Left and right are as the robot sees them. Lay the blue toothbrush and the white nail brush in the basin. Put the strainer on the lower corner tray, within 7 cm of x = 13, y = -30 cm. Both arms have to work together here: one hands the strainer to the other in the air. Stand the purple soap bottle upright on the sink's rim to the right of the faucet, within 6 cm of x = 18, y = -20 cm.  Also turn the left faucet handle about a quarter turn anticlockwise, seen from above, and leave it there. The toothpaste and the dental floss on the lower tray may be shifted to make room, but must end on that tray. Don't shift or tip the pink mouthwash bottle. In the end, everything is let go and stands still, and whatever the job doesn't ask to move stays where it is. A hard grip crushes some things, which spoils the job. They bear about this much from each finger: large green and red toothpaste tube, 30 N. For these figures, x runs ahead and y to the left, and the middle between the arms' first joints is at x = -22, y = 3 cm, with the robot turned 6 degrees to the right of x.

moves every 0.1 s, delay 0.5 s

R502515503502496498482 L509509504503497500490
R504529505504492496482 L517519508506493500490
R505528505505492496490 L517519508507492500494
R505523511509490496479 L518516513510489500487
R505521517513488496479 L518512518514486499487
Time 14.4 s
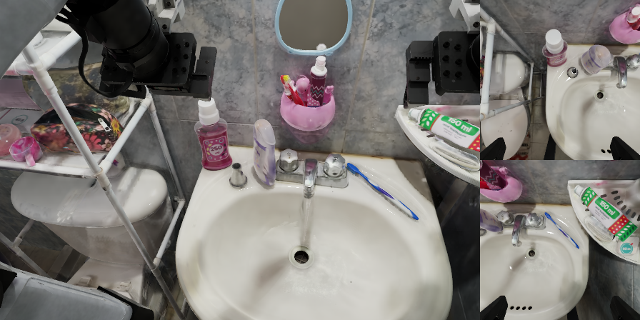C546 R559564333506588547599502485094 L471564346506587549599502485094

R506530517512486495489 L521516519515485499493
R503517515511489496500 L514510515512487499500
R502515518512488496484 L513510518513486498491
R503517519513487495484 L516514519513485499491
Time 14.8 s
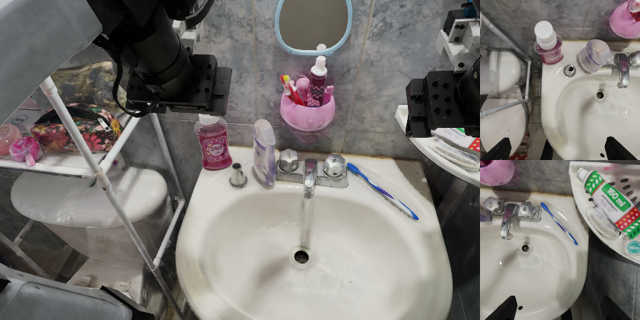C546 R560576332506589545600497491067 L477572347503587549599504487079

R505528516512486494492 L522523519513485500495
R503517514510489496500 L516516516510487500500
R502515517512488496490 L515514517512486499493
R503516520514487496490 L515513517514486499493
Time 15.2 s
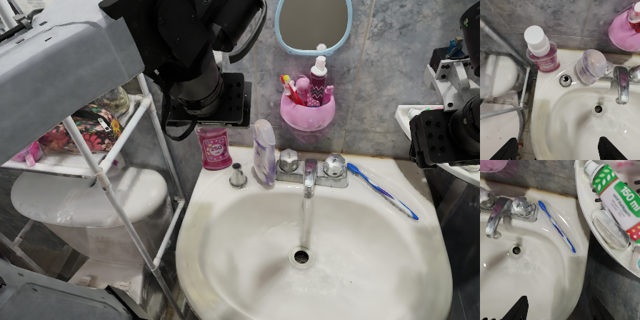C546 R562588334505587550600494501049 L484578350499582557600504496069

R505528517513486494494 L520521517514485500500
R503517515511489496500 L515517513511488501500
R502514518512488495495 L514515514511487500500
R503515521514487495495 L514514515513486500500
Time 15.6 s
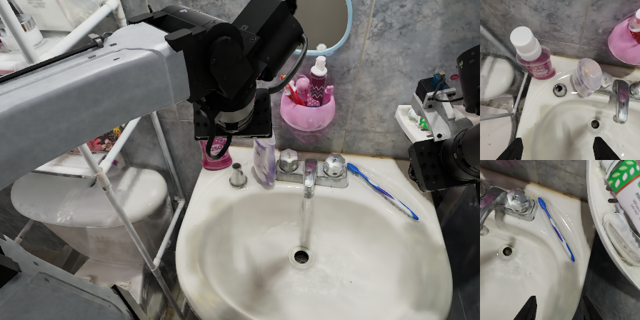C546 R564599336503584554599489511037 L491585353492578563600505506061

R504529519513486494500 L519520515514486501500
R502520515510489496500 L514515512511489501500
R501515518511488496500 L512512512512489500500
R502509521513488496500 L511507512512488499500
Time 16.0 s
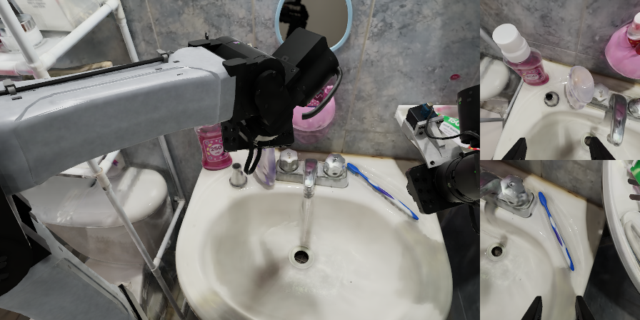C546 R565610337501581559597485520030 L497593356486572568599505515058

R503515518511489496500 L513509512512489500500
R502516514509490496500 L514509511510490501500
R501508514510491496500 L510503510510492500500
R500502516509493498500 L503498511509494500500
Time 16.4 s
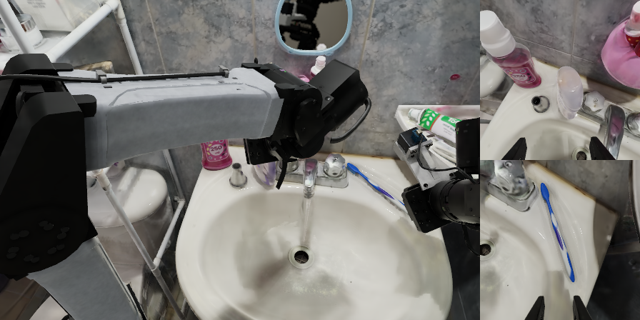C546 R567621339498578562593480529027 L503600359479567571597504525058

R499499517508495499500 L498497511507495501500
R498499516506497500500 L496498511505497501500
R498499514505498500500 L495501511504497502500
R497499513505498500500 L494502511503498503500
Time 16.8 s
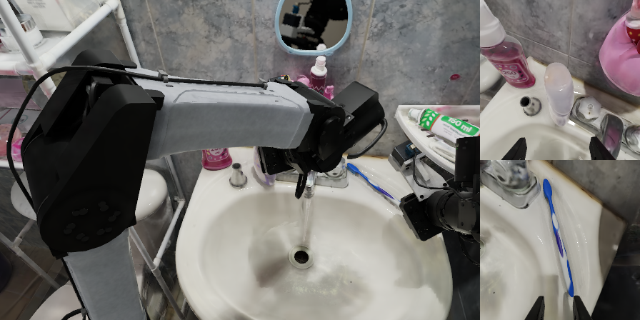C546 R568629341495575565590475536027 L508607362473562574594502533058

R498499513504498500500 L492504511503498504500
R498499512504499500500 L491506509502499505500
R497497510503499500500 L492505506501499506500
R497494509504498500500 L492504504501499506500
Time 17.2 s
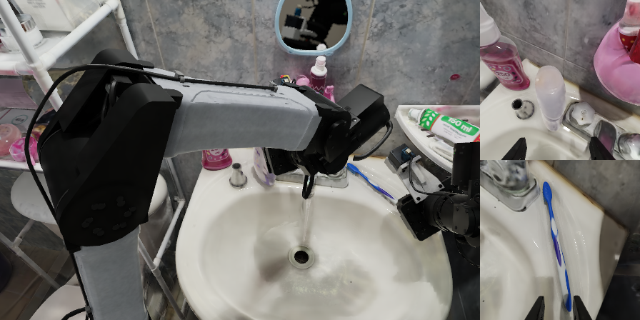C546 R568631344494574567589473537027 L509606364474560575594498534058

R498493508504499500500 L493503503501499506500
R499494507503499500500 L493502502501499505500
R499495506 L493503502501499505500
R499495506 L493503502501499506500
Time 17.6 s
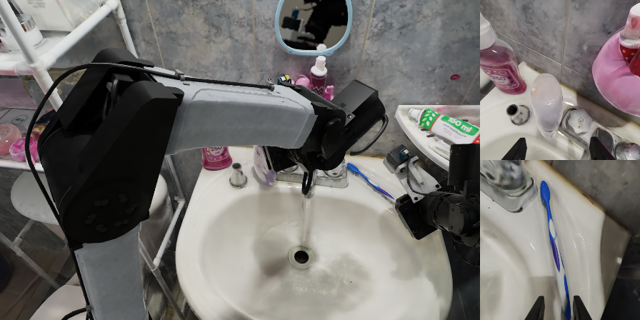C546 R568633345494574568589473538027 L509607366474559576594497535058

R499495506 L493503501500499505500
R499495506 L494502501500499504500
R498495505 L496500500
R498497502 L497500499
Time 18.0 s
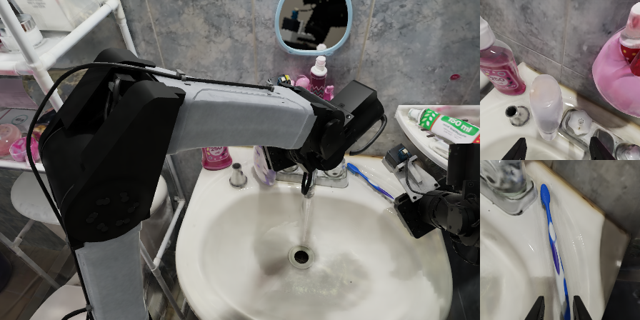C546 R568633346494573568589472538027 L509607367473559576594497535058

L499501499
L499501499
hold
hold
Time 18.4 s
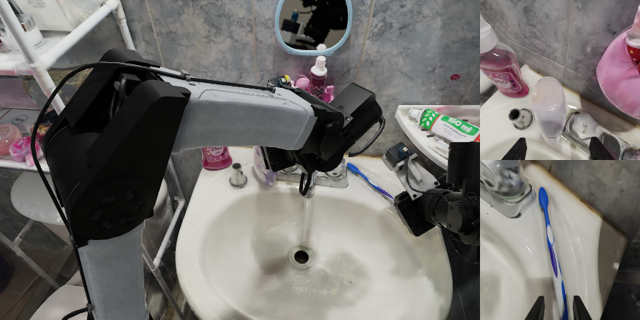C546 R568631347494572569588472537027 L508608367471558576593500535058

hold
R498508508499500503500 L494506508500499500500
R495515517498499506500 L488511517500498500500
R494522524498499505500 L487516524
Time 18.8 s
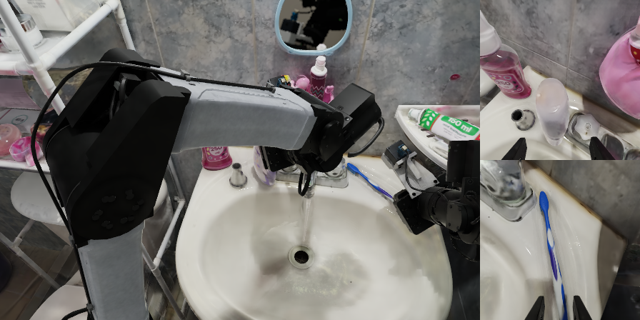C546 R568631347493572569588472538027 L507608367470557576593501536058

R494522526500500504500 L491517528
R496515522502501502500 L499513523501502497500
R498509519503502501500 L505510518501503496500
R500502513503502501500 L508504511500503495500
R502499508503502501500 L510502506500503495500
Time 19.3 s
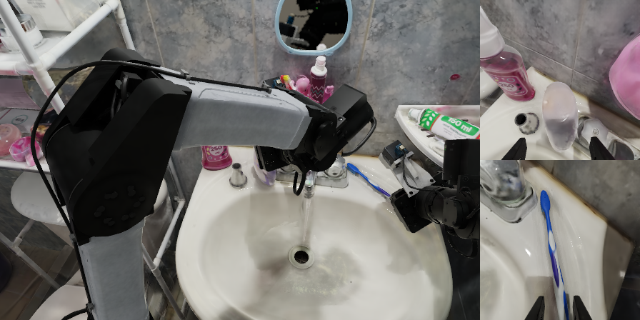C546 R566637352489574566588476540027 L501612371466557575592504539058

R503500503 L509501504500502496500
R502501501 L508500503500502496500
R502503499 L508501502500502496500
R502504498 L508500502500502496500
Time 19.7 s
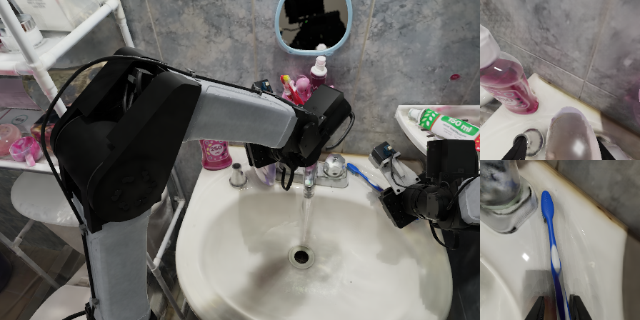C546 R565641356488573567588477541027 L499615376465556575592505539058

R502504498 L506500502500501496500
R501504498 L504500501
R501503498499501500473 L503499501500501498460
R501502498499501500473 L502499501500500499460
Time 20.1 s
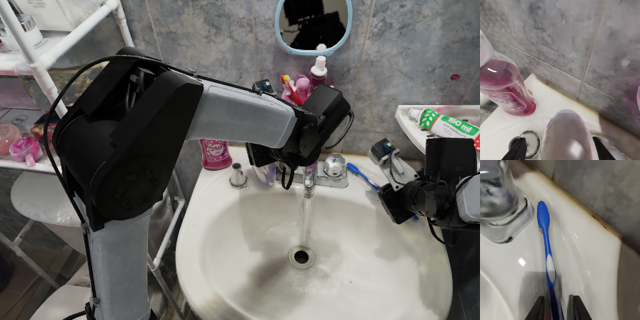C546 R565640358488572569589476540027 L500615377467557575592504538058

R501502498499501499487 L501498501500500500471
R501502498499501499488 L501498501500500500473
R502502498499501499488 L500498501500500500474
R502502497 L501498500500500500474
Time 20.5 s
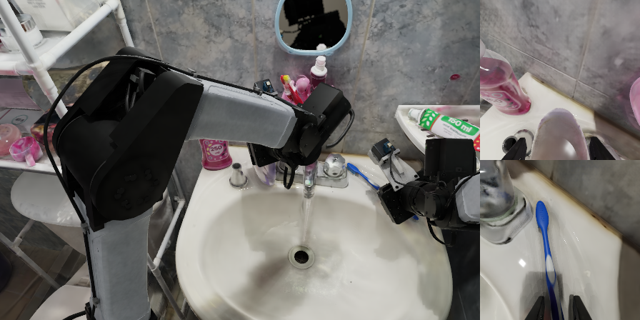C546 R565640358488572569589477539013 L501615377469558575593502537039

R501492495 L501486499
R499482492 L501474497
R497471486 L499458486
R496464481 L496445476
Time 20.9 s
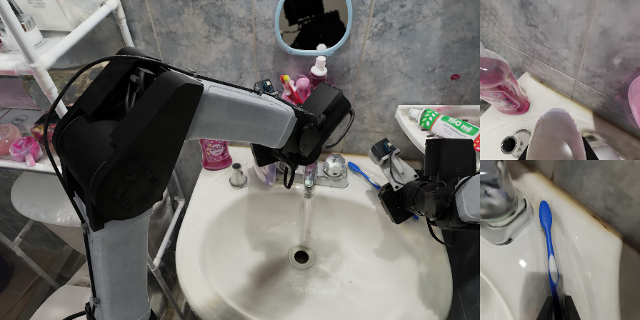C546 R565640358488571569589477540013 L501615377469558575593502537036

R492478469498501500490 L502443474504505498490
R489497458495501500490 L512446477504510497490
R488513450492502500490 L519454483504513498490
R487516452492503500490 L524465489503515500490
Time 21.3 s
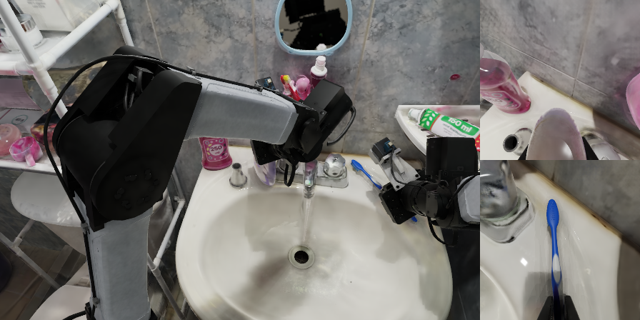C546 R565635356490571570589476538011 L501612375468560573593505537036

R487511457495503500490 L528471493502517500490
R486509460497504499490 L530471496503518499490
R491506473498503499490 L523471499504513497490
R485508477496505499490 L528469500505514496490
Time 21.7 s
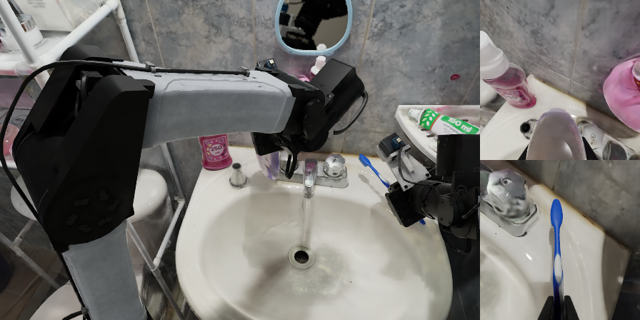C546 R563632346491573568590476537011 L505600369475560576596502529036

R479510480495508499490 L533468500506515495490
R471513475494509499490 L539467500506518494490
R471516480493513498490 L546471499506519494490
R473516488493516497490 L549474500505519494490
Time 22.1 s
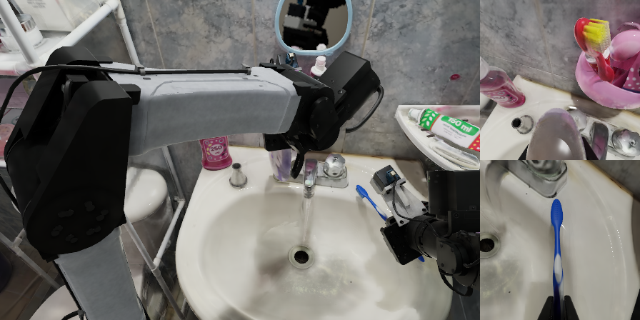C546 R558636331494576565591477535011 L513598367486562577599506512036

R472517495492518497490 L553478500505519494490
R483505504498516498490 L541484501504514495490
R490506508500515500490 L541491500504513496490
R494514505500514499490 L544493499504513497490
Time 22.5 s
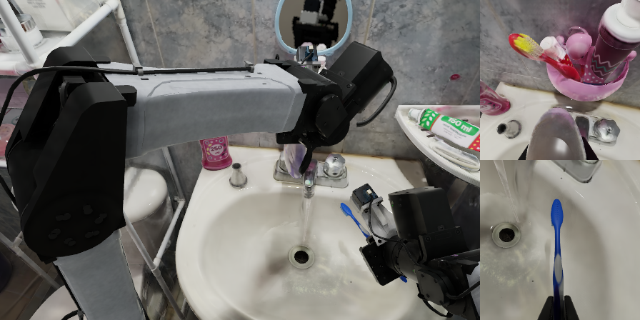C546 R546642324497581558591478536011 L523594367500562579600505496036

R492522504498511499490 L550492499504514496490
R489517506500508500490 L545490499504513495490
R491503511503506502490 L538489500504510494490
R492494513505504502490 L532487501505508494490
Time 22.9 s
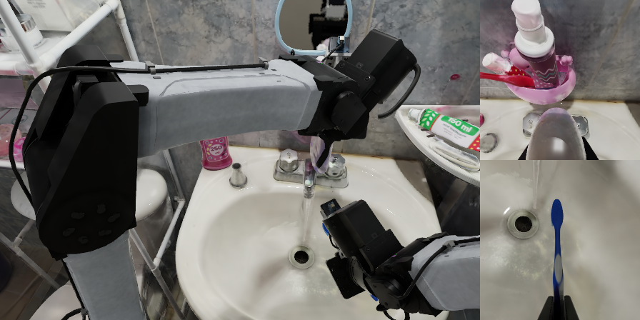C546 R540647322505585552593478528011 L532594366511562578598504483036

R494492511505502501490 L531486502505507494490
R495494508503501500490 L528487501505506494490
R497495506 L525486501504505494490
R497495506 L522485501504504494490
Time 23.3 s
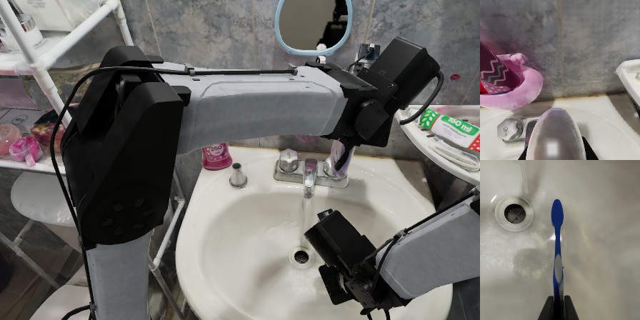C546 R539655321512588546595477520011 L545597365520563575595505470036

R498497504 L521485501504504493490
L521485501504503494490
R501500498 L521486500504503494490
R502501498 L520486501504503494490
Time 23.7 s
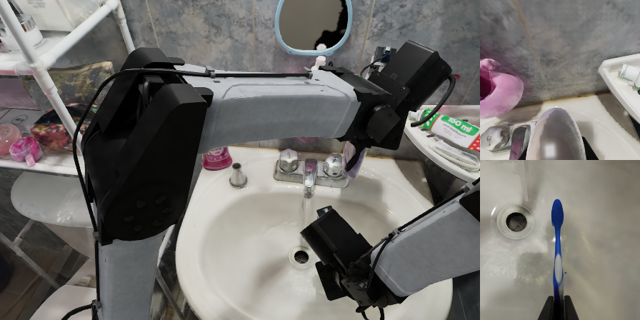C546 R538654323511587549596478518011 L550599365524563574594505465036

L515486500504503494490
L512484501504502494490
L511483502505501494490
L511483502504501494490
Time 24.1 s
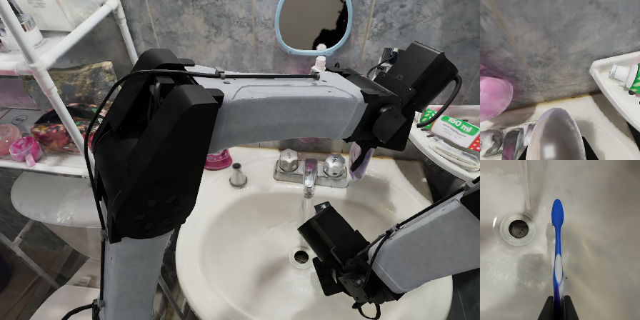C546 R537653323512586549596477518011 L553599365526563573593504463036

L510483502504501494490
L509485502504501495490
L507488501503500496490
L504491500502500497490
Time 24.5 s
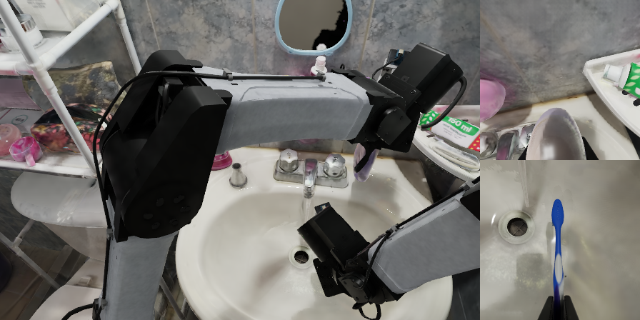C546 R537653323512586549596477518011 L554599365527563573592504462036

L501494501
L499497501
L497498501
L497499501
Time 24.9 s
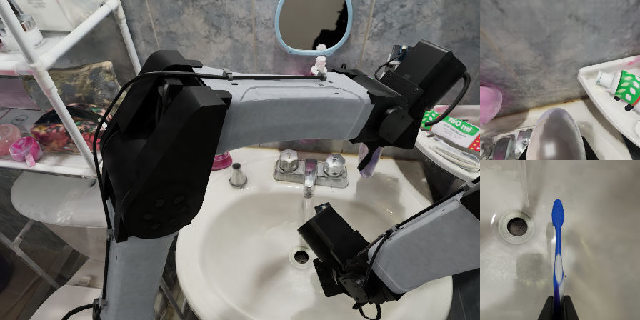C546 R537653323512586549596477518011 L557597365531560574592501461036

L497499501
L497499501
L498499500
L498499500
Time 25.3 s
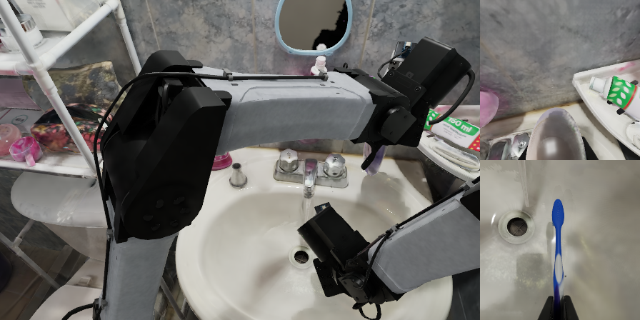C546 R537653323512586549596476518011 L557596366531559575592501461036

L498499500
L498499500
L498499500
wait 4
R498515500 L500512500
R498530501 L501525501
R498529501 L502525501
R498522502503500502490 L504533502
R494513506505500504490 L507540503
R495509506505500503490 L506545503
R497505503503500502490 L506549503
R497500502503500502490 L505541503
L505532502
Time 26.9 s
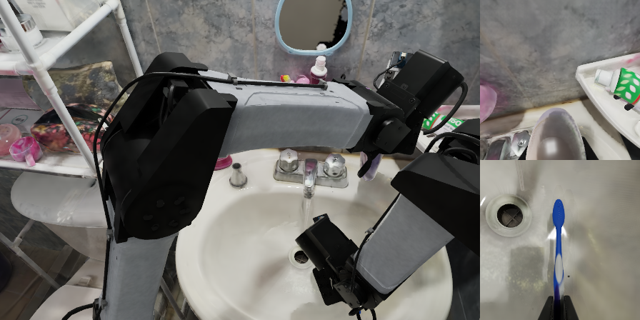C546 R538663322514587547595475518011 L557601365532558575592500461036

L504523501
R501501497 L503520501
R501501497 L501521501499500503490
L500522500499500504490
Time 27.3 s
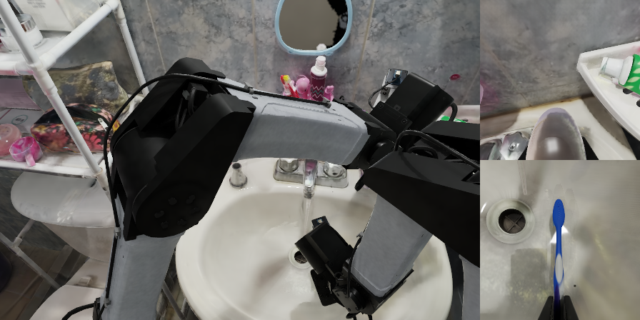C546 R537664324512586549596477518011 L557610366532558575592500461036

L500523500498500504490
L500523500498500504490
L499521500498500504490
L499514499
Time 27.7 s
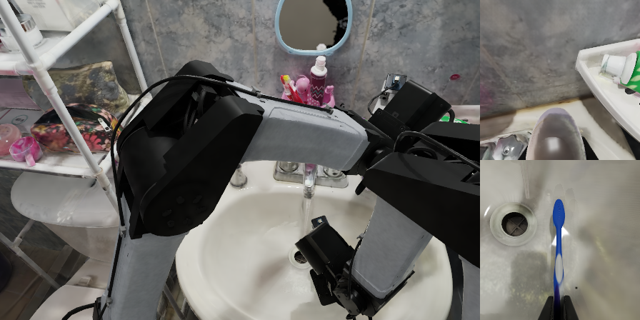C546 R537664323511586550596477518011 L558609366533556576592499461036

L500504500
hold
R501500500499500500520 L500500500500500500519
R501500500499500500520 L500500500500500500519
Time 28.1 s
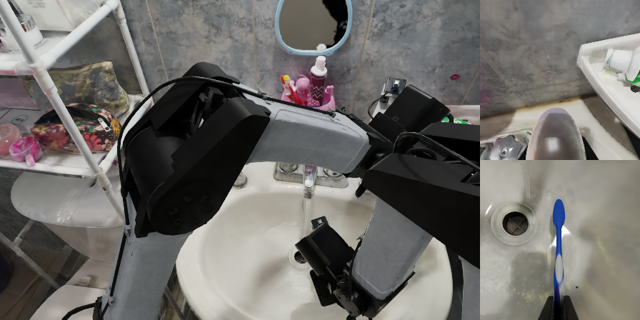C546 R537664323511586550596477518011 L558615366531558575592501462036

R500500500499500500516 L500500500500500500516
hold
L499502499
L499502498
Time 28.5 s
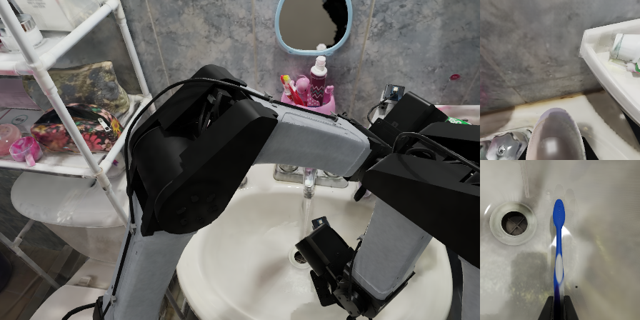C546 R537665323512586550596477518013 L558615366531558575592501462038

L495494490
L492485482
R498499502 L487474474
R498499502 L485460469
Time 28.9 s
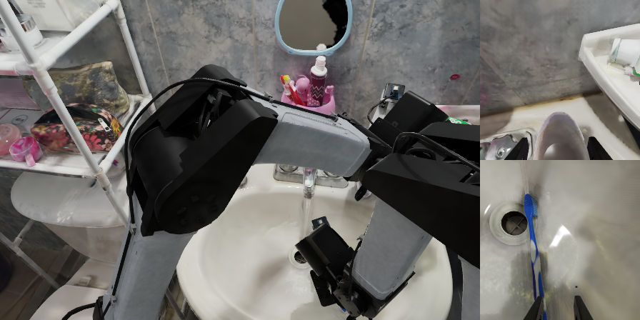C546 R537665323512586550596477518029 L558614367531558576592500462054

R498500501 L486456475
L474469483
L460487489
L454500491499498501500
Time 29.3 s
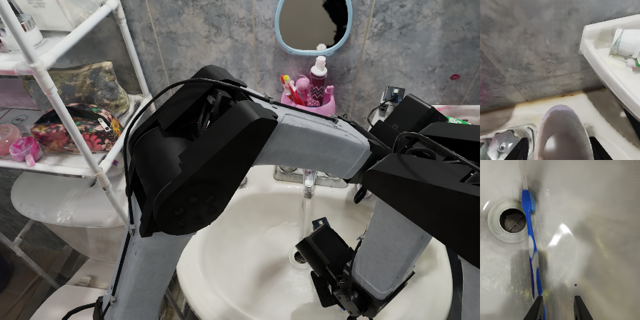C546 R537665323512586549596476518029 L557613362530559575592503461054

L455501496501498499500
L459497501502498496500
L459497503503498495500
L475492503503500495500
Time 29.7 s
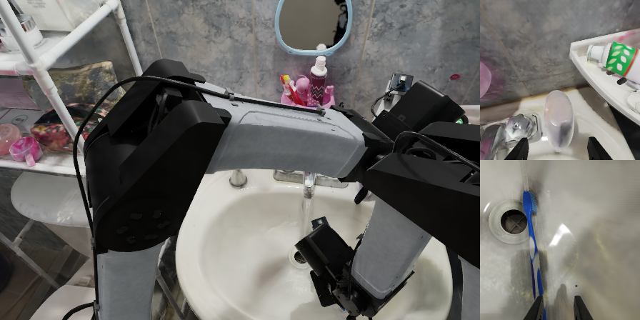C546 R537665323512586549596477518029 L552605356532558575592502460054

L477494502503501495505
L476497501503502495505
L465504500502501496500
L476499501502501496500
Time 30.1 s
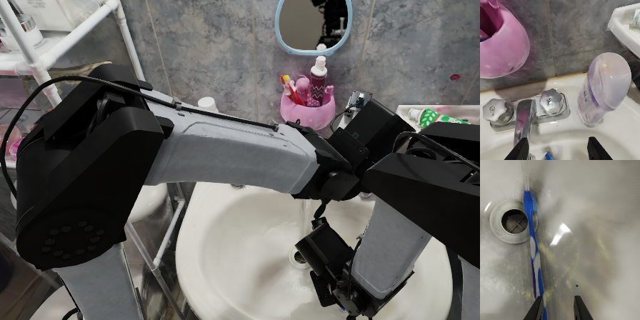C546 R537665323512586549596477518029 L535609354526560576593504464054

R500491501501501500500 L478498501502502495500
R501482500501503500500 L477500501503502494500
R501474500501504500500 L467506501502502495500
R502479500500504500500 L478502501502502496500
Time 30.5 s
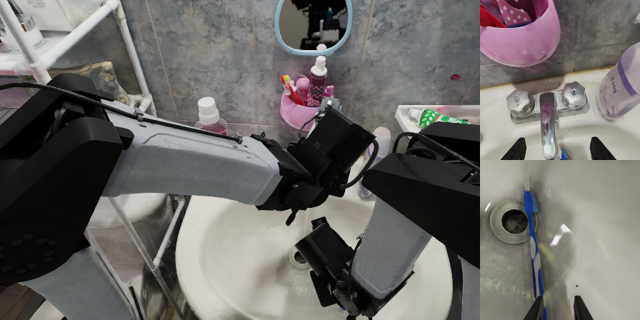C546 R537665323511586549596477518029 L522613355525558577594505467058

R509476499499508499510 L488498501503503495500
R517472497497511499510 L492496501503504495500
R520464499498513500506 L488499500502503496500
R526461504499516500518 L485500501502502496500
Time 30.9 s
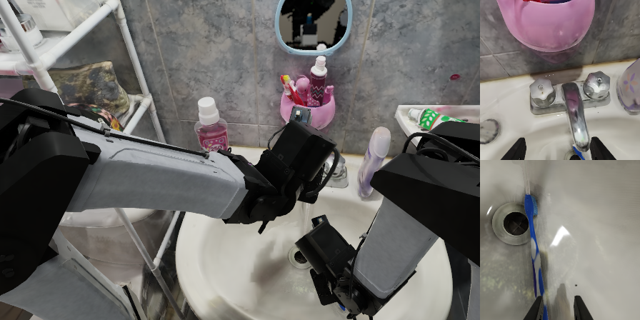C546 R536661324510586551596479517029 L513616355524558578595504468058

R532466502497518500518 L485501500502502496500
R534472500495518499509 L486502500502503496500
R534472500495518500516 L486502500503503496500
R532471502496517501516 L486501501503503496500
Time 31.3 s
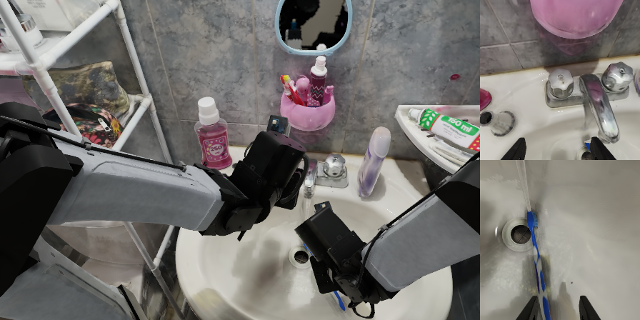C546 R536651326511585552598482510039 L506618355524557579595503469058

R530471502496516502509 L487500501503503496500
R529469502497516503511 L487500501503503496500
R528468502497516503511 L488500501503503496500
R526469502497516503506 L488501500503504496500
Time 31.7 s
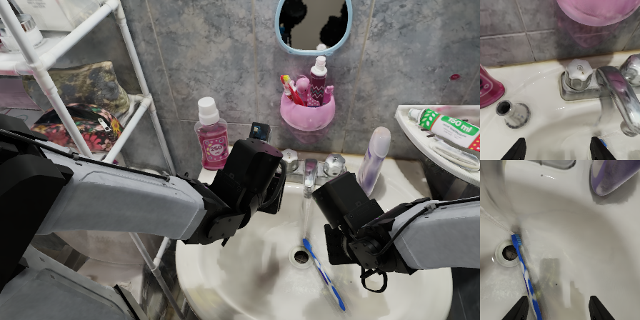C546 R544639331517585550599485492063 L499622355523557579595503470058

R526468503497516504508 L489501501503504496500
R526468503497517504507 L489500501504504496500
R526469502497516504500 L491499501504504496500
R525469501497516504500 L490500501504504496500
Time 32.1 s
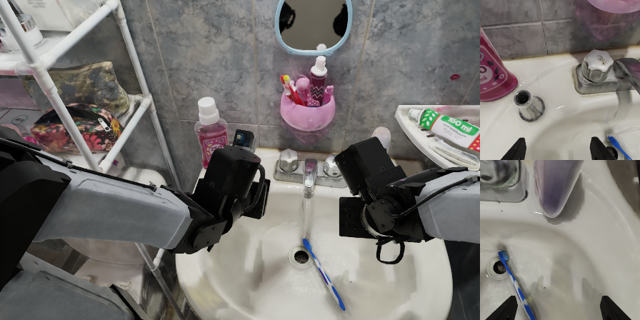C546 R553629335523586546596488475082 L492625355522557579596503471058

R526470501497517504500 L489501501504504496500
R525472501496516504500 L490501501504504496500
R525473501496517504506 L498502504503504497500
R525473501496517505506 L506501507503505497500
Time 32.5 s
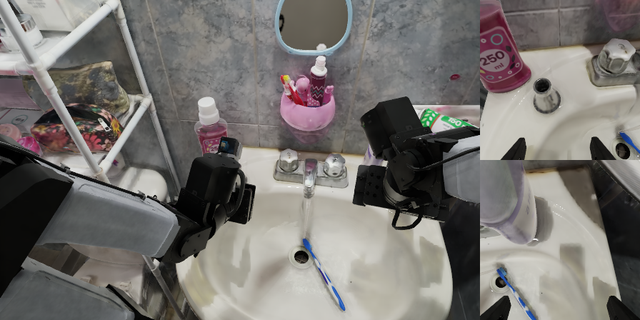C546 R562618340527586543591492459089 L486629355522556580596503472058

R524474500496517505500 L510499509503505497500
R522475500496516505500 L510497511503504497500
R519479498496514504500 L510494512504503497500
R516483497495512504500 L511492513504503496500
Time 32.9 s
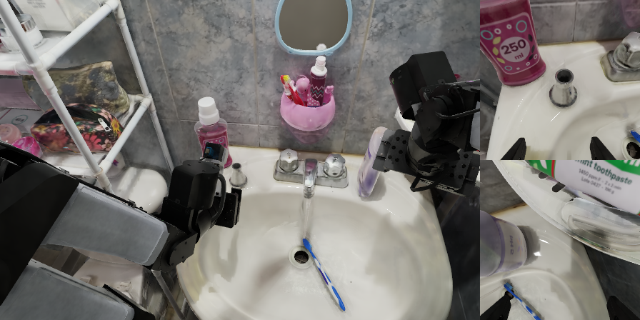C546 R571605345531587539582497443092 L480632356522555581596502473058

R514486495495511504500 L510491513504503496500
R510491494496509503500 L509491511504503496500
R507501494496506502500 L508491509504503497500
R505508494496503501500 L508491506503503497500
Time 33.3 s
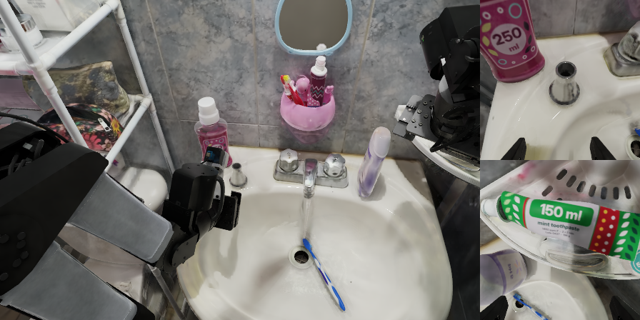C546 R577597348533588536573500432094 L481635356523556579596502471058

R505511496497502501500 L507491506503502497500
R505512498497502501500 L507491506503502497500
R505513499 L507491505503502497500
R505514500 L506492504502502498500
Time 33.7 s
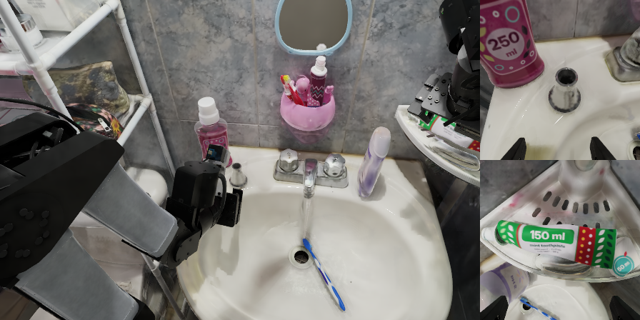C546 R581593349533589532567501426094 L481635358523555580596502471058

R504513500 L504495502
R503510499 L502497501
R502508498
R502507497
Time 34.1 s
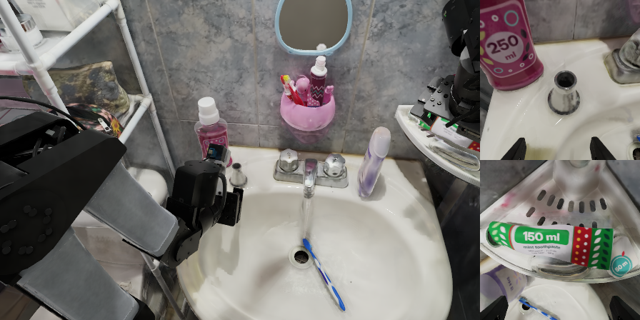C546 R582595349533589530566501425094 L482633359524554581596501471058

R502506497
R502505497
R502505497
R502505497
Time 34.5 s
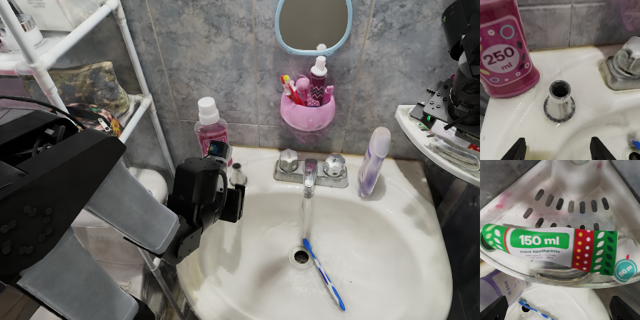C546 R583596350533589530566501425094 L483633360526553581595500469059

R501504498
R500502499
hold
hold
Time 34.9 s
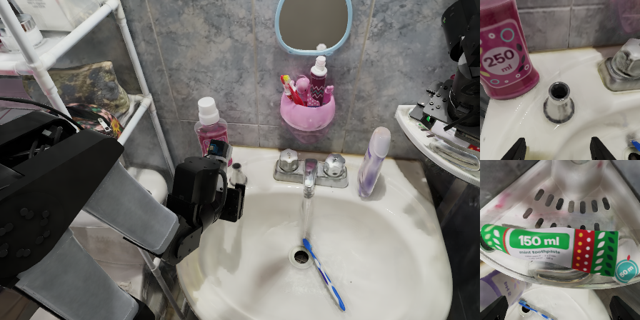C546 R583597350533590530566501425094 L483632360526552581595500469059

hold
R503510503500502500500 L504505511
R506519507500505500500 L508510522
R509526510500505499500 L511516529
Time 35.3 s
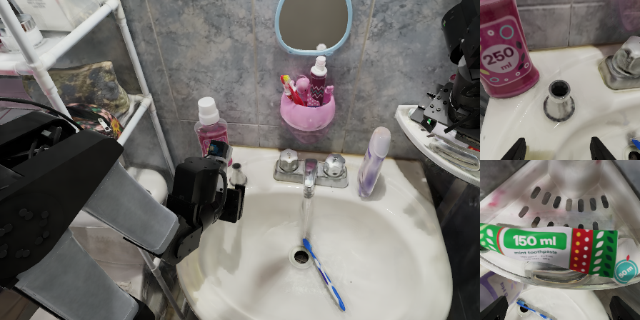C546 R583598349533590529566500425094 L483632360526553581595500469059

R511526511501504499500 L511517529
R510517511503503499500 L509512522
R509510510504503499500 L507508517503501498500
R506507507 L505504509503501498500
R504504504 L503503504
R502501502 L502502501
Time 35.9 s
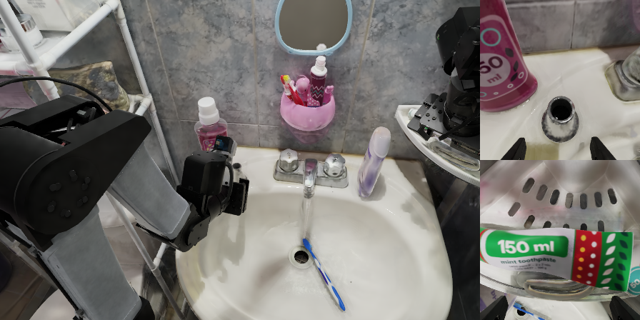C546 R584606350533591525564498423094 L485637368525555580595501470059

L501503500
L501504499
L500504499
L500503499
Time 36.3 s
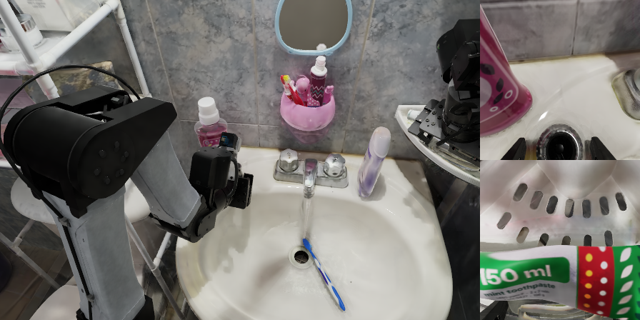C546 R587608353534590527563500422094 L487638372525553581595500470059

L500502499
R501501500500500499476 L499502499499500500460
R501501500500500499476 L499502498499500501460
R500500499500500499484 L499502498499500501470
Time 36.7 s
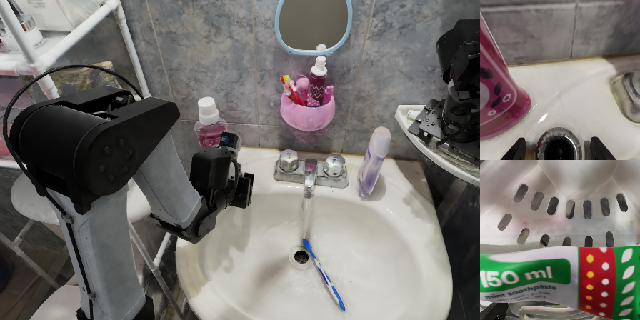C546 R587608353534590527563500422094 L487639372526552581595500469059

R500500499499500500485 L499502498499500501471
R500500499499500500484 L499502499499500500471
L499502499
R498492497 L499493497
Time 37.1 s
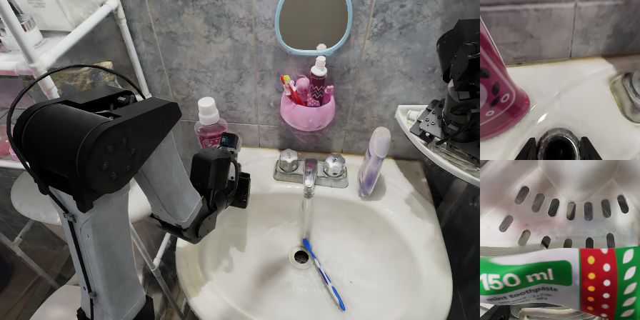C546 R587608353534590527562500422086 L487639372526552582595500469040

R496483496 L498484496
R487473489 L496473488
R480463484 L494464482
R474456481 L491466473
R472451478 L489473467
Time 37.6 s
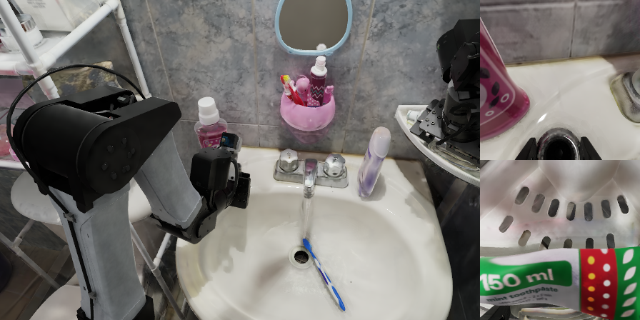C546 R587608353534590527562500422086 L487639372526552581595500469040

R483460483504502500490 L491490473496500502490
R492472488503502500490 L494502482495499502490
R498484491 L496510491495499503490
R498487495 L497509494496498502490
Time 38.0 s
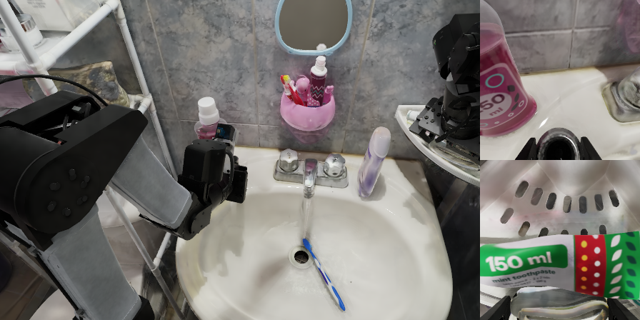C546 R583604350534591524563497423086 L486627369527549583595499469040

R498486498503501500490 L498504496
R498486499503501500490 L499502497
R498486500504501500490
R498489500503500500490
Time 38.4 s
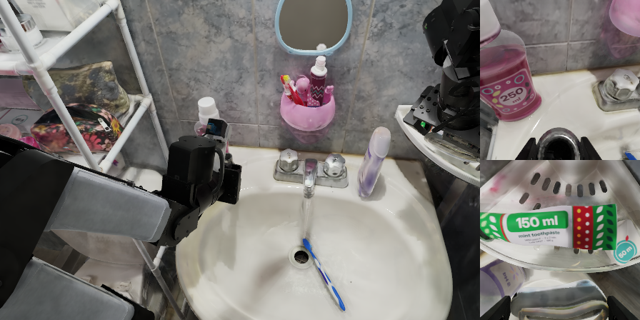C546 R579597346534591525563497422086 L484623363527551581595500468040

R499493500 L500498501
R500498500 L500497501
L501497501
L501497501
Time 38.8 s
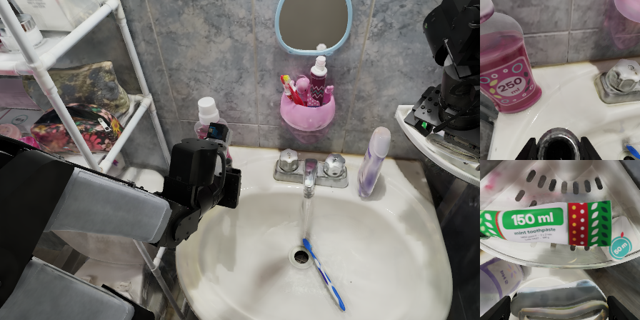C546 R579594346534590526562499422086 L484625362526553581595501469040

L501497501
L501498501
L501498501
hold
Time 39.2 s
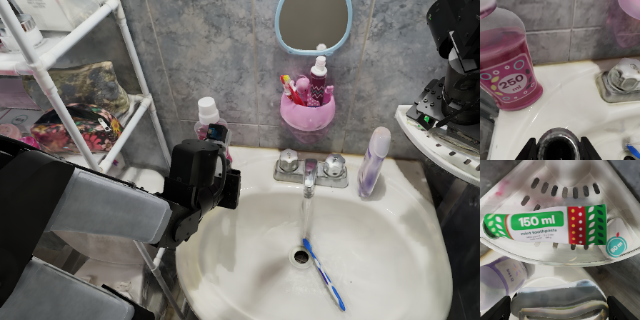C546 R578593346534590527562500422086 L483625362525553581595500470040

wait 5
R490510493500498500490 L502496498500505499490
R480518485500495500490 L504493496501510498490
R480517485500495500490 L505494496500511498490
R478514484502495500490 L506497493500513499490
R477514487505495500490 L507500490498516500490
R472521481504494500490 L508499488498518500490
R480515487503496500490 L506500489498515500490
R481514489504497500490 L509500489498516500490
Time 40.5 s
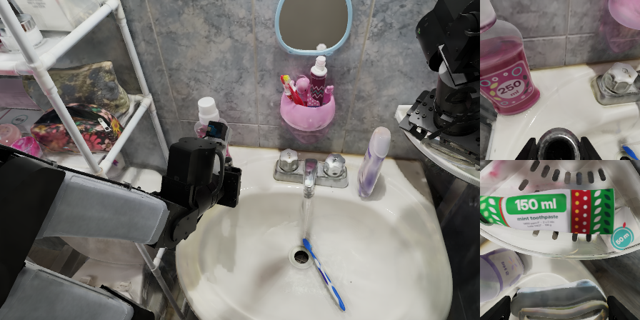C546 R573599341533591526567497426086 L485621362532550581594498465040

R478517489504497500490 L510500488498518500490
R472523483503494500490 L510497489499519499490
R479516488503497501490 L509495491500516499490
R480516491504497501490 L511492492501517498490
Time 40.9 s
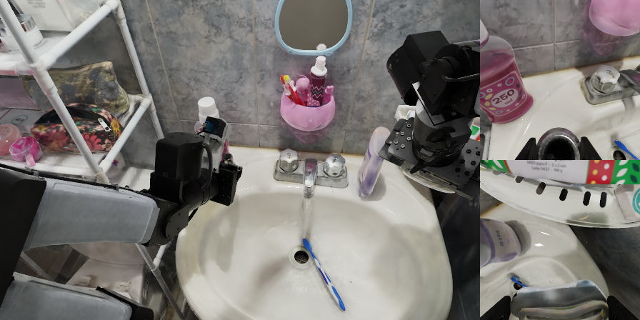C546 R565604335531591529573497431086 L486619361542549576588497454040

R478518491504497501490 L511490492501518498490
R472525486503494501490 L511487493501519497490
R479519490503497501490 L510488494502516497490
R479518493504497501490 L511489492501517497490
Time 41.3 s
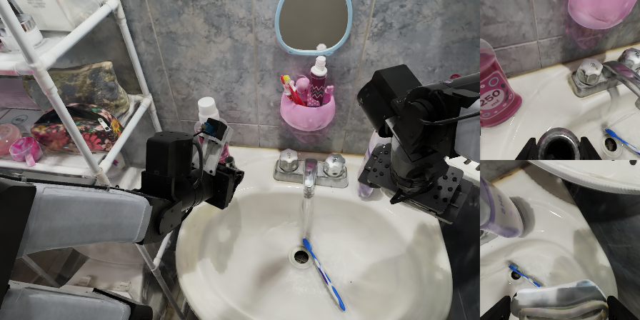C546 R557611330529591531578497437086 L487619358552550569582495442040

R477520495504496501490 L511490490501518497490
R471527492503494500490 L511488490501520497490
R479522494502496500490 L510490492501517498490
R479524498502496500490 L510491490500517498490
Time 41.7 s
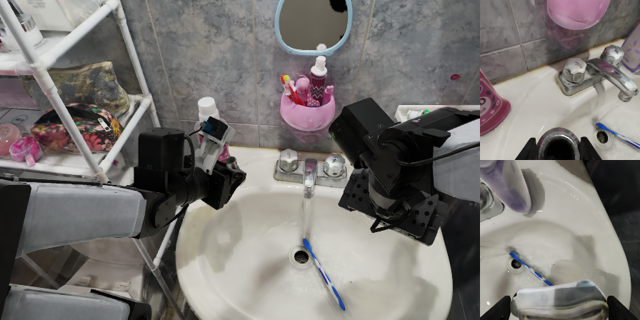C546 R549618325526591533582497443086 L489617357560549563574494433040

R477526501502496501490 L510493488499518497490
R472533500502493500490 L509493488499520497490
R479526500501495500490 L508495490499516497490
R479525506502495501490 L508495488499517497490
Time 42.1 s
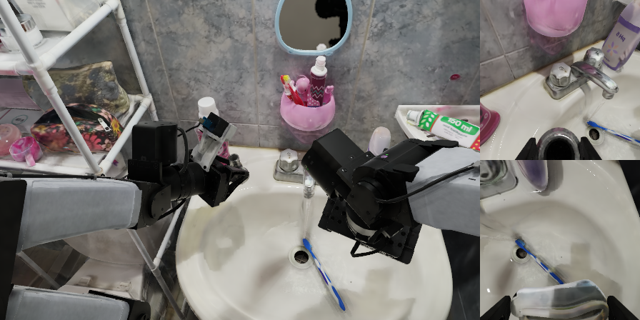C546 R541624322523590536587498451086 L491614355570546555565494424040

R477525512503494501490 L509495487499518497490
R472532513502492501490 L509493488499520496490
R479525510502493500490 L507494489498516496490
R478524513502492501490 L507494487498517496490
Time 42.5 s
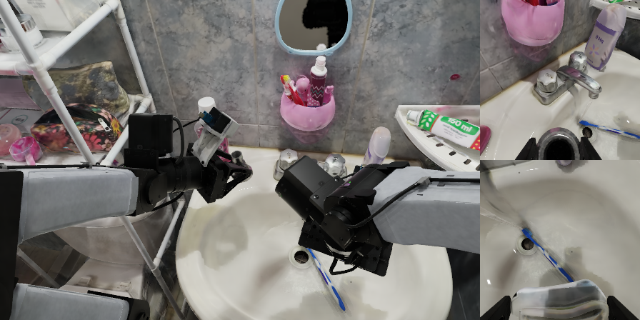C546 R533633321520590537591497458086 L493611354577545546554494416040

R475525517502491502490 L507494485498518496490
R471531519501489501490 L508492485498520496490
R475523516502491502490 L506494487497516496490
R474524515502489503490 L505494485497516495490
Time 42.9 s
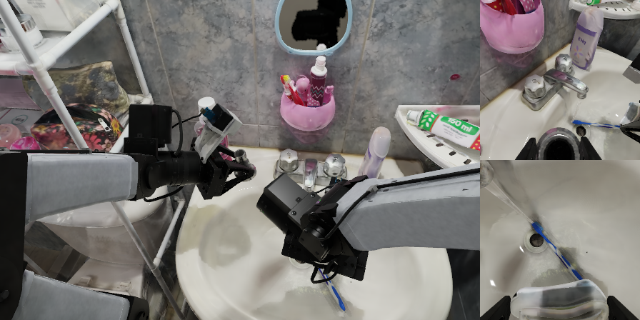C546 R527641324518590539593497463086 L495609352583543535542494409040

R475528514502488503490 L505494483496517495490
R474537514501486503490 L506492483496519494490
R479529510500489503490 L505492485496515494490
R482529508501488504490 L505492483496517494490
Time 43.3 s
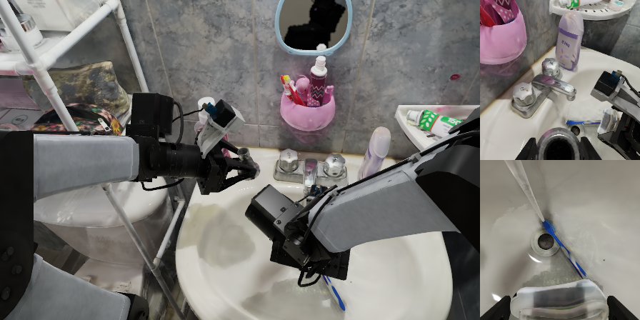C546 R520651328516590541596496471086 L497607351588542522527495404040

R485532507502487504490 L506491481495519493490
R489536505501487503490 L506489483495519493490
R494534500500490502490 L506488480495518492490
R495528500500493503490 L506488477494518492490
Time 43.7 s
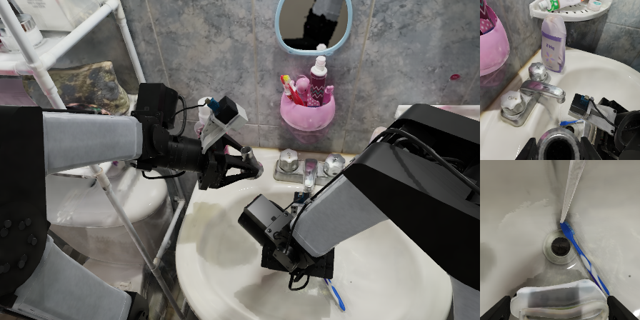C546 R517660331513590541598495480086 L498605349590542511515495401040

R495517501500496503490 L504490480494513493490
R497511500500497503490 L504491483493509493490
R499505499 L502493484492505494490
R500505498 L503492489492502494490
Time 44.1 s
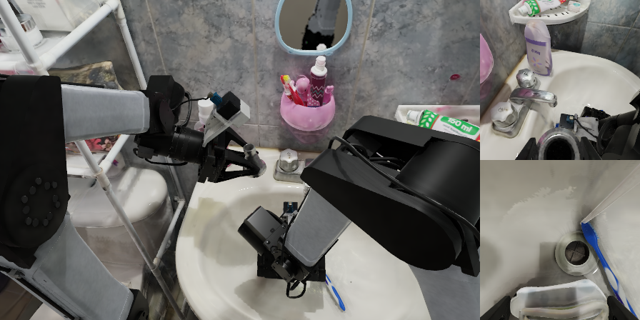C546 R513671332507590544600497492086 L499603348591541496497497400040

R502506496 L503493492493501494490
R503506495 L503493493493501494490
R504506496498500500514 L502494494493501494490
R503505497498500499509 L502496496495500496490
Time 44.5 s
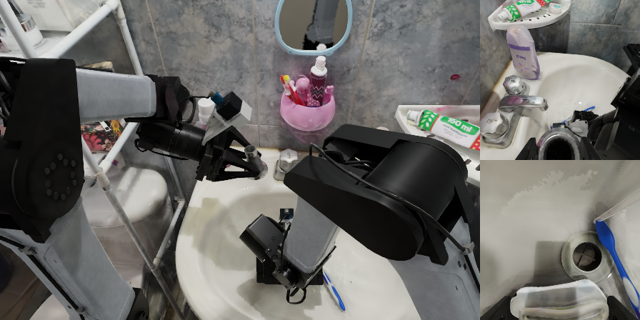C546 R512673333503589545600499494086 L500603345591541488488497401040

R501502498499500500508 L501496498497500497490
R500501499 L500497499
hold
hold
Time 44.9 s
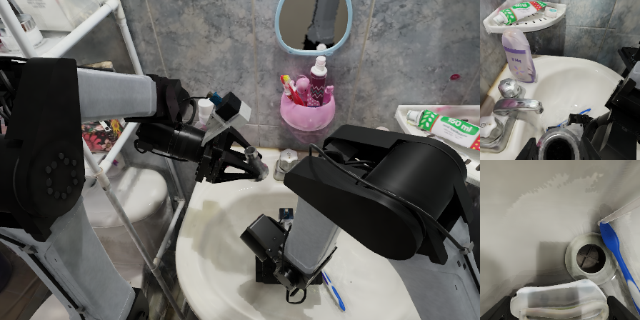C546 R512673332503589545600500495087 L500602344592537486487494401040

R501485500501498501500
R501470500503495502500
R502455501507491504493
R499445505510488507493
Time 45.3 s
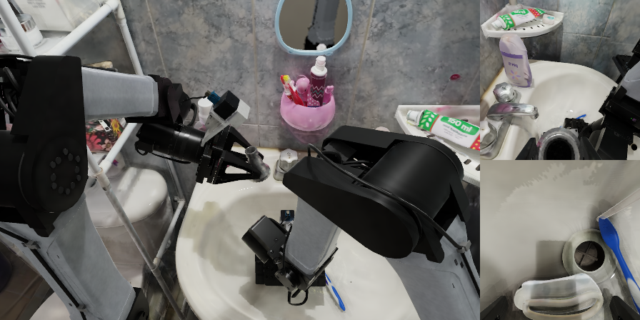C546 R512674332502590544600500495094 L501601343593534485487492401040

R499450505510487507495
R501453504511484508488
R503454502513481509488
R504452502515478511483
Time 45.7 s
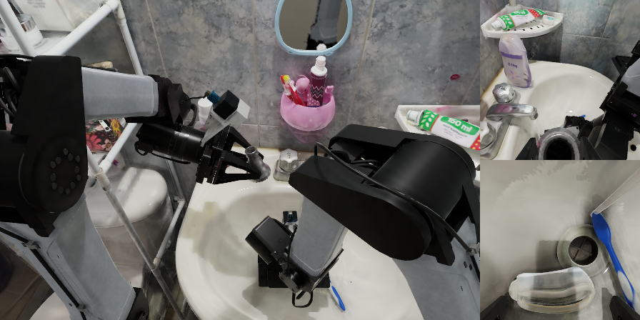C546 R514667330499589546600501500089 L501601343593534485487492401040

R501449504517476512489
R498447505518475512486
R497446504519474512491
R498446502518473512489
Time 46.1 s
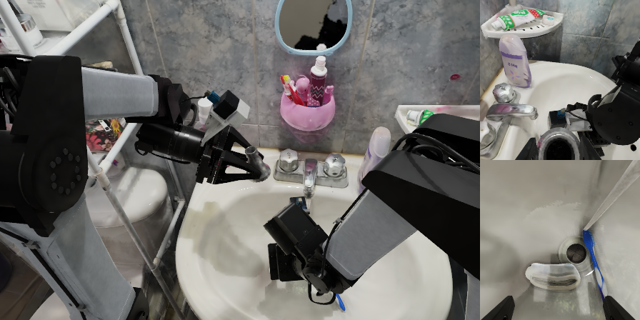C546 R519654329486584552599508514073 L501601343593534485487492401040

R498448499518472512493
R498450495517471511492
R498454489515470510495
R498455486514470510495
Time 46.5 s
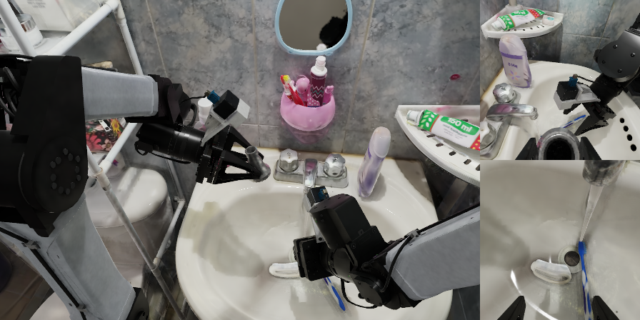C546 R523642330469575559594514531057 L501601343593534485487492401040

R497455484514469510500
R496452485514469511500 L513504492500504500490
R495448487516469511500 L525507485500508500490
R492458488513475509500 L525507484500507500490
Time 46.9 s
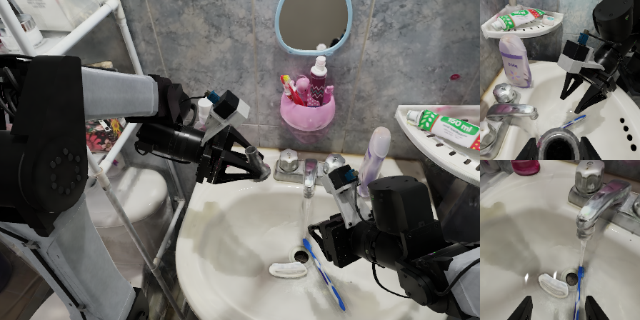C546 R527626332450559563584517551047 L501601343593534485487492401040

R492462486512477509500 L527510481498507500490
R494463485511478509500 L528512480497507499490
R499460489512479509500 L532510479498508499490
R499460490512480509500 L533510478498509498490
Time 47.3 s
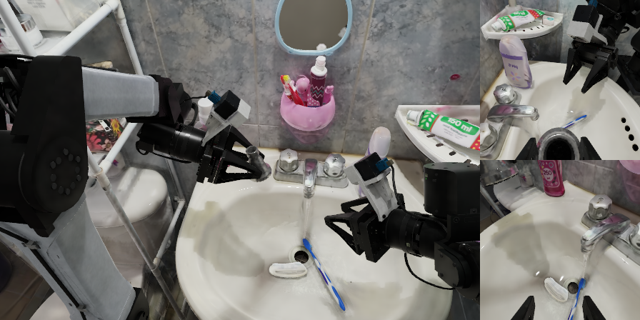C546 R531616330433547557570517569045 L504601342592534482483495402040

R498464487510481509500 L528509482498507499490
R497468486509482509500 L522509487497505499490
R497472486508485509500 L518509489496504499490
R495478487506488508500 L511509492496502500490
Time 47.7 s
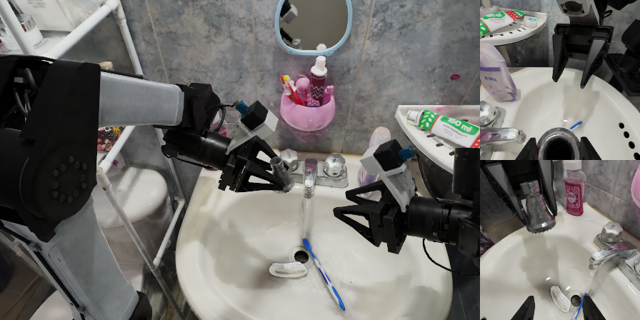C546 R533606329421537549556513582045 L514604336590534472472495404040

R490484490503492506500 L505507494496501500490
R487487494502494505500 L501505496496500500490
R487488498502496504500 L500506495496500500490
R486490499502497504500 L500505495496500500490
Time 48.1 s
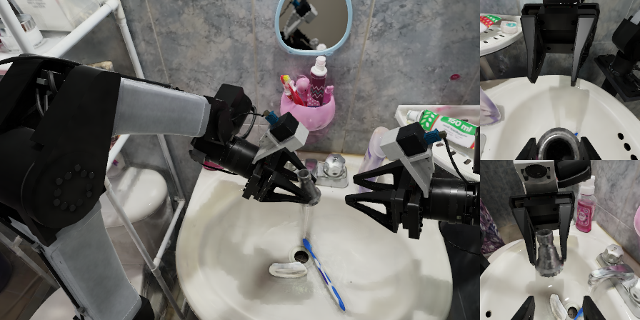C546 R534599328413529540544508590045 L522605331588533465464496407040

R487491499501498504500 L500505495496500501490
R488492500501498503500 L500504495496500500490
R489491501501499503500 L500502497
R492492501 L500501498
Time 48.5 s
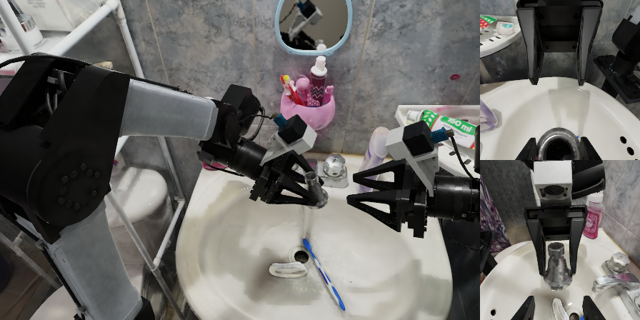C546 R533598327411526536539507592045 L524605331587533464463497407040

R495493499
R497492500
R497493498
R497493497
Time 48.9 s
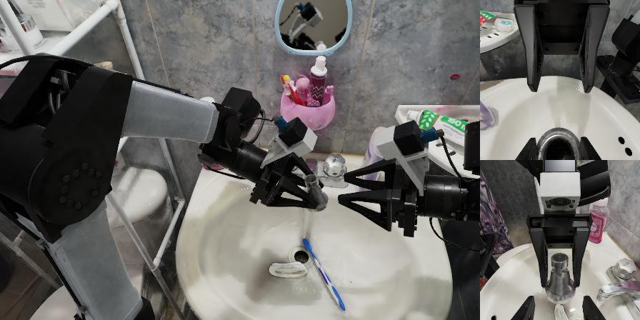C546 R530598328410524535538507592045 L524607330587532464464494407040

R497494497
R497495497
R497497498
R498498498
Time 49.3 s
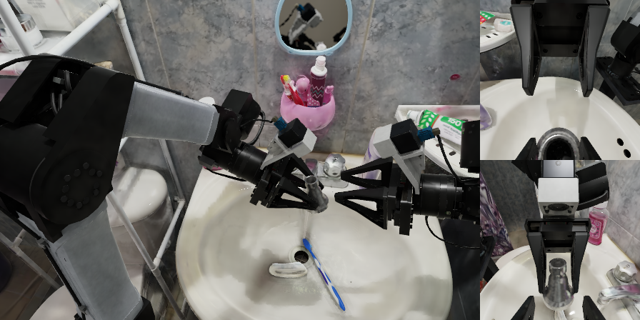C546 R529598328410524536538508592045 L524607330588531463463493407040

hold
hold
hold
hold
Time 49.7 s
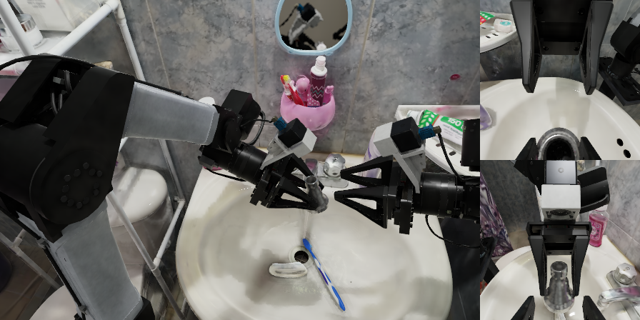C546 R529596328409523536538507592045 L524607330588531463463493407040

R491499505499499499505
R482499510498499498505
R477501513
R480504518499503498500
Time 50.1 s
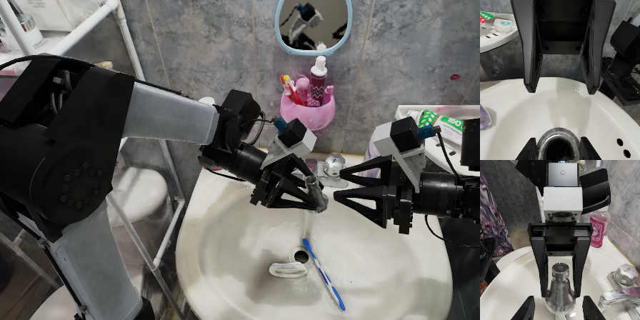C546 R529596328409523535538507592045 L524607330588531463463493407040

R487506518500505498500
R491506517500505498500
R497503514501505499500
R500502511501504499500
R502502509501504499500
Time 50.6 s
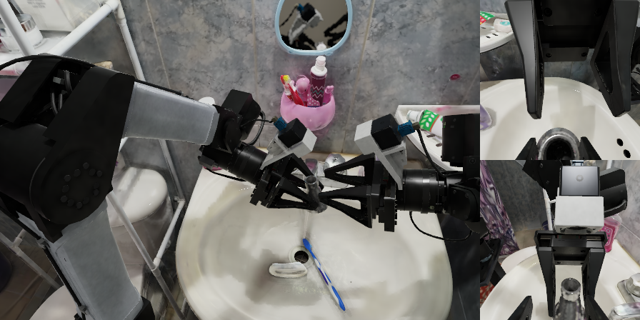C546 R520596328408524530533509594049 L524607330588531463463493407040

R502502507500503499500
R502503506500503498500
R502504506
R501503505
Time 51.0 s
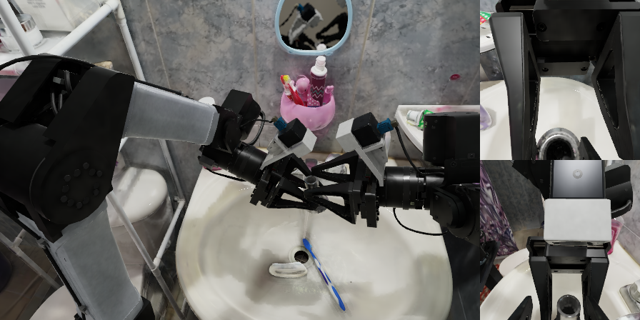C546 R518597330408524532535509593049 L524607330588531463463493407040

R501502504
R500500502501500500460
R500498501501500500460
R500498501501500500470
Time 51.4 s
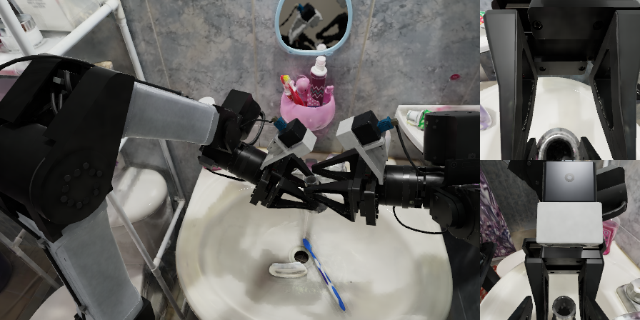C546 R518597331409525534537509593049 L524607330588531463463493407040

R500498500501500500481
R500498500501500500481
R500498500501500500481
R500498500
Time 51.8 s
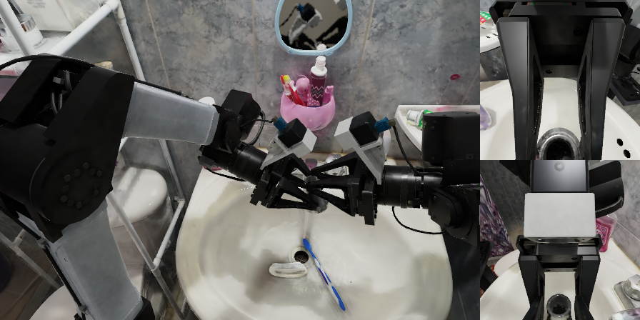C546 R519598332410526534538509592020 L524607330588531463463493407040

hold
L500500500500500500521
L500500500500500501521
L500500500500500501518
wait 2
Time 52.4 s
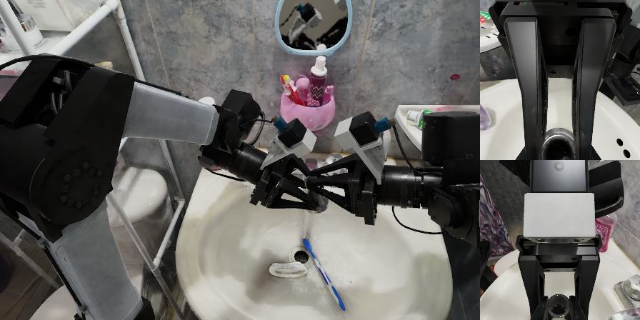C546 R519598332410526534538509592020 L524607330588531463463493407040

hold
L489495506
L477491511
L469491521500496500500
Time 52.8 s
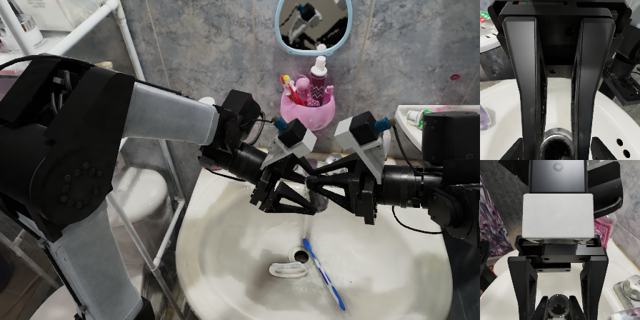C546 R519598332410526535538508592020 L524607330588531463463493407059

L463494527498491501500
L471498518496492501500
R504498501500504500490 L482503516495489501500
R509498502501508501490 L491508520494486501500
R517496504502515501490 L495512524493482502500
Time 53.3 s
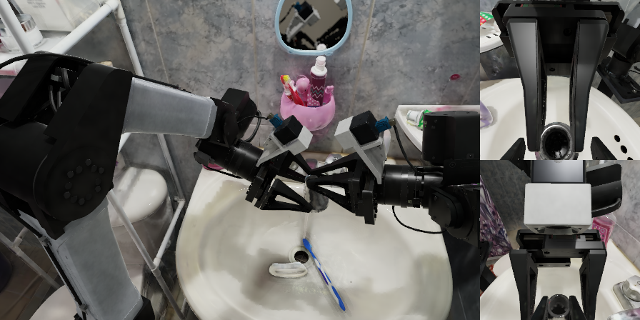C546 R519597332410526535538508592020 L519605334588532465465494407060

R523498507502521501490 L495510530494479502500
R528496511502525501490 L496506536497477502500
R531495513503527501490 L496507539497476503500
R532494514503528501490 L496507541498475503500
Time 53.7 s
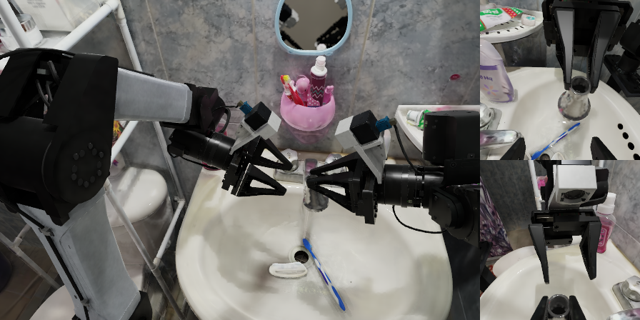C546 R519596332410525537539506592020 L512607339591532473476489404060

R533495514503529501490 L496507543498475503500
R534496515503530501490 L495506544498474503500
R535496515502530501490 L495505544499474503500
R536497514502531501490 L493508544498473504500
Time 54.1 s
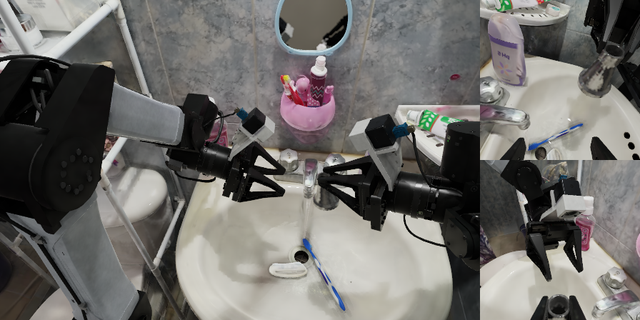C546 R526594333421522557559503581020 L510613345594534489497476403060

R537496513503531501490 L492511543497473504500
R537497512503531502490 L492513542497473504500
R537497512503530502490 L492515541496473504500
R537496512503531502490 L493514539497474503500
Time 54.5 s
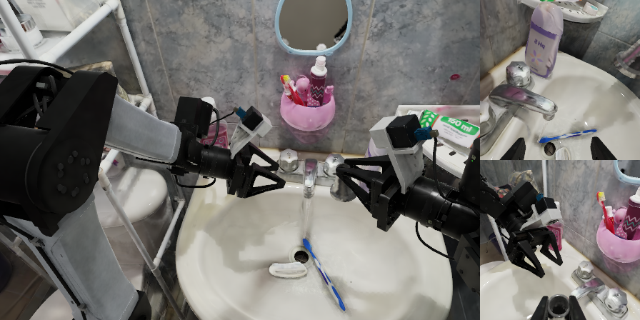C546 R534592335438519577578499563020 L509617354593537507519471406060

R538494511504531501490 L494512538498475503500
R539493510505531501490 L501510531500482502500
R541492509505532501490 L507508526502487501500
R541492508506532501490 L506502521503492500500
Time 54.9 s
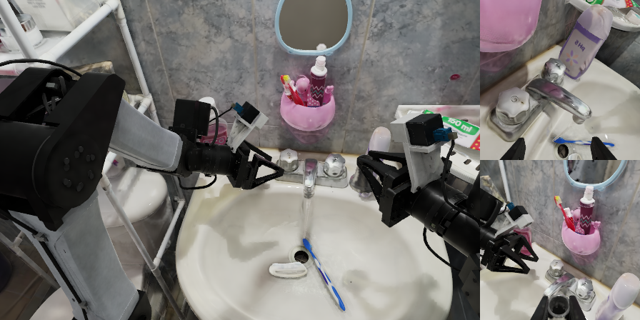C546 R541591338457516589590498543020 L508621363588542523539467414060

R541492507506532501490 L503495520505494499500
R541491506507533501490 L500489520507495499500
R542490505507533502490 L499488518507495499500
R541489504507533502490 L499490516507496499500
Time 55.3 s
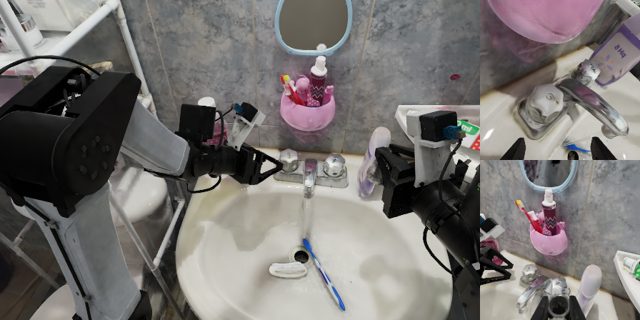C546 R550589340482513597598497519020 L508627369581547534553463424060

R542485503508533502490 L499491515506496499500
R539480502510531502490 L499491513506497499500
R536476502511529502490 L500494509504498500500
R529476501511523502490 L500498504
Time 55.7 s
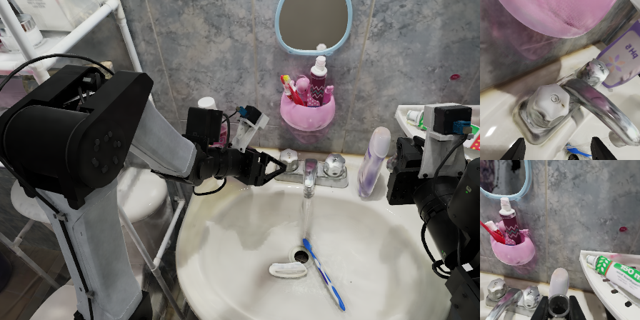C546 R559589343512510599599495489020 L509628370581547536555463425060

R523481502510516502490
R518487503508510502490
R515492504506506502490
R513494505505505501490
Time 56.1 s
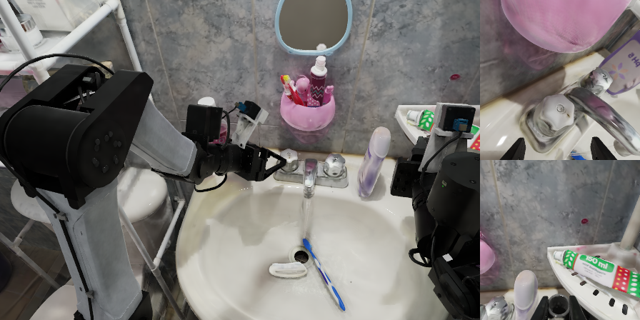C546 R568589345535509593594494466020 L509626373580545540556466425060

R511495505505503501490
R510497506504502501490
R509497505504502501490
R506497504504501501490
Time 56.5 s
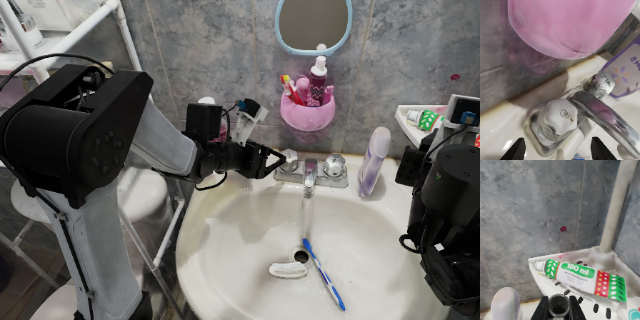C546 R573588346545505589589497455020 L509626374580545541557467425060

R504496503503501501490
R503496501503501501490
R504497501
R504496501
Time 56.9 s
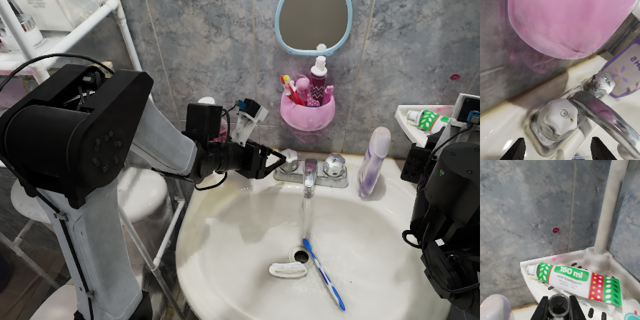C546 R575588347547504588588497453020 L509626374580545541557467425060

R504497501
R503498501
R501499501
hold
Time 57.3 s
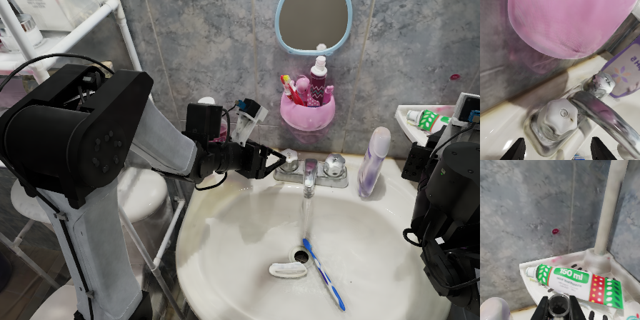C546 R575588347546503589589498454020 L509626374580545541557467425060

hold
hold
hold
hold
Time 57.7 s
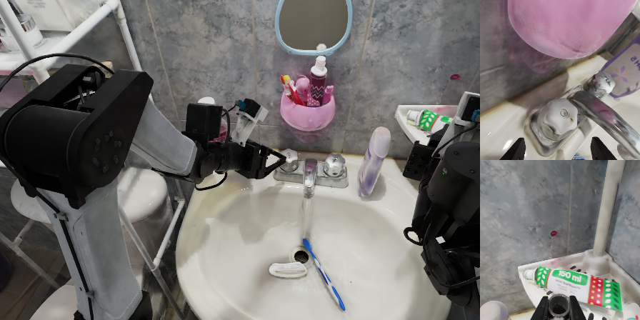C546 R576588347547502588588499453020 L509626374580545541557467425060

R506502504 L512506504
R512505507 L524513508
R516507511 L527514511
R514505513 L524507513
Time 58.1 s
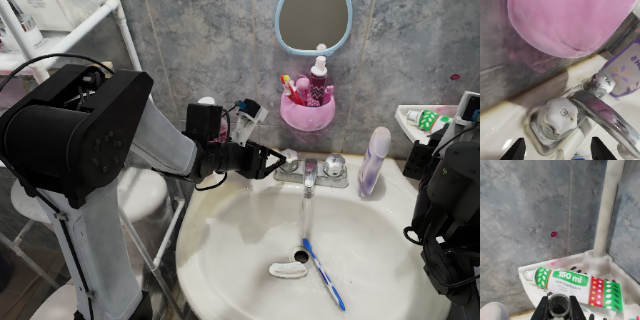C546 R576587348547502588588500453020 L509626374579545540557467425060

R511500514502497500490 L512497513503497498500
R510497513504496500490 L506492511504497498500
R508495513504496500490 L504492507503498498500
R508497512503496500490 L502493506503498498500
R504498510503496499490 L502494505503498499500
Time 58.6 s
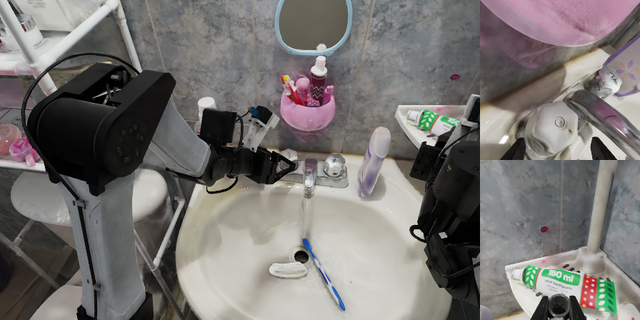C546 R583592350550505586587498450020 L516633375579548537556465425060

R502500508503497499490 L502495505503499499500
R499502505503497499490 L502496503
R498503503502498499490 L501497502
R498503501 L501498502501499500473
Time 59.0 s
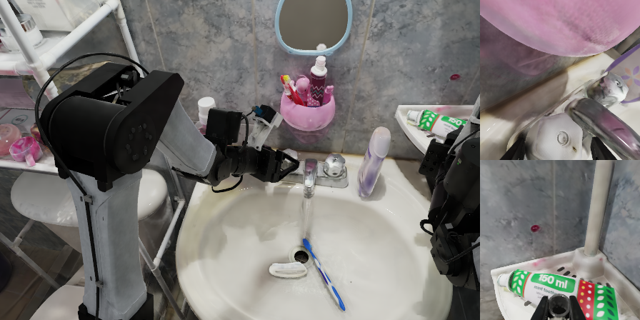C546 R587593353549504587587499451020 L516632376580547539557465425060

R498503500 L501499501500500500473
R498503500 L501499500500500500485
R498503500 L502499499500501499486
R498503499 L502499499500501499486
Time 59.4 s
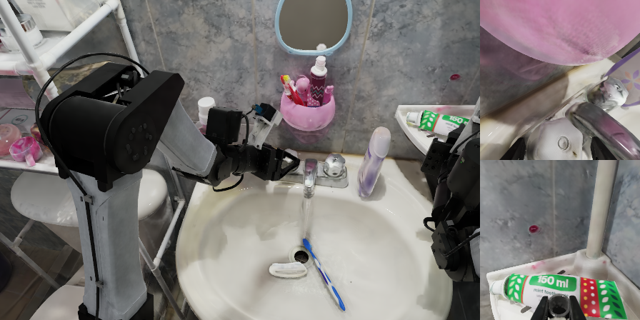C546 R588594355548502588588500452020 L517631377579545540557466425060

R498503499 L502499499500501499486
R498503499 L501499500499495500490
R498503499 L501499500499490501490
R499503499 L501499500498482501490
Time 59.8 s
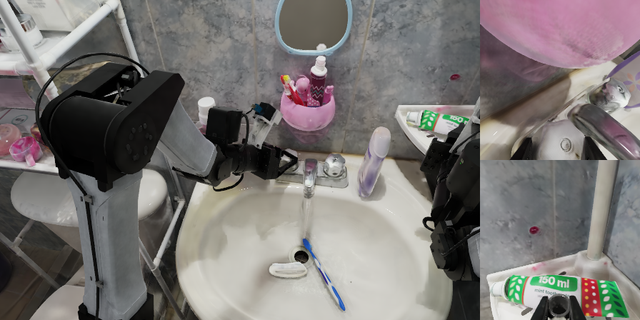C546 R588594355548501588588500452020 L517631377579546541558467426047

R499503499 L501499500497476502490
R499502499 L501499500496472503490
R500503499 L500499501495471503490
R500502500499500500517 L500500501494471503490
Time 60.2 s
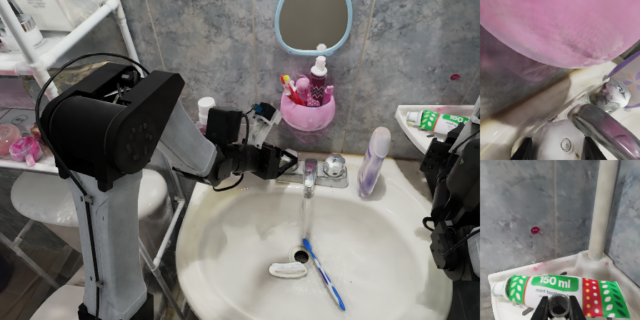C546 R587594355547501588588500453020 L517631377578546542559467427047

R500502500499500500517 L500500501493471503490
R500502500499500500515 L500500501491471503490
R500502500 L500500501490472502490
R495501490 L500500501488473502490
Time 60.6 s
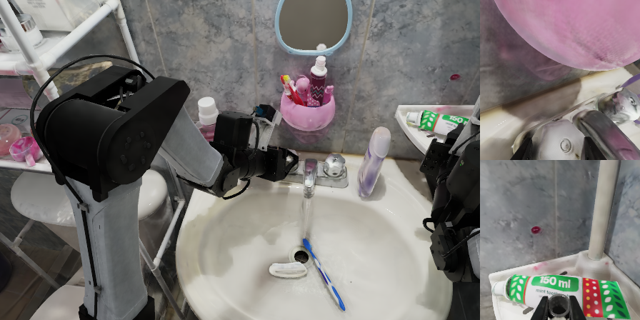C546 R587594355547501588588500453020 L516631377564550559576468444046

R490500481 L500500500486474501490
R485491470500501500509 L500501500486474499490
R482482467501501500509 L500501500486475498490
R489485474500502500505 L500501500490481496490
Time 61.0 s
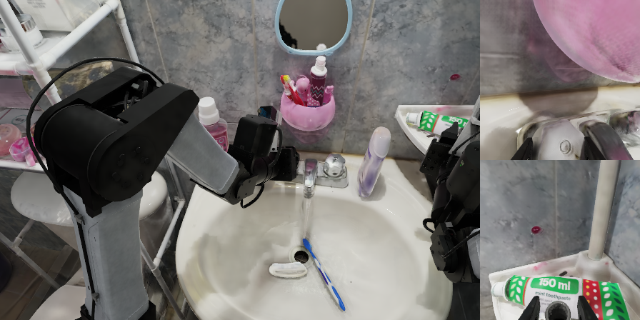C546 R587594355547501588588500453036 L516631377543556571590470469046

R493488476497503501516 L500501500491480495490
R493493476493504500516 L500501500491477495490
R494497482493503500508 L500501500491473494490
R500503489493504500500 L500501501492471494490
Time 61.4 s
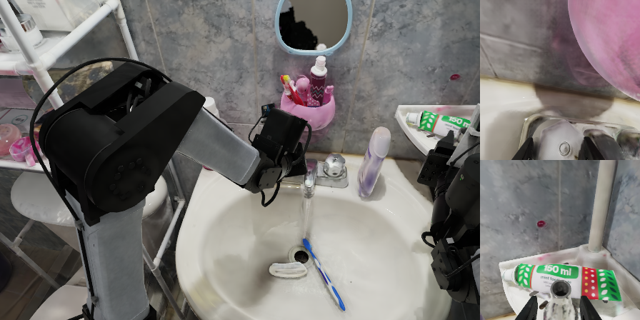C546 R582591347544499590590501456044 L516631377522565573596472496045

R504512498492504500500 L500501501494471493490
R503511501493503500500 L500501501496471493490
R502503500497502500500 L500501501498474493490
R502496499 L500501501498477493490
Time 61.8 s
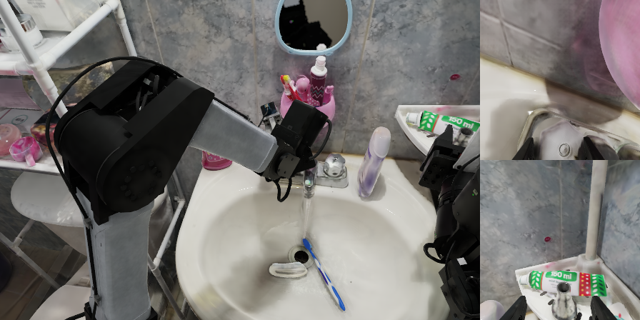C546 R578582339544494590590504456059 L515631377507571571595473518044

R501494500 L501501501499484494490
R500493501 L501501502500490494490
R500494501 L502502502500494494515
R500497501 L502502501500495494515
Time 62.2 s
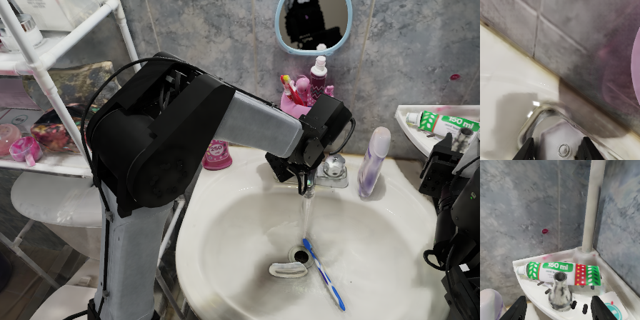C546 R579587339546502589589499454059 L515631377489573567586473543044

L501502501500496495512
L497503499
L497503499
L497503499
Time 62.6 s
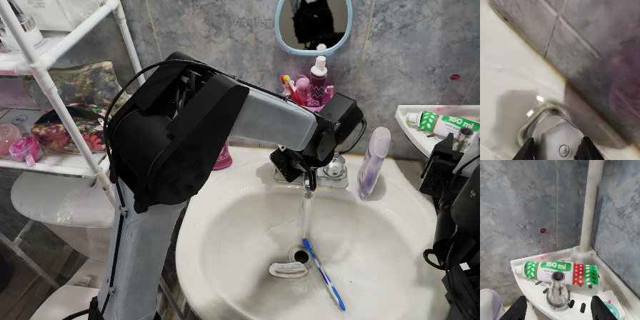C546 R579586339547502588588499453059 L516630377485574566580470552052

L498492493
L500481486
L498470478499500502505
L498462472500500502505
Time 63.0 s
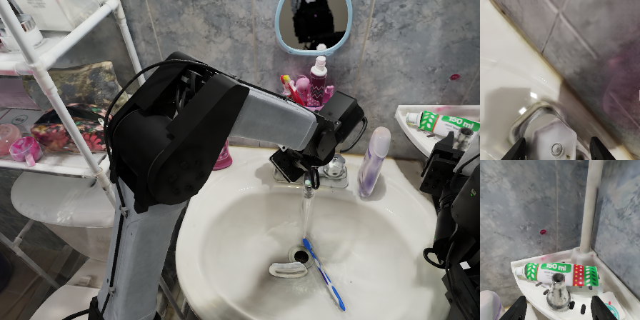C546 R579586339547502588588499453059 L517630377486574566577467554058

L495457473
L493463480
L489470484502499503508
L487476485501499504508
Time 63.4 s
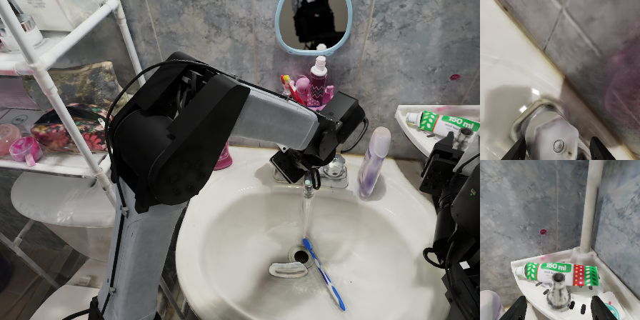C546 R579586339547502588588499453059 L518629374485576564577469555061

L488476486502499504500
L489476487502499503500
L489476489503499503500
L489478490503499503500
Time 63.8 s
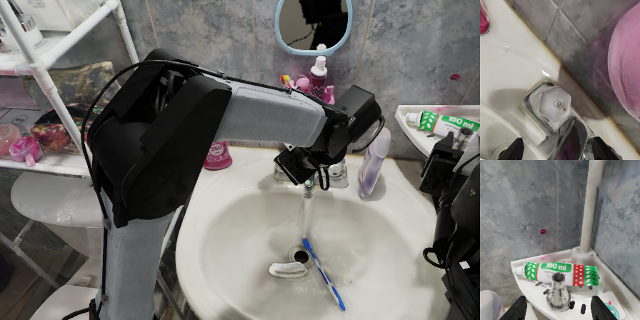C546 R579586339547502588588499453059 L519622368487576564577467555068

L489478491503499503500
L489478491503499503500
L489479492503499503500
L490480494503500503500
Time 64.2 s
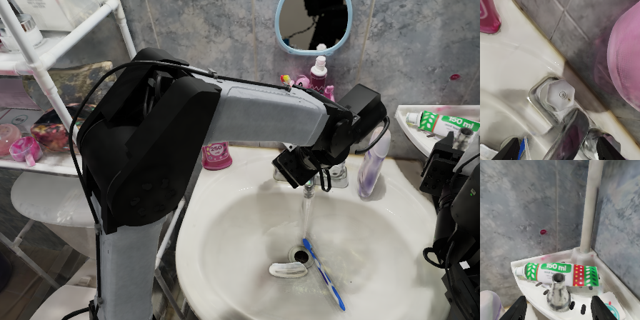C546 R579586339547502588588499453059 L519619365487577563577468555070

L491482496503500503500
L491483498504500503500
L491484498504500502500
L492484499504500502500
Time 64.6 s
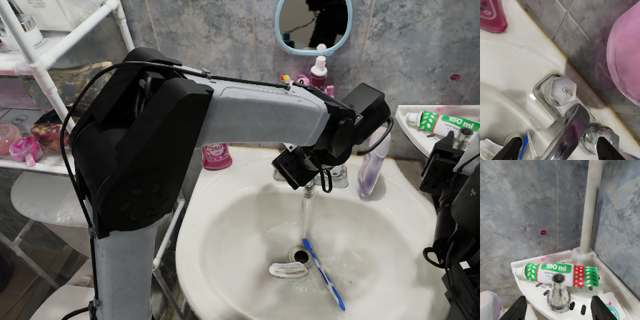C546 R579586339547501588588499453059 L518617362486577563577469555070

L492484498504500502500
L492488498503500503500
L493494498501500503500
L494501498
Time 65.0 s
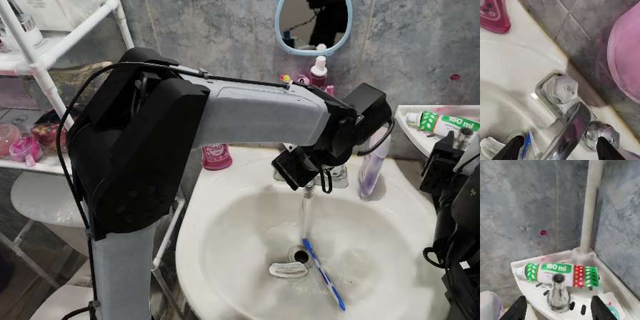C546 R579586339547501588588499453059 L518617362486577562577469555070

L496504499
L498504499
L499503499
L499503500
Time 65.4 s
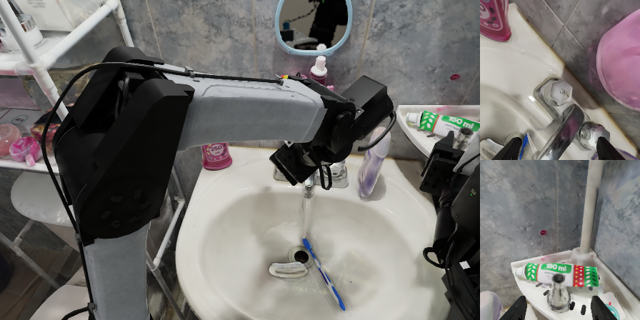C546 R579586339547501588588499453059 L517612362486574566577467554070

L500502500
L500502500
hold
hold
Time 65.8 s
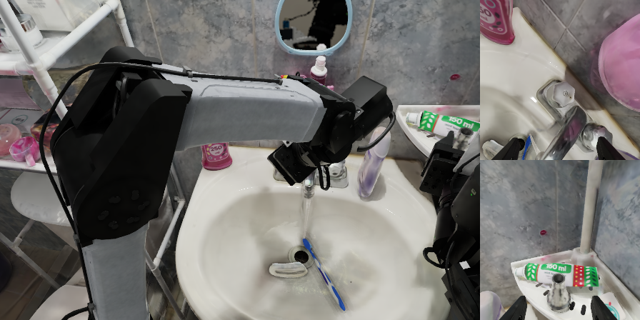C546 R579586339547501588588499453059 L516612361485574565578468554070

hold
hold
hold
hold
hold
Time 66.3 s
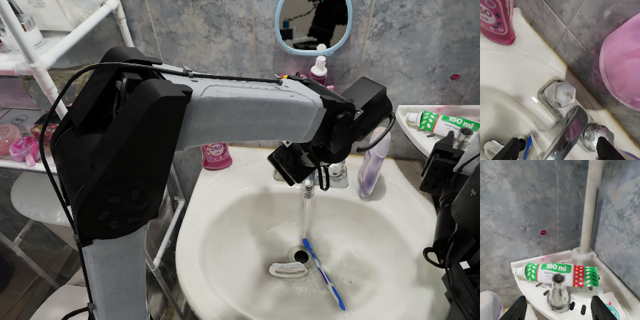C546 R579586339547501588588499453059 L516612361485574565578469554070

hold
hold
hold
hold
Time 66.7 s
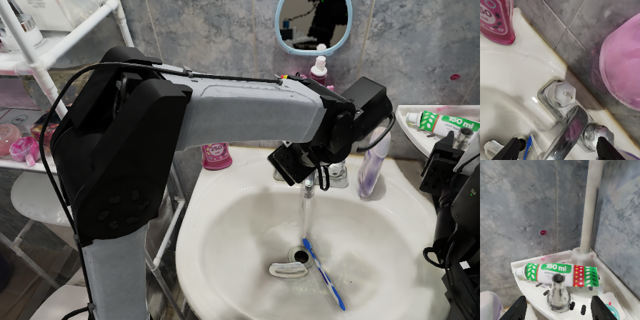C546 R579586339547501588588499453059 L516612361485574565578469554070

hold
hold
hold
hold
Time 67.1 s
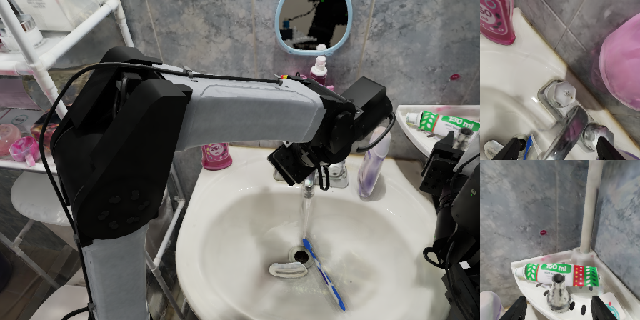C546 R579586339547501588588499453059 L516612361485574565578469554070

hold
hold
hold
hold
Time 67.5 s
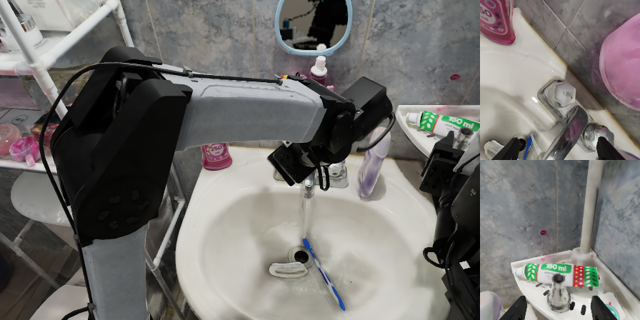C546 R579586339547501588588499453059 L516612361485574565578469554070

done
